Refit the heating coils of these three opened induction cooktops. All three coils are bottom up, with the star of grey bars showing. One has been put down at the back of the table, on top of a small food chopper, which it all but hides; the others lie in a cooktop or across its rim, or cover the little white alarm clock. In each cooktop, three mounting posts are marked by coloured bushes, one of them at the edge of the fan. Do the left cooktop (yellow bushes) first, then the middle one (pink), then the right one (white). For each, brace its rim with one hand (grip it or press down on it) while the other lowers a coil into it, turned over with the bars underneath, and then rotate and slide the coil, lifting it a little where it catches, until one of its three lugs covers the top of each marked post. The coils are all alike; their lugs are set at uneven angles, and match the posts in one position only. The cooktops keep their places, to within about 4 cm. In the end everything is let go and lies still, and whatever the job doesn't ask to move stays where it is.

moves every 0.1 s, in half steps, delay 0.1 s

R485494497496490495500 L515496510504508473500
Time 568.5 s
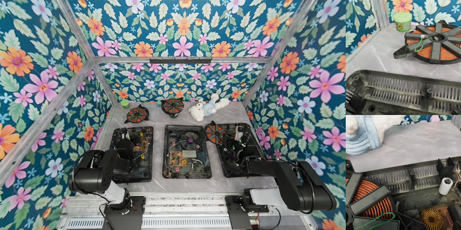C551 R595686356507542591599504490094 L423684356467528590594510531094

R472488495493478488500 L532490520507516447500
R449470487486462481500 L526470533504514420500
R429452483480450476500 L515448545502510405500
R409440477473438472500 L505440549495506395462
R399444467465430469500 L505456542484504389462
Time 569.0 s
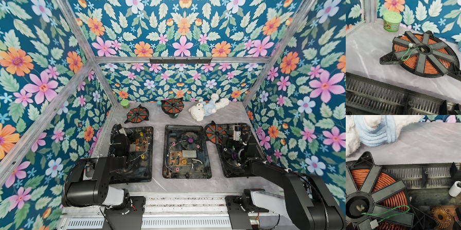C551 R588681354496547588600497506094 L424677361481532593593477527085

R388464447453422466460 L509478533473504384480
R382478431444414464460 L511482527468500384500
R379484415441408466471 L510476524467496383500
R380486403439404468491 L512474525467494383500
R381496394439400473495 L506480523465492391500
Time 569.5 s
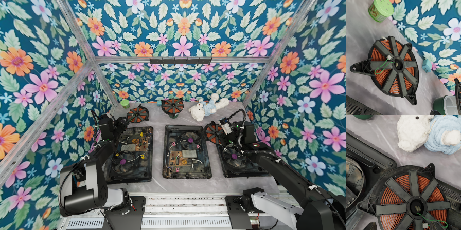C551 R566667349467566567582485555049 L421666371504545589560427534057

R384498386438398477500 L500482522464490400500
R387492393442402482500 L494488515469492428500
R388482401447406488500 L493492510477494453500
R405482430461428493500 L500500500486498471500
R425486454472448498500 L504502498491500482500
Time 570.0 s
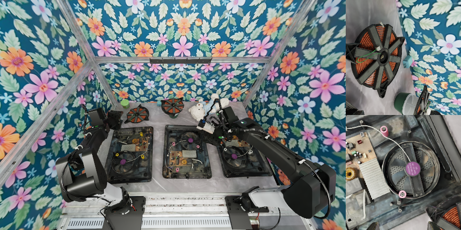C551 R539663336451586514531502595046 L418663376520553582519415550057

R461490466481470499500 L503498499495500489500
R481492475487482501500 L501492503497500493500
R493492478492490502500 L498488503
R494490484493492503500 L498488506
R493490488495494504500 L497490505
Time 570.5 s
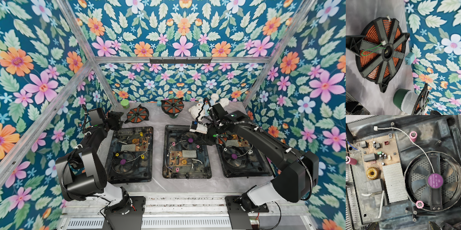C551 R535663333452588503520507598046 L418663375522555581515416552057

R492490490495494504500 L498496503
R493492493
R495496494
R498500496
hold
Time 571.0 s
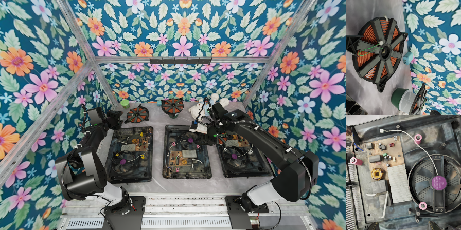C551 R534662332450587500518510598046 L418663376523554581515416552057

hold
hold
hold
L495528507492504512500
L490558515481506524500
L501600527463512526500
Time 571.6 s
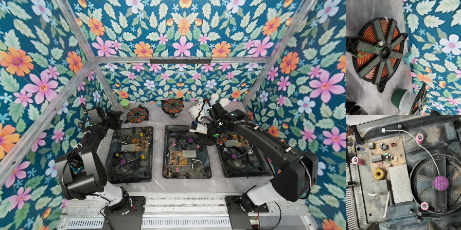C551 R534662331450587500518510598046 L418664377523556580516417553057

L515628532446516521500
L529620542455514515500
L533604547468512512500
L528582534480506508500
L521566529488504507500
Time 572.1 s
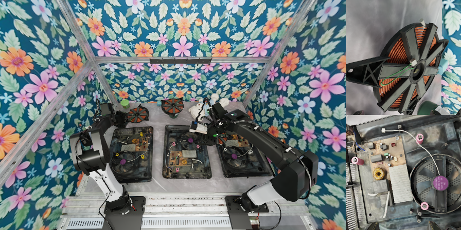C551 R534662331450587500518510598046 L420684387524574563526432569057

L518554520493502507500
L515546520495502507500
L514534519498502506500
L512526518
L509516511
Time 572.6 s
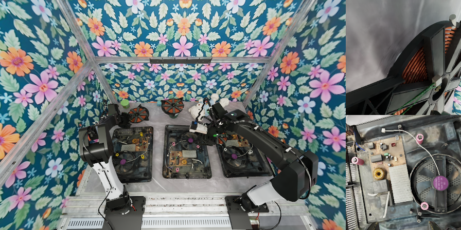C551 R534662331450587500518510598046 L423694390525577558528436572057

L507508507
L505506506
L504506505
L505506503
L505506503
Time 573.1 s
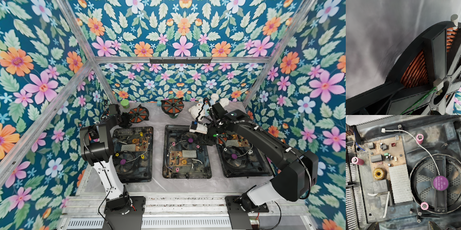C551 R534662331450587500518510598046 L423695391525577559529436571057

L505506503
L504506501
L500506500
L498504499
hold
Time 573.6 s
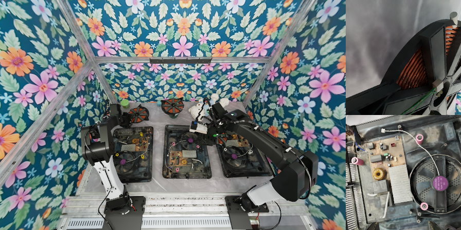C551 R534662332450587500517510598046 L424695392523577559530437571057

hold
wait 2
L502468518522502493480
L506436538545506487480
L506420533561506481480
L507402525571508478489
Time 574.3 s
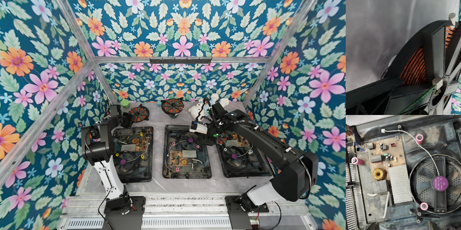C551 R534662332450587500517510598046 L425695394525572565528431567036

R487494523514500505500 L501390513575506479493
R476486546528498509500 L502384508577506480500
R438474576554490520500 L501402503570506480500
R406468598577484529500 L499416497561506481500
R381472595591476533500 L499432494545506487473
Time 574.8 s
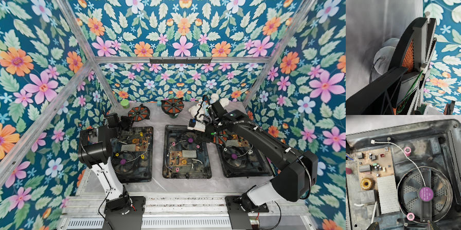C551 R526659340443581515513492599046 L425691392533544584514410541028

R372480587596474534500 L499450494530504492473
R375476584597474535500 L505440496523508499485
R375470584599476539500 L509422497520512502485
R381472581597480540500 L525388481520530506485
R386470577597482542500 L542352463520548509490
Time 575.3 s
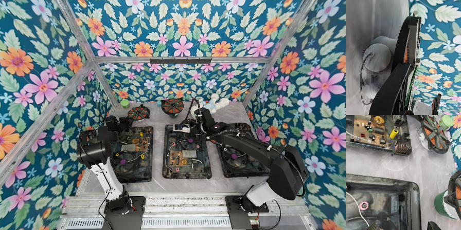C551 R502661351425554537501445584046 L425689390535538586511408537016

R388466571597486542500 L559330436522566507490
R394462566598486545500 L568324415522580503490
R395484561590488542500 L557370403508570488490
R395502561582490539500 L545418400493556478490
R408506556564494534500 L534454419491536477490
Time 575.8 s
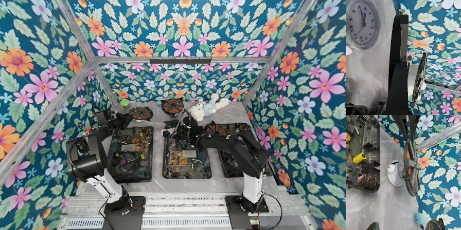C551 R482669362413523544506416554046 L431671380558539571521408533014

R428504545547496527500 L527464443495524482490
R463476526531498521500 L524450468509520487490
R484460516523500516500 L520440482518518491490
R500458507516502511500 L517436490522516493490
R502470504513502509500 L515434493523514494490
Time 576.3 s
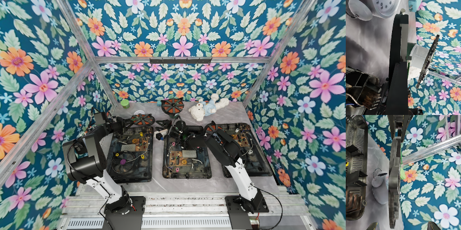C551 R470674369410505544513408537046 L433675372565544562518412543014

R503478502510502507500 L513432495525514493490
R503482502507502507500 L511434495522512493490
R503488502504502505500 L511442495519510494490
R503494502 L510460500513508495490
L508480498508506496490
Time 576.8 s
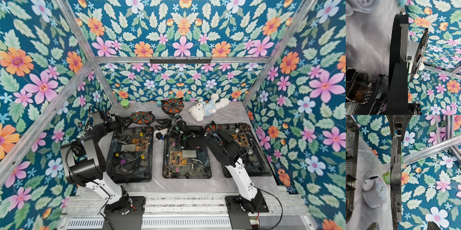C551 R470671369410500544516407533046 L434668372568538563518408536014

R502504501 L504496501502504497490
R502506501
R502506501 L501504503
R502506501 L498506503
R502506501 L499506502
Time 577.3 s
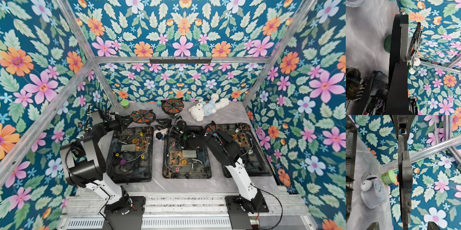C551 R470671369410499544517407533046 L435665371570535562517407532014

R502506501 L499506502
R502506501 L499508502
R502506501 L499508502
R502506501 L499508502
R502506501 L499508502
R489502512502504497500 L499508502
R476498525505508493500 L500508500
R453496533505506493500 L500508500
R433496534502502494500 L500504500
R434504525 L500504500
R444512518497498493500
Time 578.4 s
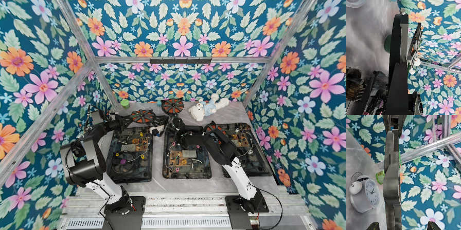C551 R462668375412498547518406530046 L435666372570535562517407533014

R466520508498498492500
R479516505499498494500
R489512502501500496460
R490502500502500497460
R491498499502500497476
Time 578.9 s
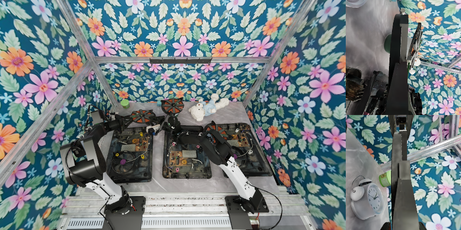C551 R459671376411501546515407532014 L435666372570535562517407533014

R491496499501498498487
R491496499501498498487
R491496499503500499487
R494496498
R494496498
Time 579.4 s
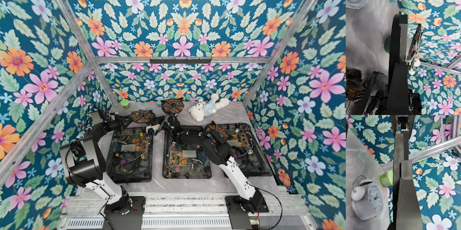C551 R458671376411502546515406532014 L434666372570535562517407533014

R497496498
R497496498
R498496499
R498496499
R498496499 L501502498500500500532
R498496499 L501502498502500501532
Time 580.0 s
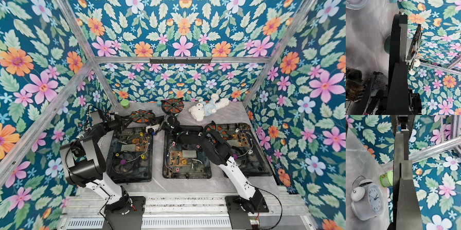C551 R458671376411502546514406532014 L434666372570535562517407533017

R498494499 L500500490503504502524
R503476502505498506490 L499500477505508503500
R503476502505496506490 L476496457505508511500
R503476502503496507490 L456492441500506517500
R504472501489498516490 L442462433506502541505
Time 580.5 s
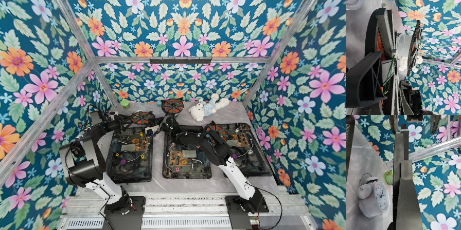C551 R457674376412506547511406533014 L432666369570535561524407527045

R503464499473498525490 L445434431514504561505
R497434483448498544490 L465408430522510581500
R492406466428496560490 L473398430524514592500
R489382449414494572490 L474400431521516597500
R483358430410490579490 L472406432516514596500
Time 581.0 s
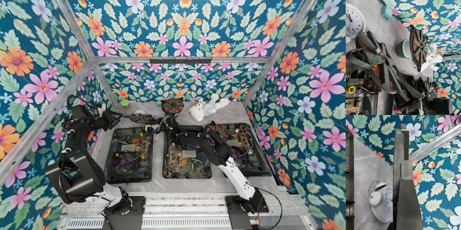C551 R457675374411507546524422557014 L424645361556547568561421505049

R481336422410488586490 L479418439509508579500
R484324424411488591490 L486430447504504558500
R491340428409488593490 L492466458493500534500
R496366432405486592490 L494498469488498518500
R494404428407482586490 L495520475483496508500
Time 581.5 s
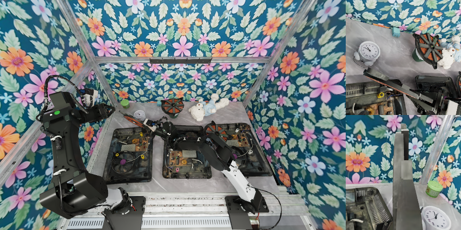C551 R451664361409497541541481589014 L422624355539555574588454488049

R494430428409478580490 L495524479483494503500
R496454439430484559490 L494518484486494503500
R497478452452488542490 L493516485489494502500
R505482475474496528490 L493514488489494502500
R510482492486500520490 L495510489490494500500
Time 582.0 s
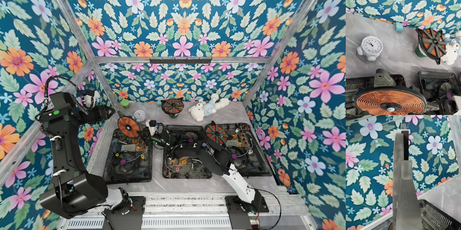C551 R446662348407488535529536589014 L422626354538559571589455490049

R513482502493502514490 L497506493493496500500
R512482503497504512490 L498504496
R512484503500504510490
R512484503500504510490
R511486502502502508490
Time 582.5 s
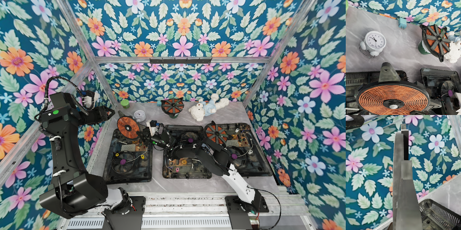C551 R447662347408486536527542587014 L421627352536562570589456493049

R509488501501502506490
R504490501
R502494501
R502494501
R500494500
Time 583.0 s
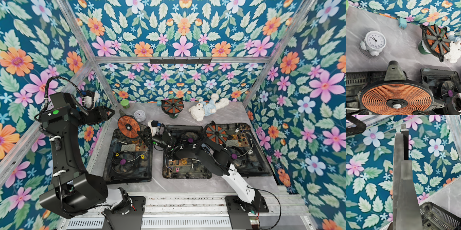C551 R448661347409483537527543586014 L421627352536562570589455494049

R500494500
R500494500
R500494500
R498494499
R498496499
R500496500
R500496500
R500494500
R498496499 L497508532506496499500
R500496500 L494516561511490498500
R500496500 L502542574508492496500
R500496500 L513562577501494496500
R500496500 L515562566497496498500
R500496500 L516554555497498501500
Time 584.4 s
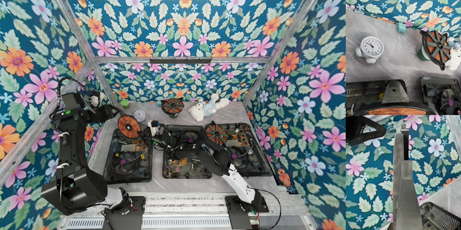C551 R448661347409483537527543586014 L425635362538560571587451494049

R498496499 L511538537499498502500
R500496500 L509530526499498502500
R500494500 L501520516
R500494500 L498516511
R499494497 L494512508
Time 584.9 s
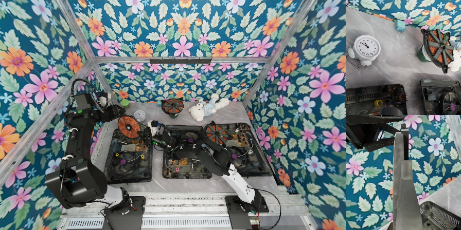C551 R448661347408484537527543586014 L428639366539560570587451494049

R500492500 L495514507
R500494500 L495514507
R500494500 L495514507
R501492498 L497512505
R500494500 L498508503
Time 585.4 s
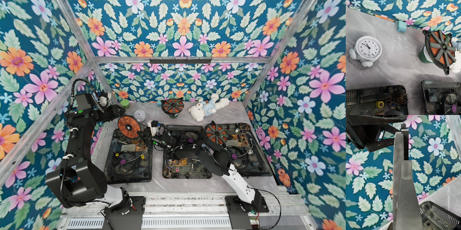C551 R448661347408484537527543586014 L427641367538560570587451495049

R500494500
R500494500
R500494500
R500494500
R500494500
R500494500 L500500500500502500460
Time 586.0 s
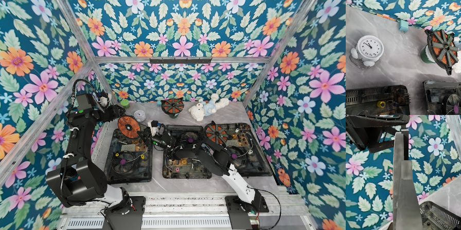C551 R448661347408484537527543586014 L427641367537561570587452495049

R500496500 L500500500500502500460
L500498500500500500470
L501496498500500500475
L501496498500500500475
L501496498500500500475
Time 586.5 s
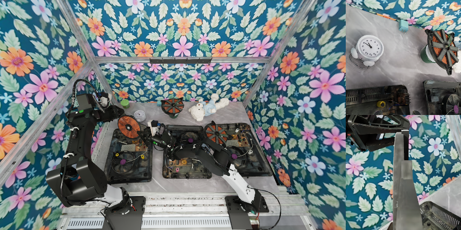C551 R448661347408484537527543586014 L427641367537561570587452495026

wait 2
R501494498502500504532
R501490498504500505532
R513486492504500508525 L500496500
R522512489502498501500 L503490502
R544560479495498489500 L503488502
R563586468490496483500 L501488506
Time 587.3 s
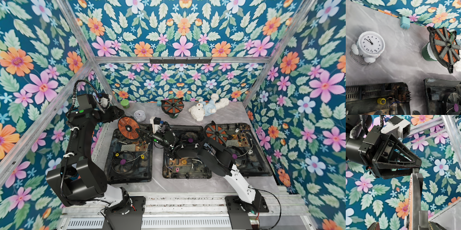C551 R452649346412470537523539589045 L427643366538563568587451497026

R558600469486496478500 L498488506506502502490
R545612477482498473500 L498488506506502502490
R523610491482498473500 L498488506
R508608498482498473500 L497488505
R499602504484498474500 L498490503
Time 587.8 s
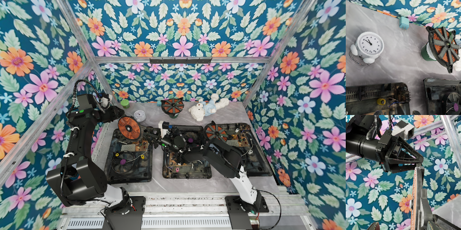C551 R461650340411470535522539590045 L427642367538562569587452496026

R497604508482500473500 L499492502
R497606508480500472500 L502494501
R496608509480500472500
R494602508482500473500
R493588507484500477500
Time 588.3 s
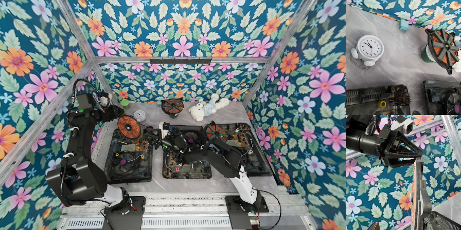C551 R462653340410473535523539589045 L427641367537561570588452495026

R491574506486500481500
R492562504490500486500
R496544502492500490500
R497522501
hold
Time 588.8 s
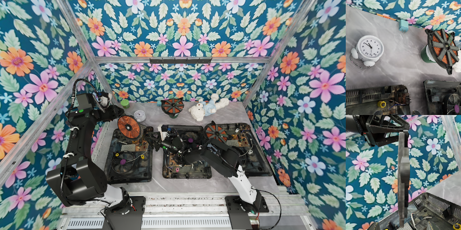C551 R461663341409483537527542586045 L427641367537561570588452495026

R500490500
R500490500
R500490500
R500490500
R500490500
R500490500
R500490500
R500490500
R500490500
R498492499
R498492499
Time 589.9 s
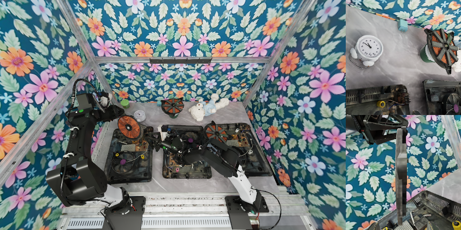C551 R461663341408484537527543586045 L427641367538561570588452495026

R498494499
R500494500
R498496499
R497502493486494495500 L498502499
R497510486468488490500
R500524483445484474500 L495504497500500510490
R505530479429484459500 L493506495501502520490
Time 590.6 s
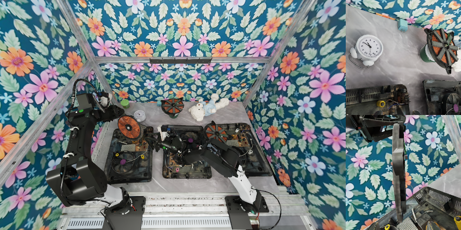C551 R461665341407488536526549583045 L427641367538561570588452494026

R511534476417486448460 L493510488499506533490
R517552478410490441460 L492512480498508545490
R519572479403494436477 L500512471498512552490
R524586475400498434500 L503508463499514555490
R533592467398502430500 L503510456498516557490
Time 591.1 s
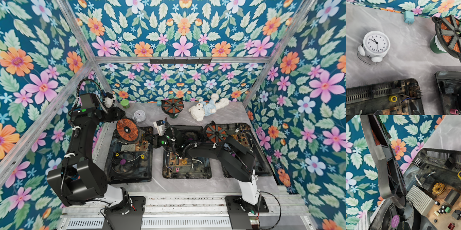C551 R459668339407527525537574557000 L428644366532568566594468488026

R540590459396506429500 L505520450494518554490
R544594460403508429500 L508544445489520551490
R550616459408510425500 L511562442483520546490
R548632465429506437500 L512574443481518538490
R543626469451504452500 L510574446480518532490
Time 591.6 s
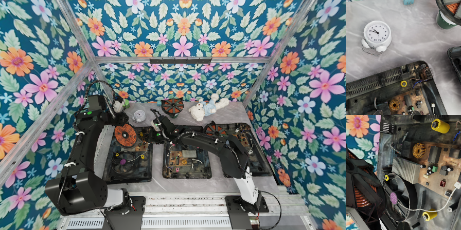C551 R460677337424565504565575513000 L435649358524577559596492471026

R541606472468502469500 L506568453485512526490
R531580480480500479500 L501562460485510521490
R522558486488500489500 L493560471486504520490
R521558488490500490500 L490556483486500520490
R521560488490500490500 L487564494484498520490
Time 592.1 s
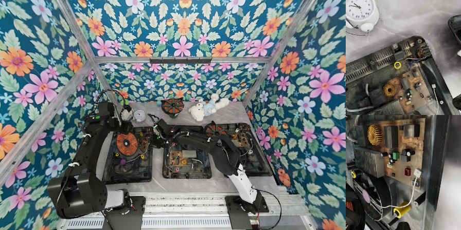C551 R463689334432573497573568505000 L438659352523584549593495464026

R520558489490500490500 L489576502478496521490
R518550491491500492500 L489590509473494522490
R518544491491498492500 L489594509467494523490
R518538491491498492500 L489590509464494524490
R517534492493498493500 L485592504459492525490
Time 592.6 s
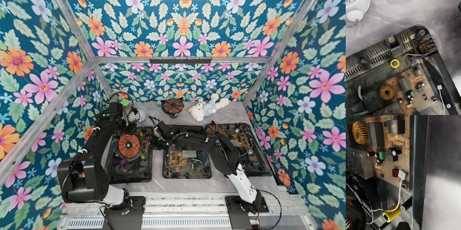C551 R463692334433574496574567504000 L441670355519590539592497462026

R516532491494500491500 L486594503456492525490
R516530491494500491500 L486594500455494527490
R516530491494498491500 L485586494456494525490
R516530491493498493500 L485578490460496523490
R516524491495498494500 L483564486468496522490
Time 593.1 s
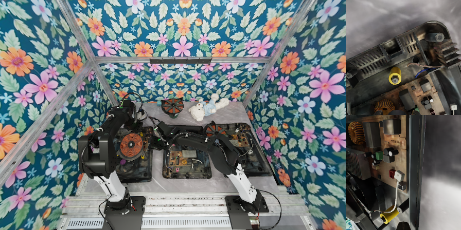C551 R464694334434575495575567503000 L443685362511598518593496463025

R512516493496500495500 L484552484473498518490
R512514493497500493500 L485542483479498517490
R512514493497500493500 L486536485481500514490
R512514493497500493500 L485528483485500511490
R512514493497500493500 L485524483488500511490
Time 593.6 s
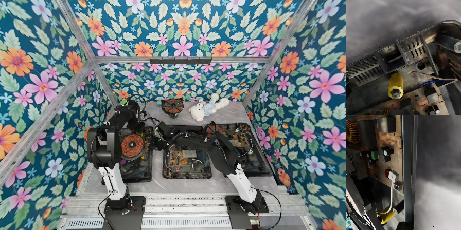C551 R464694334433574494574567504000 L444690363508599510593497464025

R512514493497502493500 L486520481489500512490
R512514493497502493500 L486520481489500512490
R509512494497502493500 L485520480489500512490
R509510494497502493500 L484520481489500512490
R511510495497502493500 L485518483490500510490
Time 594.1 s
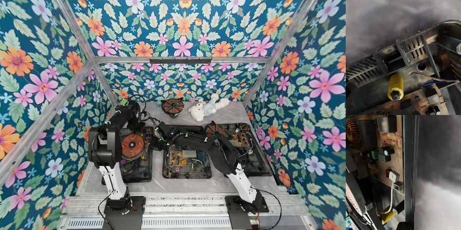C551 R464694334433574494574568504000 L444691363507599509593497464025

R511510495497502493500 L485514483492500509490
R509510494497502493500 L488510482493500507490
R509510494497502493500 L491508484494500505490
R509510497497502493500 L495506487
R511510498497502493500 L498504489
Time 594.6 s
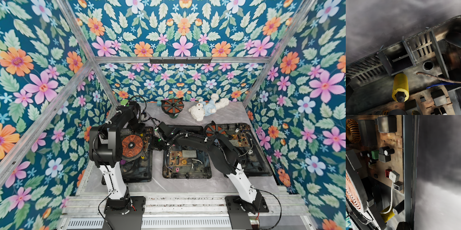C551 R464694334433574494574568504000 L442692362503600508593500464025

R511508498497502493500 L500502490
R509510497497502493500 L501502491
R509508497497502493500 L502500494
R509508497497502493500 L502498497
R509510497497502493500
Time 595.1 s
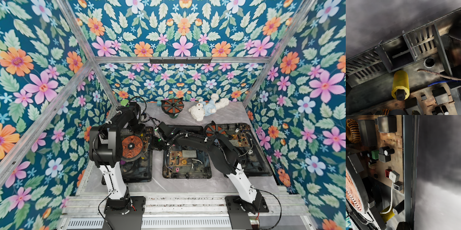C551 R464694334433574494574568504000 L442693361502600506593500464025

R509510497497502493500
R509510497497502493500
R509510497497502493500
R509510497497502493500
R509508497497502493500
R509508497497502493500
R509510497497502493500
R509508497496502495500
R509510497496502495500 L502500508
R509508497497502493500 L503502514
R508510496497500493500 L505504518
R508508496497500493500 L504508522504502501490
R509510497496502495500 L504510519
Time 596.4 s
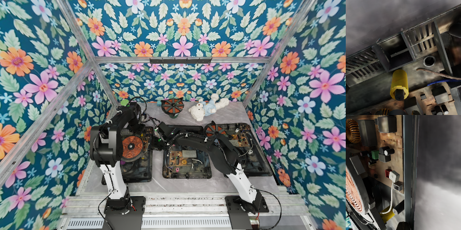C551 R464694334433574494574568504000 L442693361502600504593499464025

R508508496496502495500 L503512517506500499490
R508510496496502495500 L501512513
R508510496497500493500 L501512513
R508508496497500493500 L503512514
R508510496497500493500 L501512513
R509508497496502495500 L501512513
R509510497496502495500 L501512513
R508510496496502495500 L501510513
R508508496497500493500 L501506513
R508508496497500493500 L502502511
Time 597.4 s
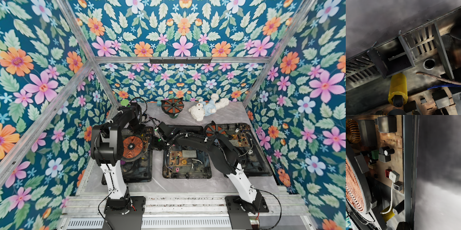C551 R464694334433574494574568504000 L442695361502600503593499463025

R508510496496500495500 L500500510
R508508496496500495500 L500500510
R508508496 L500500510
R508510496496500495500 L500498510
R508508496 L499498509
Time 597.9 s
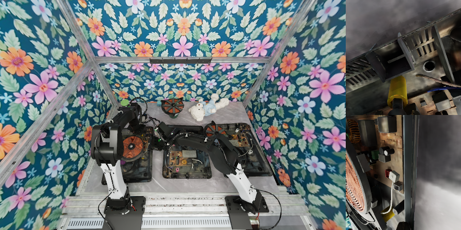C551 R464694334433574494574567504000 L442695362503600505593499463025

R508508496496500495500 L499496504
R508510496496500495500
R508508496496500495500 L498496496
R508508496 L498498496
R508510496496500495500 L499498494
R508508496 L499498494
R508508496496500495500 L501498496
R508508496496500495500 L499498494
R508508496496500495500 L499498494
R508508496496500495500 L501498496
R494448501503498502500 L501498496497500501532
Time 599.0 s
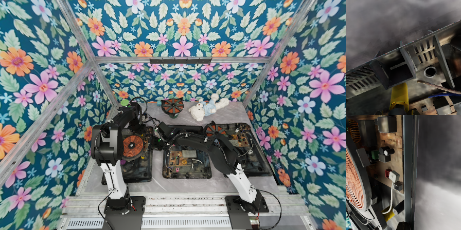C551 R464694334433574494574567504000 L443695363503600506593499463025

R480388508509494511500 L499498497497500501532
R480390508509494511500 L501498496497500501526
R475398512512494518500 L501498496
R464406517515494527500 L500498493
R450396524520494535500 L500498490494502501500
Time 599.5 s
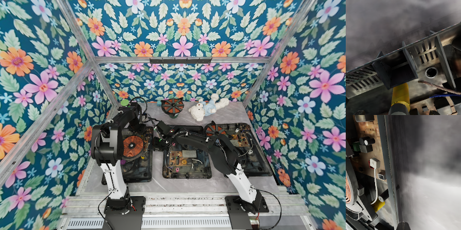C551 R470695331443582490582557499000 L442695363503600507593500464055

R442390528523492540500 L500490483493502500500
R440388531523492540500 L500482478490502500500
R449384535529488542500 L499460473488502499500
R461388539533484540500 L498442472488502499500
R507386551539484534500 L499428487497502501500
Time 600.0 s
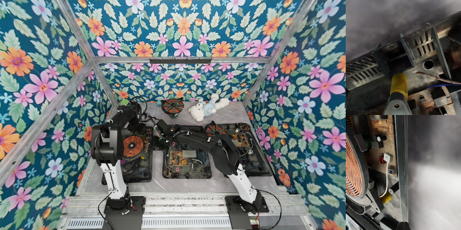C551 R468686332438578492578562506000 L442691362503600503593499464055

R548394564542486527500 L497422501506502499500
R584396572545490519500 L497438505509504501500
R597390578546490517500 L495456504509504501500
R598392572547488513540 L512468503514516507500
R599396568546488510540 L529470508520530514500
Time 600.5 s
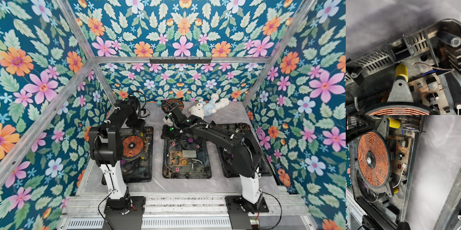C551 R486666344432573507572565523015 L442683364502600506593501463055

R602404563547486506535 L581464492528552519500
R605410560545486502511 L621458479535570524500
R606410561546486500506 L647456470538580526500
R603406561544486499500 L651454475541582526500
R601396565547486498500 L646456481543578525495
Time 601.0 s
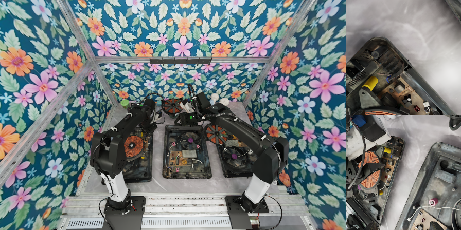C551 R511649356434572521573556539050 L468677358496597524568520429055

R599384568550486498500 L641460482545574523495
R592388563544492499500 L643460482546574524500
R587396560537498499500 L646456481547574523500
R554428542526498501500 L649452484550572520500
R524456529518496502500 L649450484551570518500
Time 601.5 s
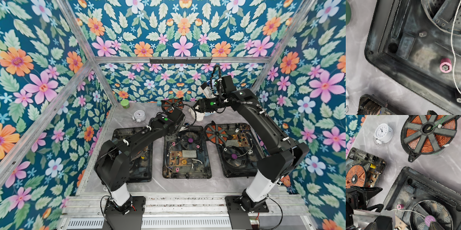C551 R531631366437569536576544548050 L498672351501589546526544414051

R498486520509494504500 L651450485552568516500
R486494520508494506500 L656452485553566515500
R483490525510496507500 L662454487554564513500
R482488526512496508500 L669452487554562510500
R482486529512496508500 L667452483552558506500
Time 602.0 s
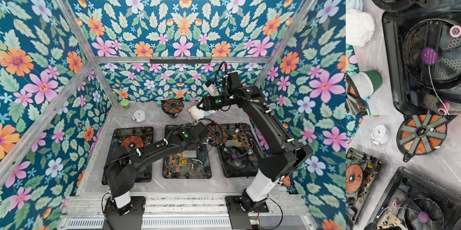C551 R535629366438570536576542549050 L533666342522573565478568430051

R482486529513496509500 L666452481551556503500
R482486529512496508500 L632464484539542500500
R486494527511498505500 L603476488529530500500
R490496522509498504500 L558480501518516498500
R494496515506500502500 L532482507514508497500
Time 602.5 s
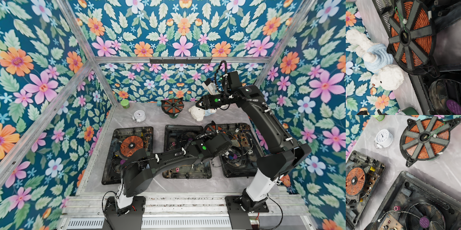C551 R533628368436567537574543552050 L556663336538562569460578452051

R497498508 L514484512511502495500
L512486511508500496500
L512488511506500495500
L512488508506500495500
L510490507505502496500
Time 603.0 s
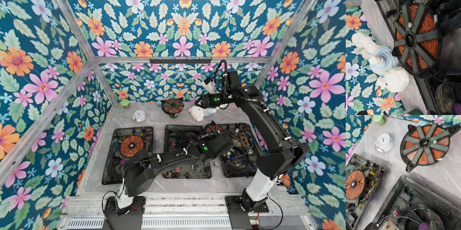C551 R533627370435565539574542553050 L558662336539560570459579455051

L508494506
L505498503
hold
hold
hold
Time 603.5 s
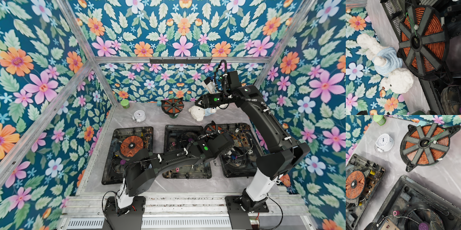C551 R533627370435565539574542553050 L559661337540558571460581457051

hold
L506530499492498502500
L512560496483498503500
L518604502474498514500
L515636506467498523500
L519632518471498521500
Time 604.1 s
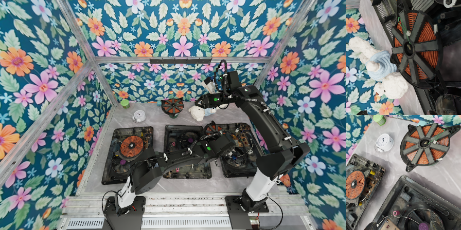C551 R533627370435565539574542553050 L564672338538564567457576452051

L513614533476496517500
L504586539485496511500
L503564541489496505500
L501550530491498503500
L505542525493500503500
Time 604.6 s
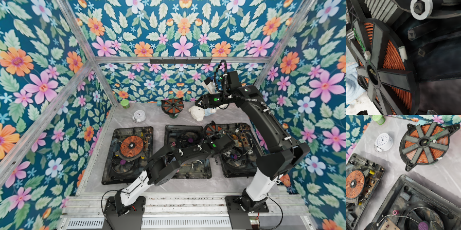C551 R533627369435566539574542552050 L567689346531572563453569445051

L503534517493500503500
L501528513
L497520508
L495516504
L492512502
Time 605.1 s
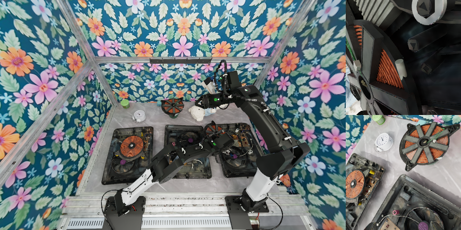C551 R533627369435566539574542552050 L568693348530572563453568444051

L493512500
L493512500
L493512500
L493512500
L493510500
L494510498
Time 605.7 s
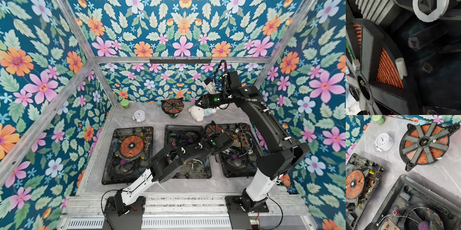C551 R533627369435566539574542552050 L568693349531573562453568444051

L495508497
L498506496
L498504499
hold
hold
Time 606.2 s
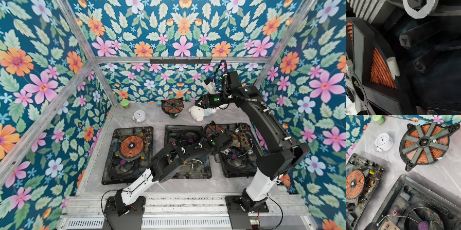C551 R533627369435566539574542552050 L567694348530574561452566443051

hold
hold
hold
L520462514519500484483
L538428529537502467483
L538410526551502457483
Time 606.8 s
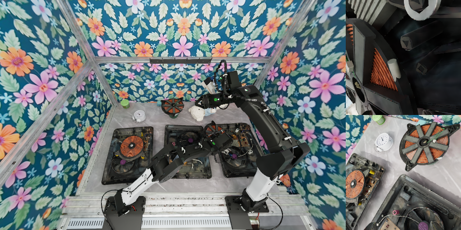C551 R533627369435566539574542552050 L569695349533570563453570446035

L530388520557502452491
L522374510561502450493
L519362508562504445500
L511386502553502454472
L501408496545502463473
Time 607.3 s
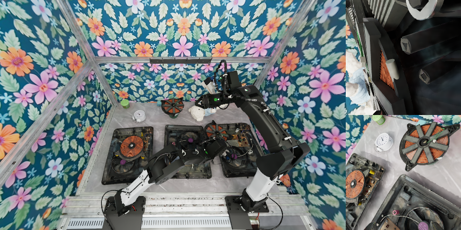C551 R533627369435566539574542552050 L568693350543550575462586465024

L502422494531500473479
L492460490516500487485
L497452486503500488487
L503430485498500482487
L489400485485500455487
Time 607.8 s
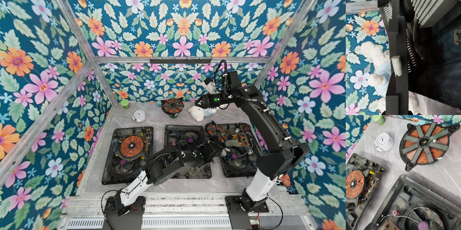C551 R533627369435566539574542552050 L569687351549534580471593479014

L475370487473500430490
L447364493462498411490
L431364501458496398490
L417366508457496393490
L414366512457496390490
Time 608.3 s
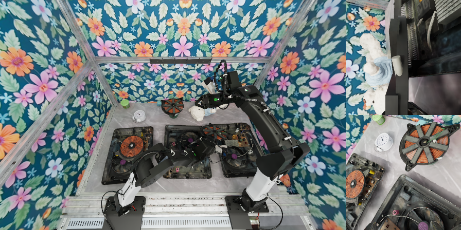C551 R533627369435566539574542552050 L556679348558537573502589454014

L418360509457498386490
L417358508457500386490
L413362506459502387490
L405370505458504391490
L397378505458508396490
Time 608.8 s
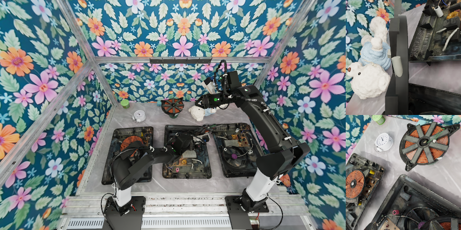C551 R533627369435566539574542552050 L537671351571527565544554429014

L398382500456512397490
L400378497461518398490
L402368494468522398490
L402384505484510417490
L403402518499500438490
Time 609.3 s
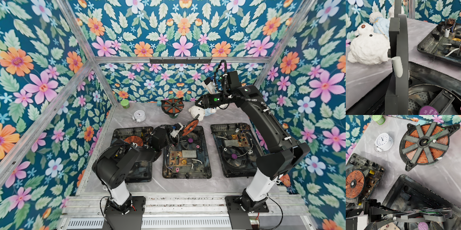C551 R533627369435566539574542552050 L510674356577520561562496422014

L446402509512502457490
L482400498523506470490
L509400487529510476490
L515404486531510480490
L511406488532508481490
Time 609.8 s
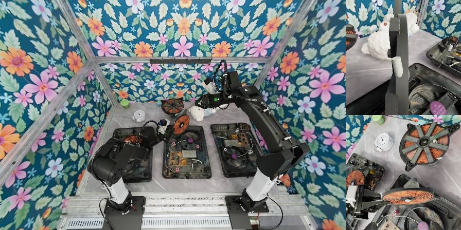C551 R533627369435566539574542552050 L502673359577517562564483425014

L510406490532506481490
L508412491531504483490
L506422495529502486490
L505438496524502490490
L501460498516500494490
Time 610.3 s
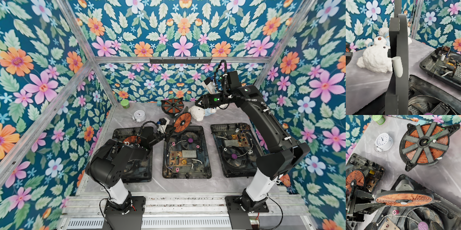C551 R533627369435566539574542552050 L503665358579507561561486422014

L499480502509498497490
L499492502
hold
L498504503
L498504503
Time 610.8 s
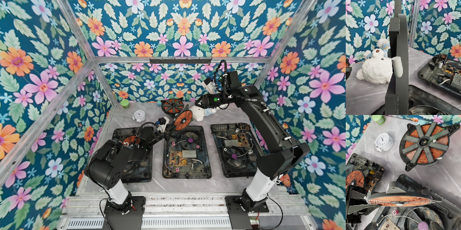C551 R533627369435566539574542552050 L503661357579501561560489421014

L498504503
L498504503
L498504503
L499504502
L499504502
L499504502
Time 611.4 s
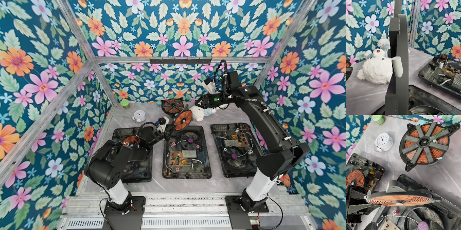C551 R533627369435566539574542552050 L503661357579501561561489422014

L500504500
hold
R479508517505502503500
R458516537509506504500 L500504500
R439538543506504502500 L500504500
R424568540500500500500 L500504500
R436578534495500497500
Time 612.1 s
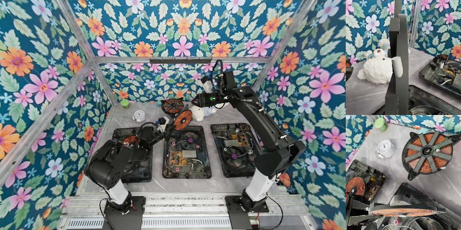C551 R525630374434563541573542554050 L503661357579501562561489422014

R452570528
R469550520497502498500
R479536512
R487526508
R492522504
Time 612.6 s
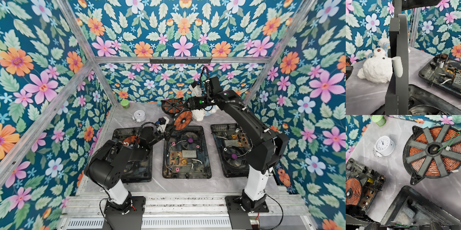C551 R518638377434565539573542553050 L503661357579502562561489422014

R495520504
R496520502
R497522501
R497522501
R497520501
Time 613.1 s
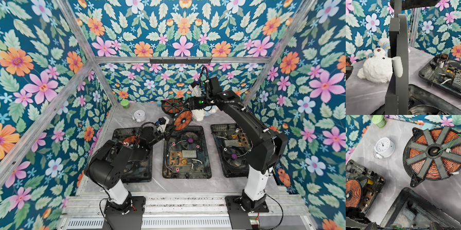C551 R518639377435565539574542553050 L503661357579502562561489422014

R497512501
R499504502
hold
hold
hold
R500500500498498499460
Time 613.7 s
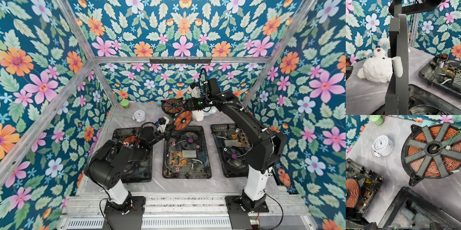C551 R517641377435565539574542553050 L503661357579502562561489422014

R500500500498498499460
R500498500498500499469
R506496502501502498475
R506494502501502498475 L499496502
R504494501501502498475 L499496502
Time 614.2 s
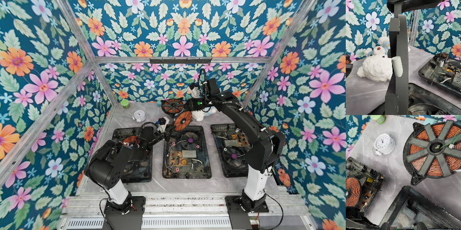C551 R517641377434565538573543553027 L503662357579503562561488422014

R504494501 L499496502
R504494501
R504496501 L503496499503502499532
R503496499 L503496499503502499532
L496500488502506501524
R493484500503496507490 L488516475493510503500
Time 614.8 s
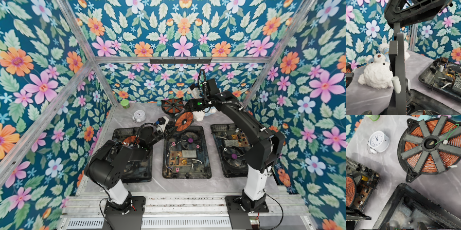C551 R518644377439569538577541550027 L503657357579496561561492421044

R490474500506494509490 L465528456487508505500
R488474499506494509490 L439542444483504508500
R488474499506494509490 L434548452480500508500
R492474502507496507490 L444548464478498507500
R493478503507498507490 L470550480478500507500
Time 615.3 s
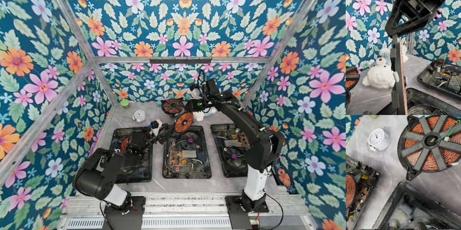C551 R518643376437568537575542551027 L493654350579493561561496421044

R496480502507498505490 L487554487477502506500
R499484502 L497556491477502506500
R501490498 L497556493475502505500
R503490499 L497556493475502505500
R503492499 L497556493475502505500
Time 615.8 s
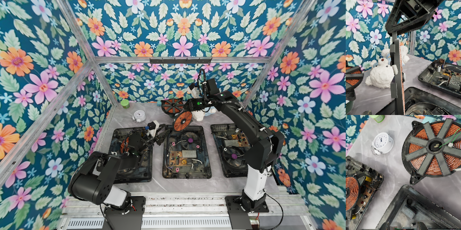C551 R517642377435566537574542553027 L492654349579493561561496421044

R503492499 L496552495477502506500
R503494499 L498546499479502505500
R504494498 L499536502483500503500
R504494498 L500526500487500501500
R504496498 L500516500492500502500
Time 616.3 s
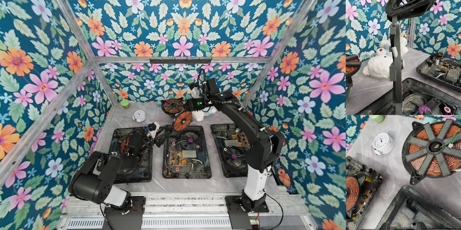C551 R517642377435566537574542553027 L492660348579500561561491421044

R504494498 L500506500
R503496499
L500494500
L500494500
L500494500
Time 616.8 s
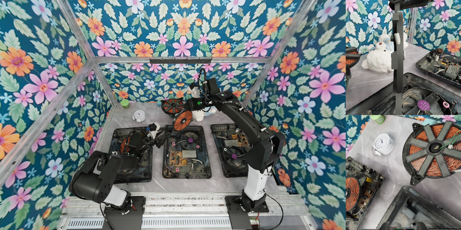C551 R517641377435566538573542553027 L492661348579502561561489421044

L500494500
L500494500
L500494500
L500494500
L500494500
R502502497511490491490 L498498499493500500500
R505500493525478481490 L498504496481500499500
R504498481540462467490 L495516489459500503500
R503496468551450457490 L492528487441498508500
R500500451555440448490 L491542484423498510460
R495506441556434444490 L491558482411496514460
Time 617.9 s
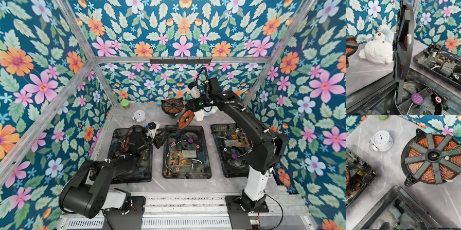C551 R518637375437566541565516575027 L491661346579515560561475425023

R490520433554430440490 L488580472394494517477
R494534431550428437490 L484592463383494519500
R499544431547428435490 L476602440369492522500
R501546431545426434490 L471610419358490524500
R502548426541424433490 L472610413355490524500
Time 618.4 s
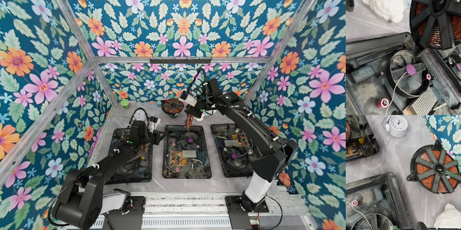C551 R516635364441571538530475592027 L489669345574550545567445450000

R503550422536422433490 L473600411360488523500
R506556414529418433490 L482580442399492516500
R507562408523416431490 L490566469436494509500
R510570398514414434490 L494558477462498506500
R511570389505412436490 L499550480476500503500
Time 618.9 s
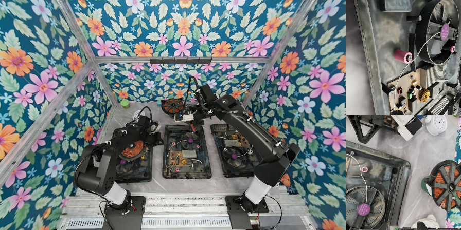C551 R514641346452584525467456583027 L485687338565576507576436495000

R518578382491414436490 L500540483486500500500
R529588377479418432490 L500538486488500499500
R520606393473430430490 L500538483488500499500
R510626407470442426490 L500538483488500499500
R496630432479458435490 L500530483488500499500
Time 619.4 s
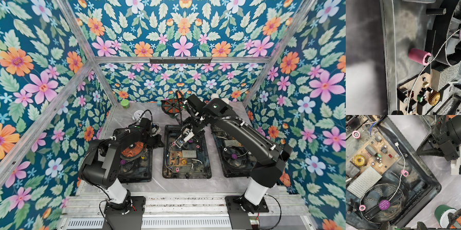C551 R512649326471596502423475558027 L485693338564577505577436498000

R489622449491470446490 L500524483488502499500
R498608464502484455490 L500520483490502500500
R506604473509494462490 L500520483490502500500
R513610477513502463490 L500520483489502502500
R516608477518506464490 L500520483489502502500
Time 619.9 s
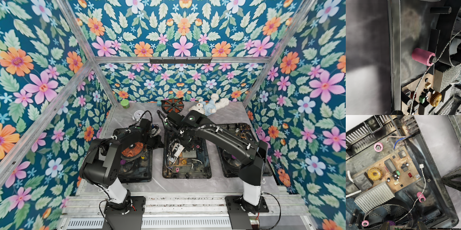C551 R506663319485599499413487547027 L485693337565576504576435498000

R514596476524506465490 L500520483490502500500
R513588475529506469490 L500520483490502500500
R516594470526506469490 L500520483491502503500
R518600466523506467490 L499520484492502504500
R521600469518506466490 L496518488494500505500
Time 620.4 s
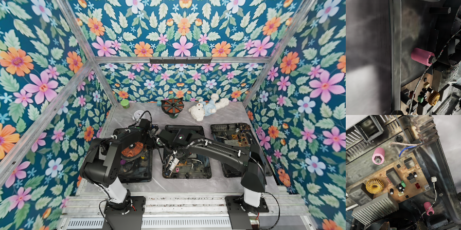C551 R503678313496598517412489546026 L485694337566575504575434499000

R528596470514504466490 L497518486494502505500
R531596468508504467490 L496518488494500505500
R535596466505502465490 L496518488494500505500
R537592467499502466490 L495520487493500507500
R540584467495500465490 L497518486494502505500
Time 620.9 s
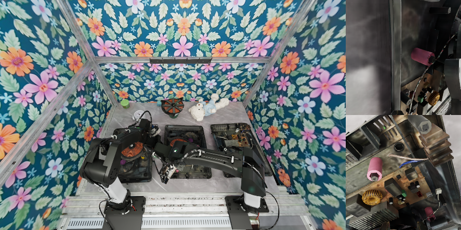C551 R502683311500596527412487546026 L485694337566575504575434499000

R542576471493502468490 L496518488494500505500
R544568472492502470490 L496518488494500505500
R544566472492502470490 L495520487493500507500
R545566473492500470490 L496520485493500507500
R545566473490500469490 L496518488494500505500
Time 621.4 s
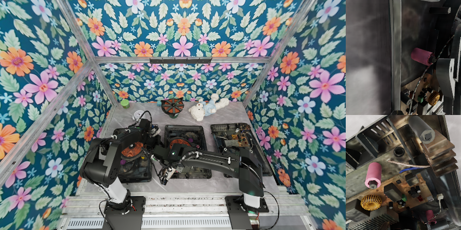C551 R501685310501596529412487546026 L485694337566575504575434499000

R546566471490500469490 L495520487494500505500
R543558476490500472490 L495520487493500507500
R541542482493502475490 L497520486493502507500
R533520491495504482490 L496518488494500505500
R525506495496502488490 L496518488494500505500
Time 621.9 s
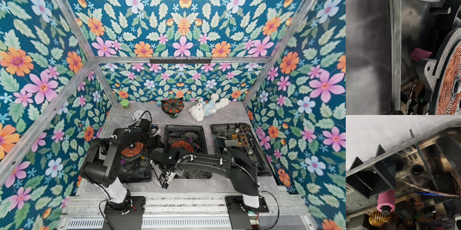C551 R504693307509596526411496545026 L485694337566575504575434499000

R518500498498502492490 L497518486494502505500
R510496500 L496518488494500505500
R503496502 L497518486494502505500
R499496504 L496518488494502505500
R497496505 L495520487493500507500
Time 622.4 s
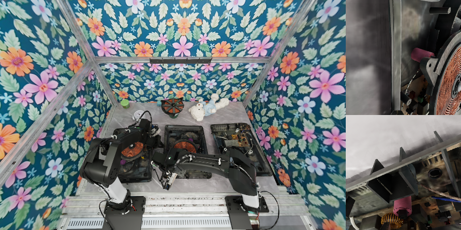C551 R507694306514596523412501547026 L485694337566575504575434500000

R497496505 L496520488493500507500
R497496505 L496518488493502507500
R497496505 L495518487493502507500
R497496505 L496518488493502507500
R497496505 L496518488494502508500
R497496505 L496518488494502508500
R495496504 L495518487494502508500
R495496504 L495518487494502508500
R497498501502506501490 L495518487494502508500
R499500494500512500490 L496518488494502508500
R493504495499512502490 L497520486494502508500
R489506498501510503490 L496518488494502508500
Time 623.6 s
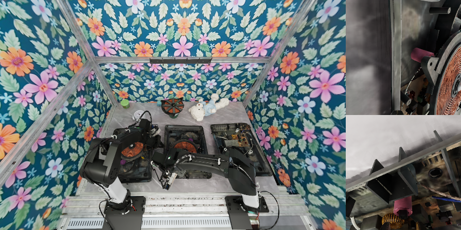C551 R507694306515596523413502549026 L485694337567575503575433500000

R493510495499506502490 L495520487494502508500
R499514494 L496518488494502508500
R500512493 L495520487494502508500
R500512493 L495518487494502508500
R500512493 L496518488494502508500
R500512493 L496518488494502508500
R498512492 L496518488494502508500
R500512493 L496518488494502508500
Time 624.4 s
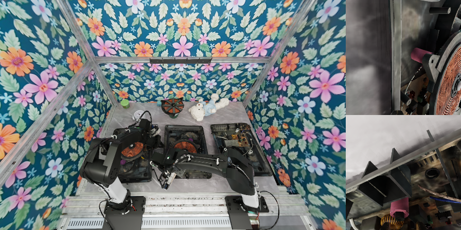C551 R506694306515596524414501550026 L485694337567575503575433500000

R500512493 L495520487494502508500
R500510493 L496518488494502508500
R500508493 L496518488494502508500
R502506494 L495518487494502508500
R502506494 L495518487494502508500
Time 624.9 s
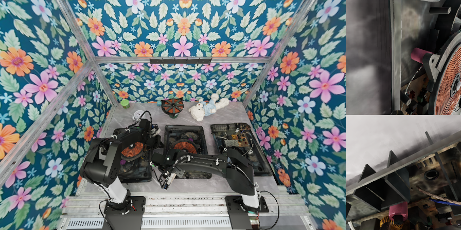C551 R506695306515596525414500551026 L485694337567575503575433500000

R502504494 L496518488494502508500
R502502494 L496518488494502508500
R502502494 L496518488494502508500
R502502494 L496518488494502508500
R501502496 L495520487494502508500
R501502496 L495518487494502508500
R501502496 L496518488494502508500
R501500496 L496518488494502508500
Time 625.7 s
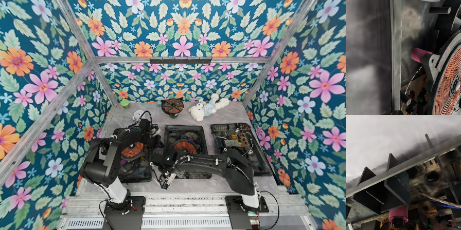C551 R506696306515596524414500551026 L485694337567575503575433500000

L495518487494502508500
L496518488494502508500
L496518488494502508500
L495518487494502508500
R499500497 L495518487494502508500
R498500499500498500490 L496518488494502508500
R499500497 L497518486494502508500
R501500498 L496518488494502508500
L495518487494502508500
L495518487494502508500
L496518488494502508500
L496518488494502508500
L495518487494502508500
L496520485494502508500
L495520487494502508500
L496518488494502508500
L496518488494502508500
L496518488494502508500
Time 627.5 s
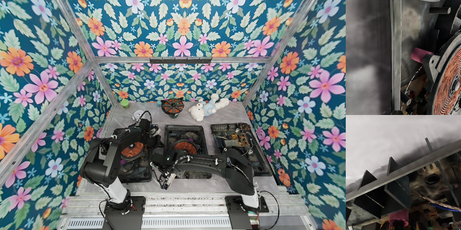C551 R506696306515596523414500552025 L485694337567575503575433500000

L495518487494502508500
R501496498 L495518487494502508500
R501496498 L496520488494502508500
R501496498500500500516 L496452517509496497500
R501496498500500500516 L494386547525490485500
R500496500502500501514 L496388545523492487500
R489490512507500505500 L500398539522494486500
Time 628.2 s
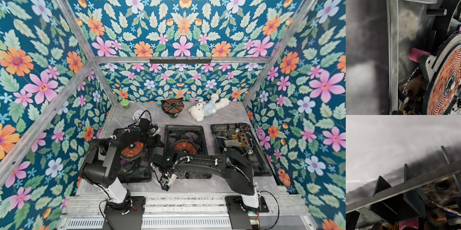C551 R508697303517597520414505551040 L484687341568573509573432498000

R490490518509500504500 L503436517511498491500
R491490516509502504500 L503468499502500494500
R498482511506502502500 L502472501
R503474507506502499500 L502470504505500496500
R506456499505504496500 L492478512513500509500
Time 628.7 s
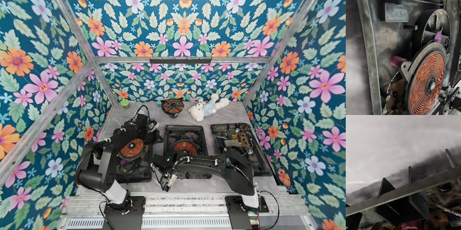C551 R508697303517597520414505551040 L485683342569571511572430497000

R507436493503506495500 L482490519520502524500
R493416493500520510500 L484486538539514546500
R485404494499532523500 L491482552554524566500
R516402516493558534500 L505464567567534580500
R552404538489578541500 L513454572571540587500
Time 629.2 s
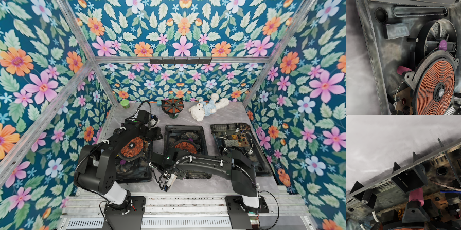C551 R508686300515598516419503559040 L485678349554581522584450477000

R590410559485594543500 L510450574572538593500
R611420569482600541500 L506454577570536596500
R608428562482598544500 L503464577566532601540
R600432556482596544500 L505462578564530605540
R599432558484596547510 L508452581565526607540
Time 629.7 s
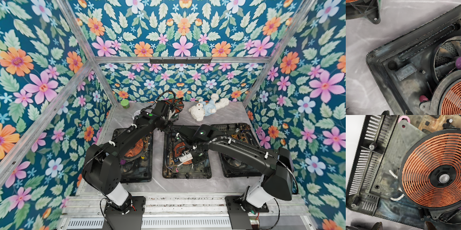C551 R531669313495600502470497595040 L494665361521584549582512444039

R596428561488596550511 L511440583566524606520
R600426566491596552506 L514430585566518609512
R599424568493594553500 L517424585565512610500
R600424573496592555500 L528420587563506609500
R599422575500588556500 L536416583561500605500
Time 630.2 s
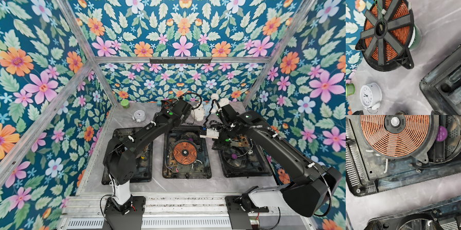C551 R554657325471596506529503596050 L501655373490567574550568446058

R600416583506588558500 L540438569550496583500
R603404590514588558500 L542460555539492560500
R609396596520586555500 L525474534527490538500
R614392600524584553500 L512480521519490522500
R621398600528580548500 L502484508515492513500
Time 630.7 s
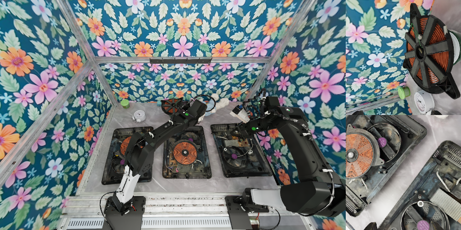C551 R579644338454583531577520561050 L510649384472541587515591461058

R630406601528576544500 L502484504513492506500
R612428584525560531500 L503490502511494505500
R592442568522542520500 L503494502509494504500
R555456547520524509500 L503496502508494503500
R533464537519512504500 L504502501505496503500
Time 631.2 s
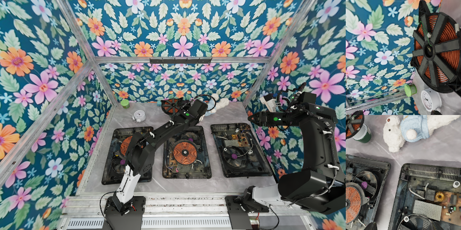C551 R601633350457570557590535525050 L510647385469536588513593466058

R520470531517506500500 L503504502
R518472530516504499500
R520472528515504496500
R520474528515504496500
R517478524514504497500
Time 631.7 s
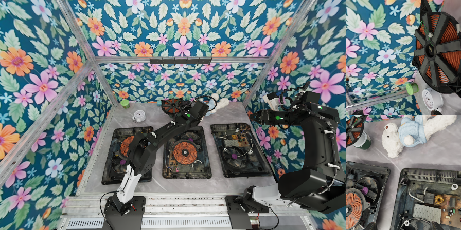C551 R602632351457568559590536524050 L510647385467535588512594467058

R514486519509502497500
R509492511506502499500
R503496507
hold
hold
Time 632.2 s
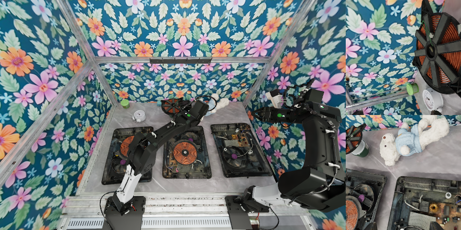C551 R604629354459566563591534525050 L510647385467534588512594468058

hold
R498502496
R498502496
R498502496
R498502496
R498502496
R498502496
hold
R498502496 L509498501520498492500
L518492502541496487500
L517530490543496493500
L514542473544496499500
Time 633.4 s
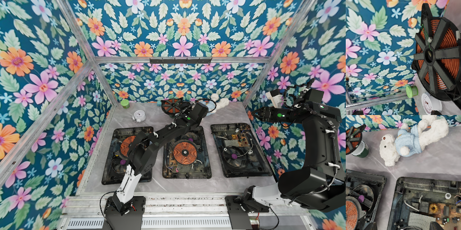C551 R604629354459566563591534525050 L512654386467527590511596475058

L509536470543496501500
L504528473542496502500
L499528484539496503500
L493538488534496507500
L490558510522500510500
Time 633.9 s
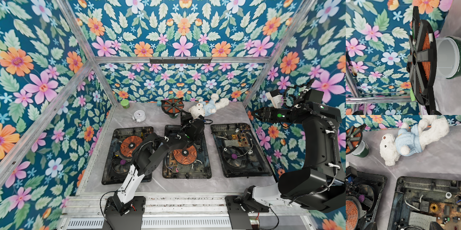C551 R604629354459566563591534525050 L514665382467509594505600492058

L487570530512504511500
L475544553507502507500
L463516572
L462486576507498497500
L471476567508500496500
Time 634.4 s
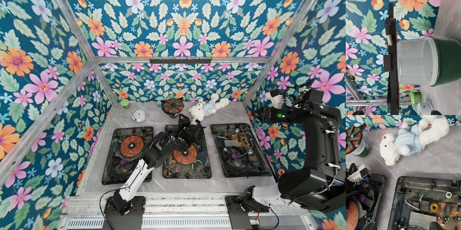C551 R604629354458566563591534525050 L509677391465502594498600497058

L484488545505502496500
L492508529499502502500
L497516515
L498514511
L497512508
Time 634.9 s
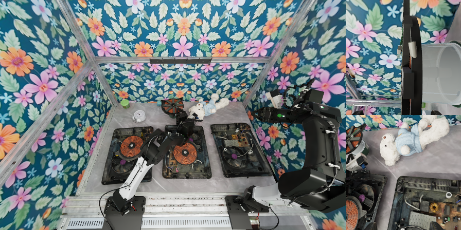C551 R604629354458566563591534525050 L507674396464500593500600500058

L497510508
L495510507
L497510505
L498508503
L500504500
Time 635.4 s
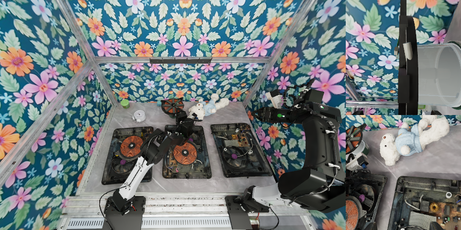C551 R604629354458566563591534525050 L506675397465501594500600499058

hold
hold
hold
L499500497500500500460
L499500497500500500460
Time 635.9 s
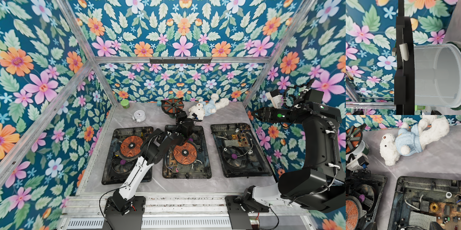C551 R604629354458566563591534525050 L506676398465501594499600499039

L499500497500500500462
L499500497501500498481
L499496497502500497487
L499494497504500498487
L499496497504500498487
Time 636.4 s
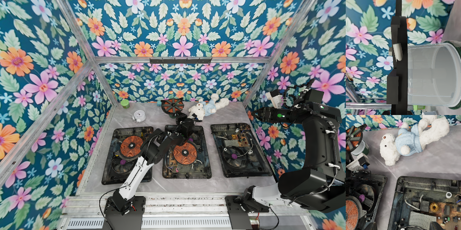C551 R604629354458566563591534525050 L506676398465502594498600498014

L498494499
L500494500
L500494500
L500492500
L500486500506500495490
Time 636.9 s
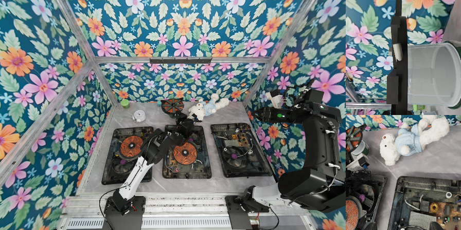C551 R604629354458566563591534525050 L506676397465501594499600498014

L500478500511500491490
L498470499515500486490
L498462499519500484490
L498446499519500484490
L500434500519500484490
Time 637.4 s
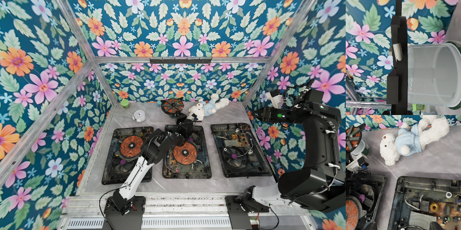C551 R604629354458566563591534525050 L506676397465499594501600501014

L500418500518500481490
L501402498522502479490
L516388494528512463490
L531376490535522446490
L561366471538540427490
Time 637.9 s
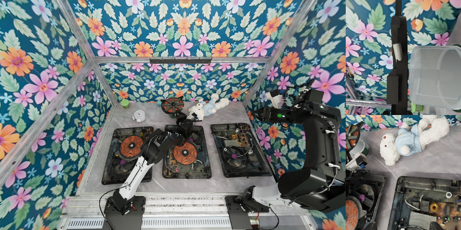C551 R604629354458566563591534525050 L506674397466498594506600504014

L582362452537554414490
L606370434534564404490
L621378423529572401490
L622388421521574398490
L614396423514572398490
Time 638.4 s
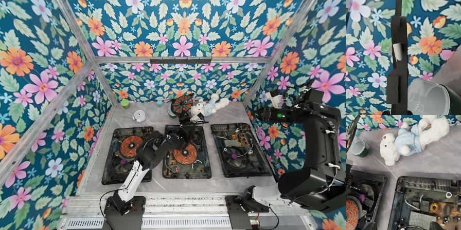C551 R604629354458566563591534525050 L520665388493497600547588506014

L608398424508570396490
L606398423501570396490
L607402418494572396490
L607402415488572397490
L606404413481572400490
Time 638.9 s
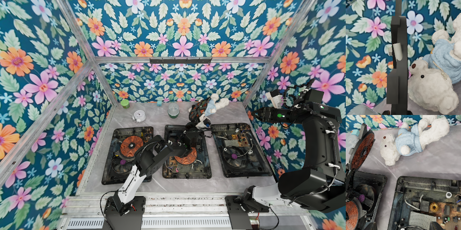C551 R604629354458566563591534525050 L540665374530498595580555476014

L604406412476572401490
L603410410471572405490
L601412409464572407490
L601424409458570413490
L602434408452570418490
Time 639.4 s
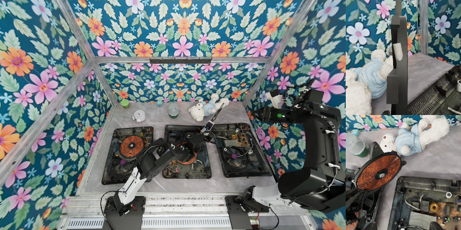C551 R604629354458566563591534525050 L559666360563499578578506437014

L603448413452568426490
L604458419452566433490
L585460437464550446490
L566454453479536456490
L541432472493522464490
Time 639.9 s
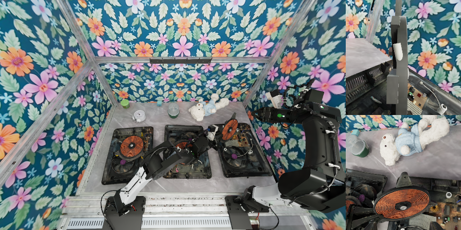C551 R604629354458566563591534525050 L576674346585501553549460422014

L526416486503512468490
L517406492509506470490
L515404496510504471490
L513404495512504472490
L513408495511504474490
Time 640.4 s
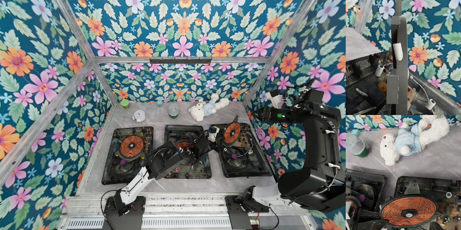C551 R604629354458566563591534525050 L578674345587500550545455423014

L511414495511504476490
L507432493509504480490
L502454494506502487490
L499472494505502493490
L498484499
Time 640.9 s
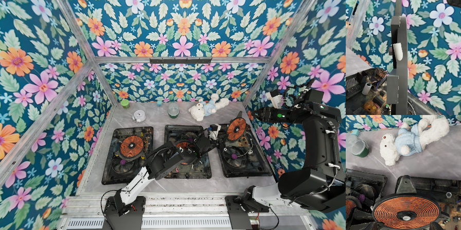C551 R604629354458566563591534525050 L579666345587489548539454420014

L497488501
L497490501
L496490502
L496490502
L496492502
L498494503
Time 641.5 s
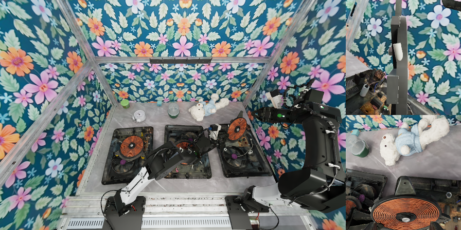C551 R604629354458566563591534525050 L580664344587488547538455419014

hold
L499506502
L500508500
L500508500
L500508500
L499508502
L500508500
L500508500
L500508500
L500508500
R502506533507504493500 L500508500
R502512564515508486500 L500506500
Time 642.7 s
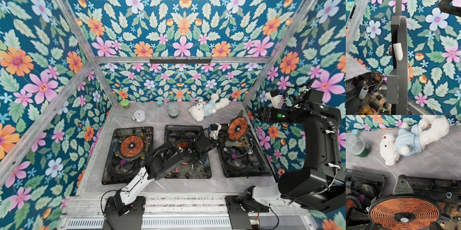C551 R604630354459566563591533524050 L579663344587488547537455419014

R483532574512506489500 L500506500
R467544572510500492500 L500504500
R471544560505500496500
R477540552504500498500
R487530540501502498500
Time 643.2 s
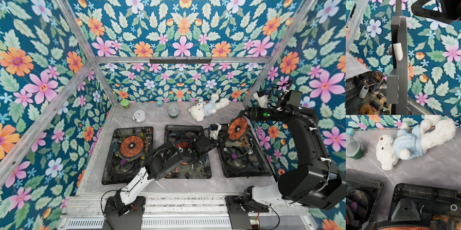C551 R597639364460567563592530526050 L580663344587488547538454419014

R488526528500500500500
R495514521
R499508516
R501504513
R500504510
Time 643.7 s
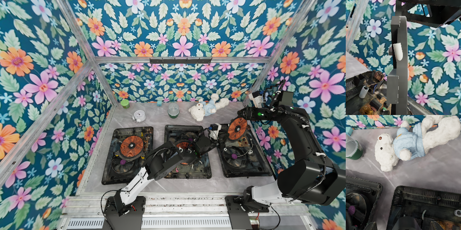C551 R595642366460567562592531526050 L580663344587488547538455419014

R500504510
R500504507
R501504506
hold
hold
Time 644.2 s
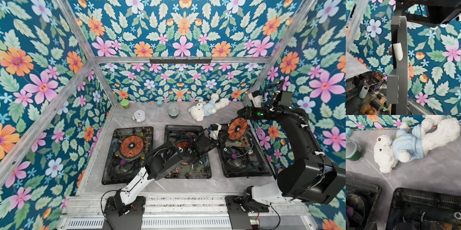C551 R595642367460567563592530526050 L580663344587488547538455419014

hold
hold
R500500500500500500460 L499504502
R498500499500500500460
R500498500500500500469
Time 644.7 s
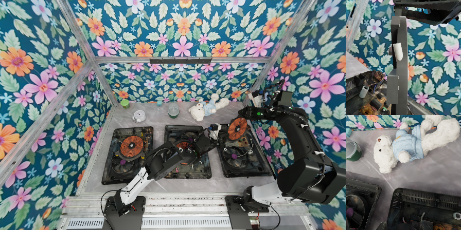C551 R595642368460567563592530526025 L579664344587488547538455419014

R498498499500500500476
R498498499500500500476
R498498499500500500476
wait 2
L500498500500500500532
L498496499501500498532
L488488492502500494524
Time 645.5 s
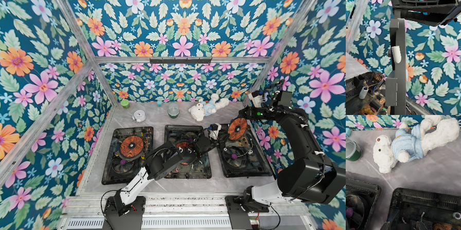C551 R595643367461567563592530525025 L579660344587484547536455418044

R499492502 L477500487499500497500
R499490502 L455532474495500507500
R499488502 L438558467491500513500
R499488504 L442568468488500518500
R499488504 L455572474486500520500
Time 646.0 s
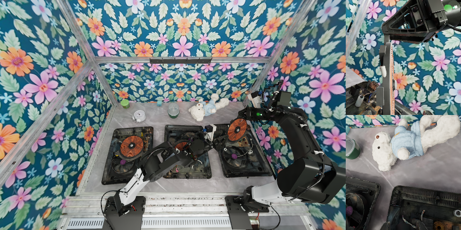C551 R595644367461568562592530525025 L571657339586478547534456417044

R501488503 L477566487486500520500
R501488503 L492562497488500518500
R499490504 L502558501488500518500
R498490503 L503560502488502518500
R498490503 L503560502488500518500
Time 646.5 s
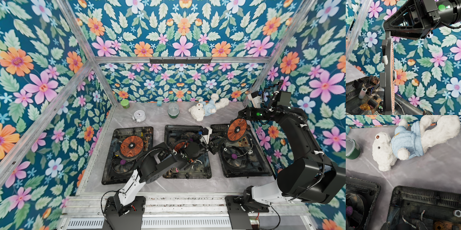C551 R595644367461568562592530525025 L566658336586479547534456417044

R499490502 L504560501488502518500
R499492502 L504560501488502518500
R499492502 L504554501489502516500
R500494500 L504546501490500515500
R500494500 L504536501492500512500
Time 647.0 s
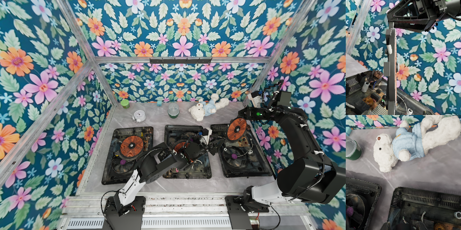C551 R595643367460567562592531526025 L566661336587484547536455418044

R500496500 L504524501495500507500
R500496500 L502514501
R500496500 L502508501
L500506500
L500506500
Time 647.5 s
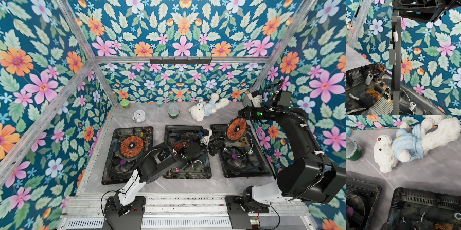C551 R595643368460567563592530526025 L566664337587488548538455419044

L500506500
L500506500
L500504500
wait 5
R508504498497506498490 L505504489513504516500
R517510497492514494490 L509510477523508533500
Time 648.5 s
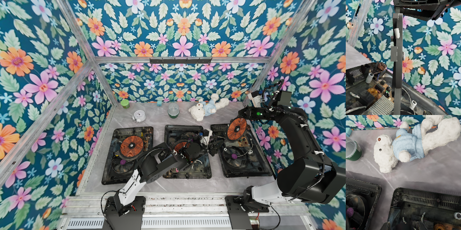C551 R595643368460567563592531526025 L567665337587489548538455419044

R527520492487524491490 L514526459527516560500
R535528488481532485490 L515528447527524577500
R537534482477536484490 L516520434526534586460
R536542476475538483490 L518524425525540590460
R536548472472538484490 L519538423523546591478
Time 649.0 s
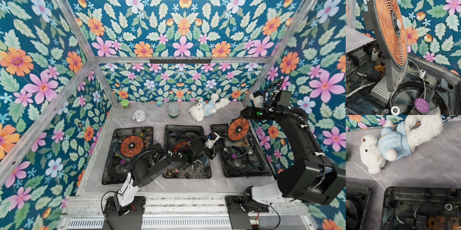C551 R599644367472572564596527512025 L568671331591516539542480411011

R537554467471540482490 L513552421519550593500
R538560466469542481490 L501560421512554593500
R538566463469542481490 L491560418507558592500
R540566462470544480490 L490562430498548577500
R543562462474544477490 L489580439494538566500
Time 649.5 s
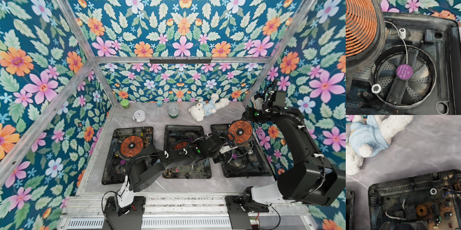C551 R603649365491580560598519489025 L575675320581555518518506402000

R543558462475542476490 L477598453489524551500
R543556462478542475490 L472594464490516536500
R537556464480536476490 L476566474493510522500
R528558466480528479490 L486544481497508512500
R524562475480520484490 L490534483497506508500
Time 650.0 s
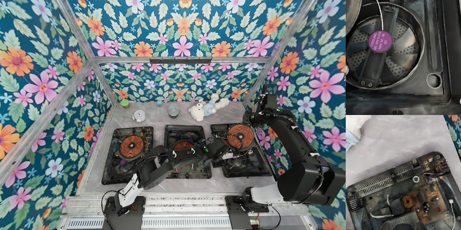C551 R607656361510585552595508469025 L574689314567574508506505400000

R520566485479512488490 L491534484498506506500
R521578495473508494490 L493532485497506505500
R522596500468506497490 L495526487498506503500
R523608501458504501490 L496518488499506502500
R523600501457502502490 L496518488498506503500
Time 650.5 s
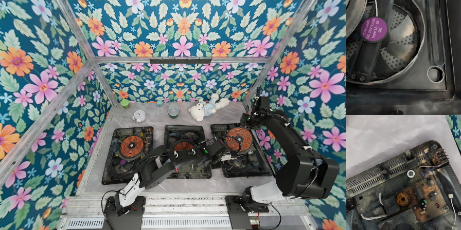C551 R608667362512590541593504464025 L573694314566575507506504400000

R526588501456502504490 L495518487497506505500
R528586495454502507490 L493518485498506506500
R528590495452502506490 L493518485498506506500
R527596496452500506490 L493518485498506506500
R523594494455500506490 L492518487497504505500
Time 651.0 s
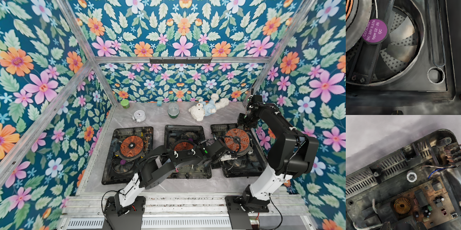C551 R610677368506597526592505462025 L573694314566575507505505400000

R522588489459500503490 L492518487497504505500
R521576483463500501490 L493518488497504505500
R521570483467498499490 L493518488495502507500
R522560481472498498490 L493518488495502507500
R522554481476498496490 L492516490495502507500
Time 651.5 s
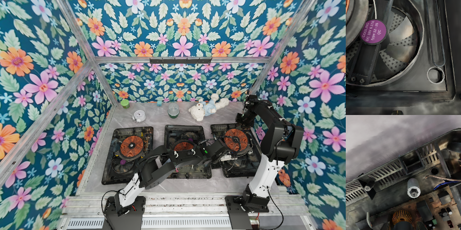C551 R611686371501599512592504461025 L573694314566575507504505400000

R522546479479498495490 L493516488495502507500
R520542478482498495490 L492516490495502507500
R520542475480498494490 L492516490495502507500
R518540474480498494490 L492516490497502505500
R518540474480498494490 L492516490497502505500
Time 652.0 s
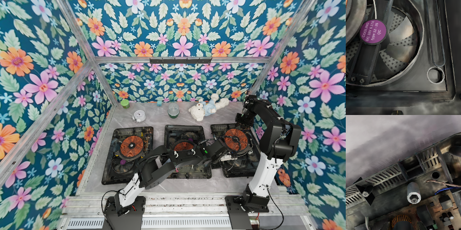C551 R612687372500599511592504461025 L573694314566575507504505400000

R519540472480498494490 L492516490497502505500
R516538472482498495490 L492516490497502505500
R515532471485498494490 L492516490497502505500
R511522474486498495490 L492516490497502505500
R505512475488498497490 L492516490497502505500
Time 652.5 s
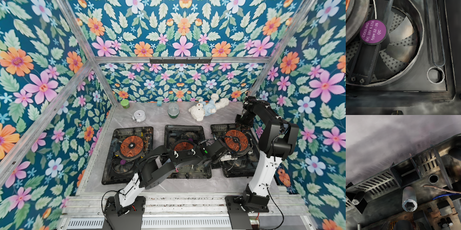C551 R614691372501600507592502460025 L573694314566575507504505400000

R501508481492498497490 L492516490497502505500
R500504486 L492516490497502505500
R497500491 L492516490497502505500
R495496497 L492516490497502505500
R494494498 L492516490497502505500
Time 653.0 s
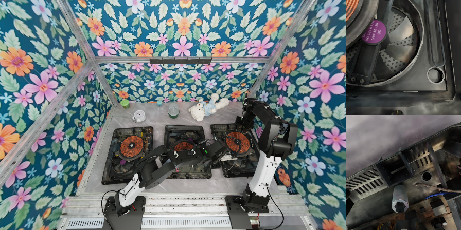C551 R615693370504600503592498462025 L573694314566575507504505400000

R493494500 L492516490497502505500
R493494500 L492516490497502505500
R494494501 L492516490497502505500
R494494501 L492516490497502505500
R494494501 L492516490497502505500
R494494501 L492516490497502505500
R494494501 L492516490497502505500
R497494501 L492516490497502505500
R499496504 L492516490497502505500
R500500507500502500490 L492516490497502505500
R503502514 L492516490497502505500
R504504519503502499490 L492516490497502505500
R504510519 L492516490497502505500
R503516514501500498490 L492516490497502505500
R503518514 L492516490497502505500
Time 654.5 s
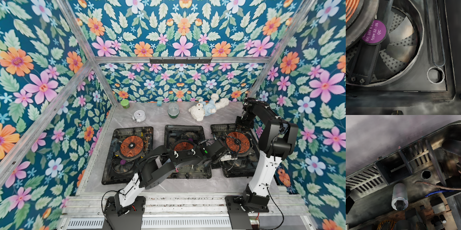C551 R615692369503600503592498461025 L573694314566575507504505400000

R503518514 L492516490497502505500
R503518514 L492516490497502505500
R504518512 L492516490497502505500
R503518514 L492516490497502505500
R504516512 L492516490497502505500
R502514511 L492516490497502505500
R503508509 L492516490497502505500
R502500508 L492516490497502505500
R503496507 L492516490497502505500
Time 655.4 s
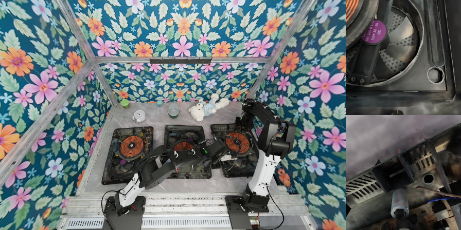C551 R615695370503600501592498461025 L573694314566575507504505400000

R503496507 L492516490497502505500
R503496507 L492516490497502505500
R503496507 L492516490497502505500
R503496507 L492516490497502505500
R500496507 L492516490497502505500
R501496506 L492516490497502505500
R501496506 L492516490497502505500
R501498503 L492516490497502505500
R501498503 L492516490497502505500
L492516490497502505500
L492516490497502505500
L492516490497502505500
L492516490497502505500
R501500503 L492516490497502505500
L492516490497502505500
L492516490495502507500
L492516490497502505500
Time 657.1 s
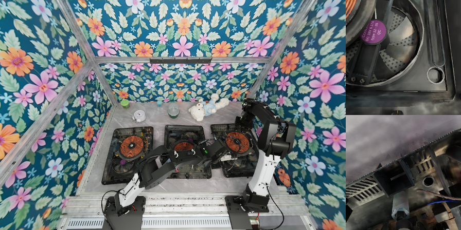C551 R615695371503600502592498461024 L573694314566575507504505400000

L492516490497502505500
L492516490497502505500
L492516490495502507500
L492516490497502505500
L492516490497502505500
L492516490497502505500
L492516490497502505500
L492516490497502505500
L492516490495502507500
L492516490495502507500
L492516490497502505500
R498502499497498501533 L499450512505500496500
R498502499497498501533 L505386532516496487500
R499502497497498501527 L506388531516496487500
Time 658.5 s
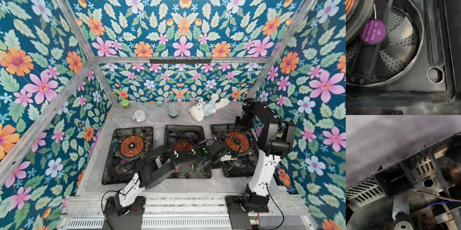C551 R616694372504600504592498461056 L572694313565576506503505400000

R497506491 L507392532516496484500
R496508485493498503500 L512392535516494480500
R495508482492498502500 L515392535517494478500
R494500477491500503500 L520386538519494476500
R493490471488500504500 L524382539519492472500
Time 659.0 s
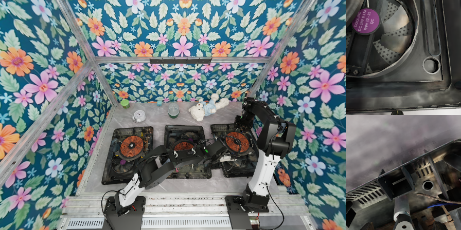C551 R616694372504600504592498461056 L571694313562578504501504400000

R493468475491500503500 L533366544524490461500
R492446483493500503500 L538364540527490453500
R502408533528498495500 L504372527528488444500
R510378574558496489500 L461386507528484442500
R503368538565496486514 L417390489527482439540
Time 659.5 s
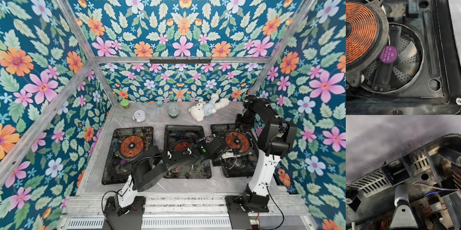C551 R616687374505600508592499461056 L569681313575565513505514401000

R495360497565496486514 L408370485529480430540
R492396470544496492508 L394370478528480427540
R495432479529498493500 L382378470527480429531
R500470500517498497500 L394410474520484443523
R500498500506498499500 L413438479514486459508
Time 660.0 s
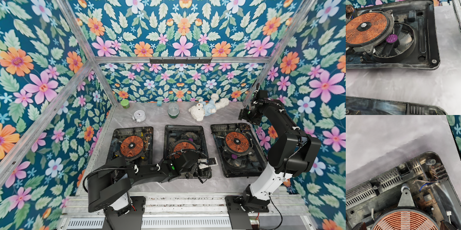C551 R615669372510594534593504462070 L542673303587542525516522404069

R499496497 L456444497510488468500
R500494500 L483452508507490476500
R500494500 L501452513506492480500
R500494500 L501458513505492482500
R499492497 L501462513504492483500
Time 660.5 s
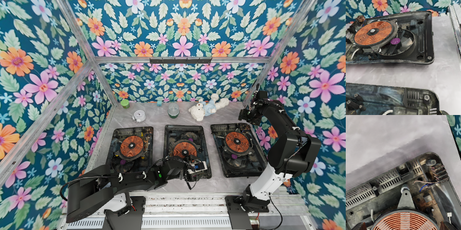C551 R615670372510594534593503463070 L537671301590535527519524405069

R499490497 L501464513503492485500
R498488499 L500468510503494488500
R500486500 L498478506502496489500
R500490500 L498488503
hold
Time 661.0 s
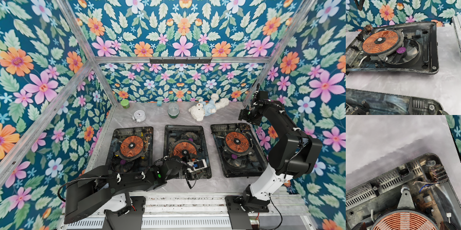C551 R615668371510593535593504463070 L537666302591529530524524406069

hold
hold
hold
hold
hold
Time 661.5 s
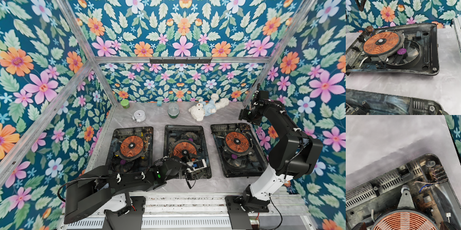C551 R615668371510593536593504463070 L537666302591528530524524406069

hold
hold
hold
hold
hold
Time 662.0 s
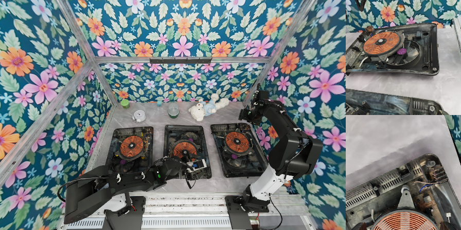C551 R615668371510593536593504463070 L537666302591528530524524406069

hold
hold
hold
hold
hold
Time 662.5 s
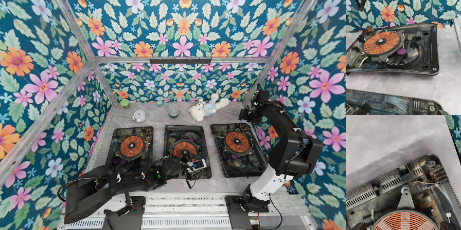C551 R615668371510593536593504463070 L537666302591528530524524406069

done
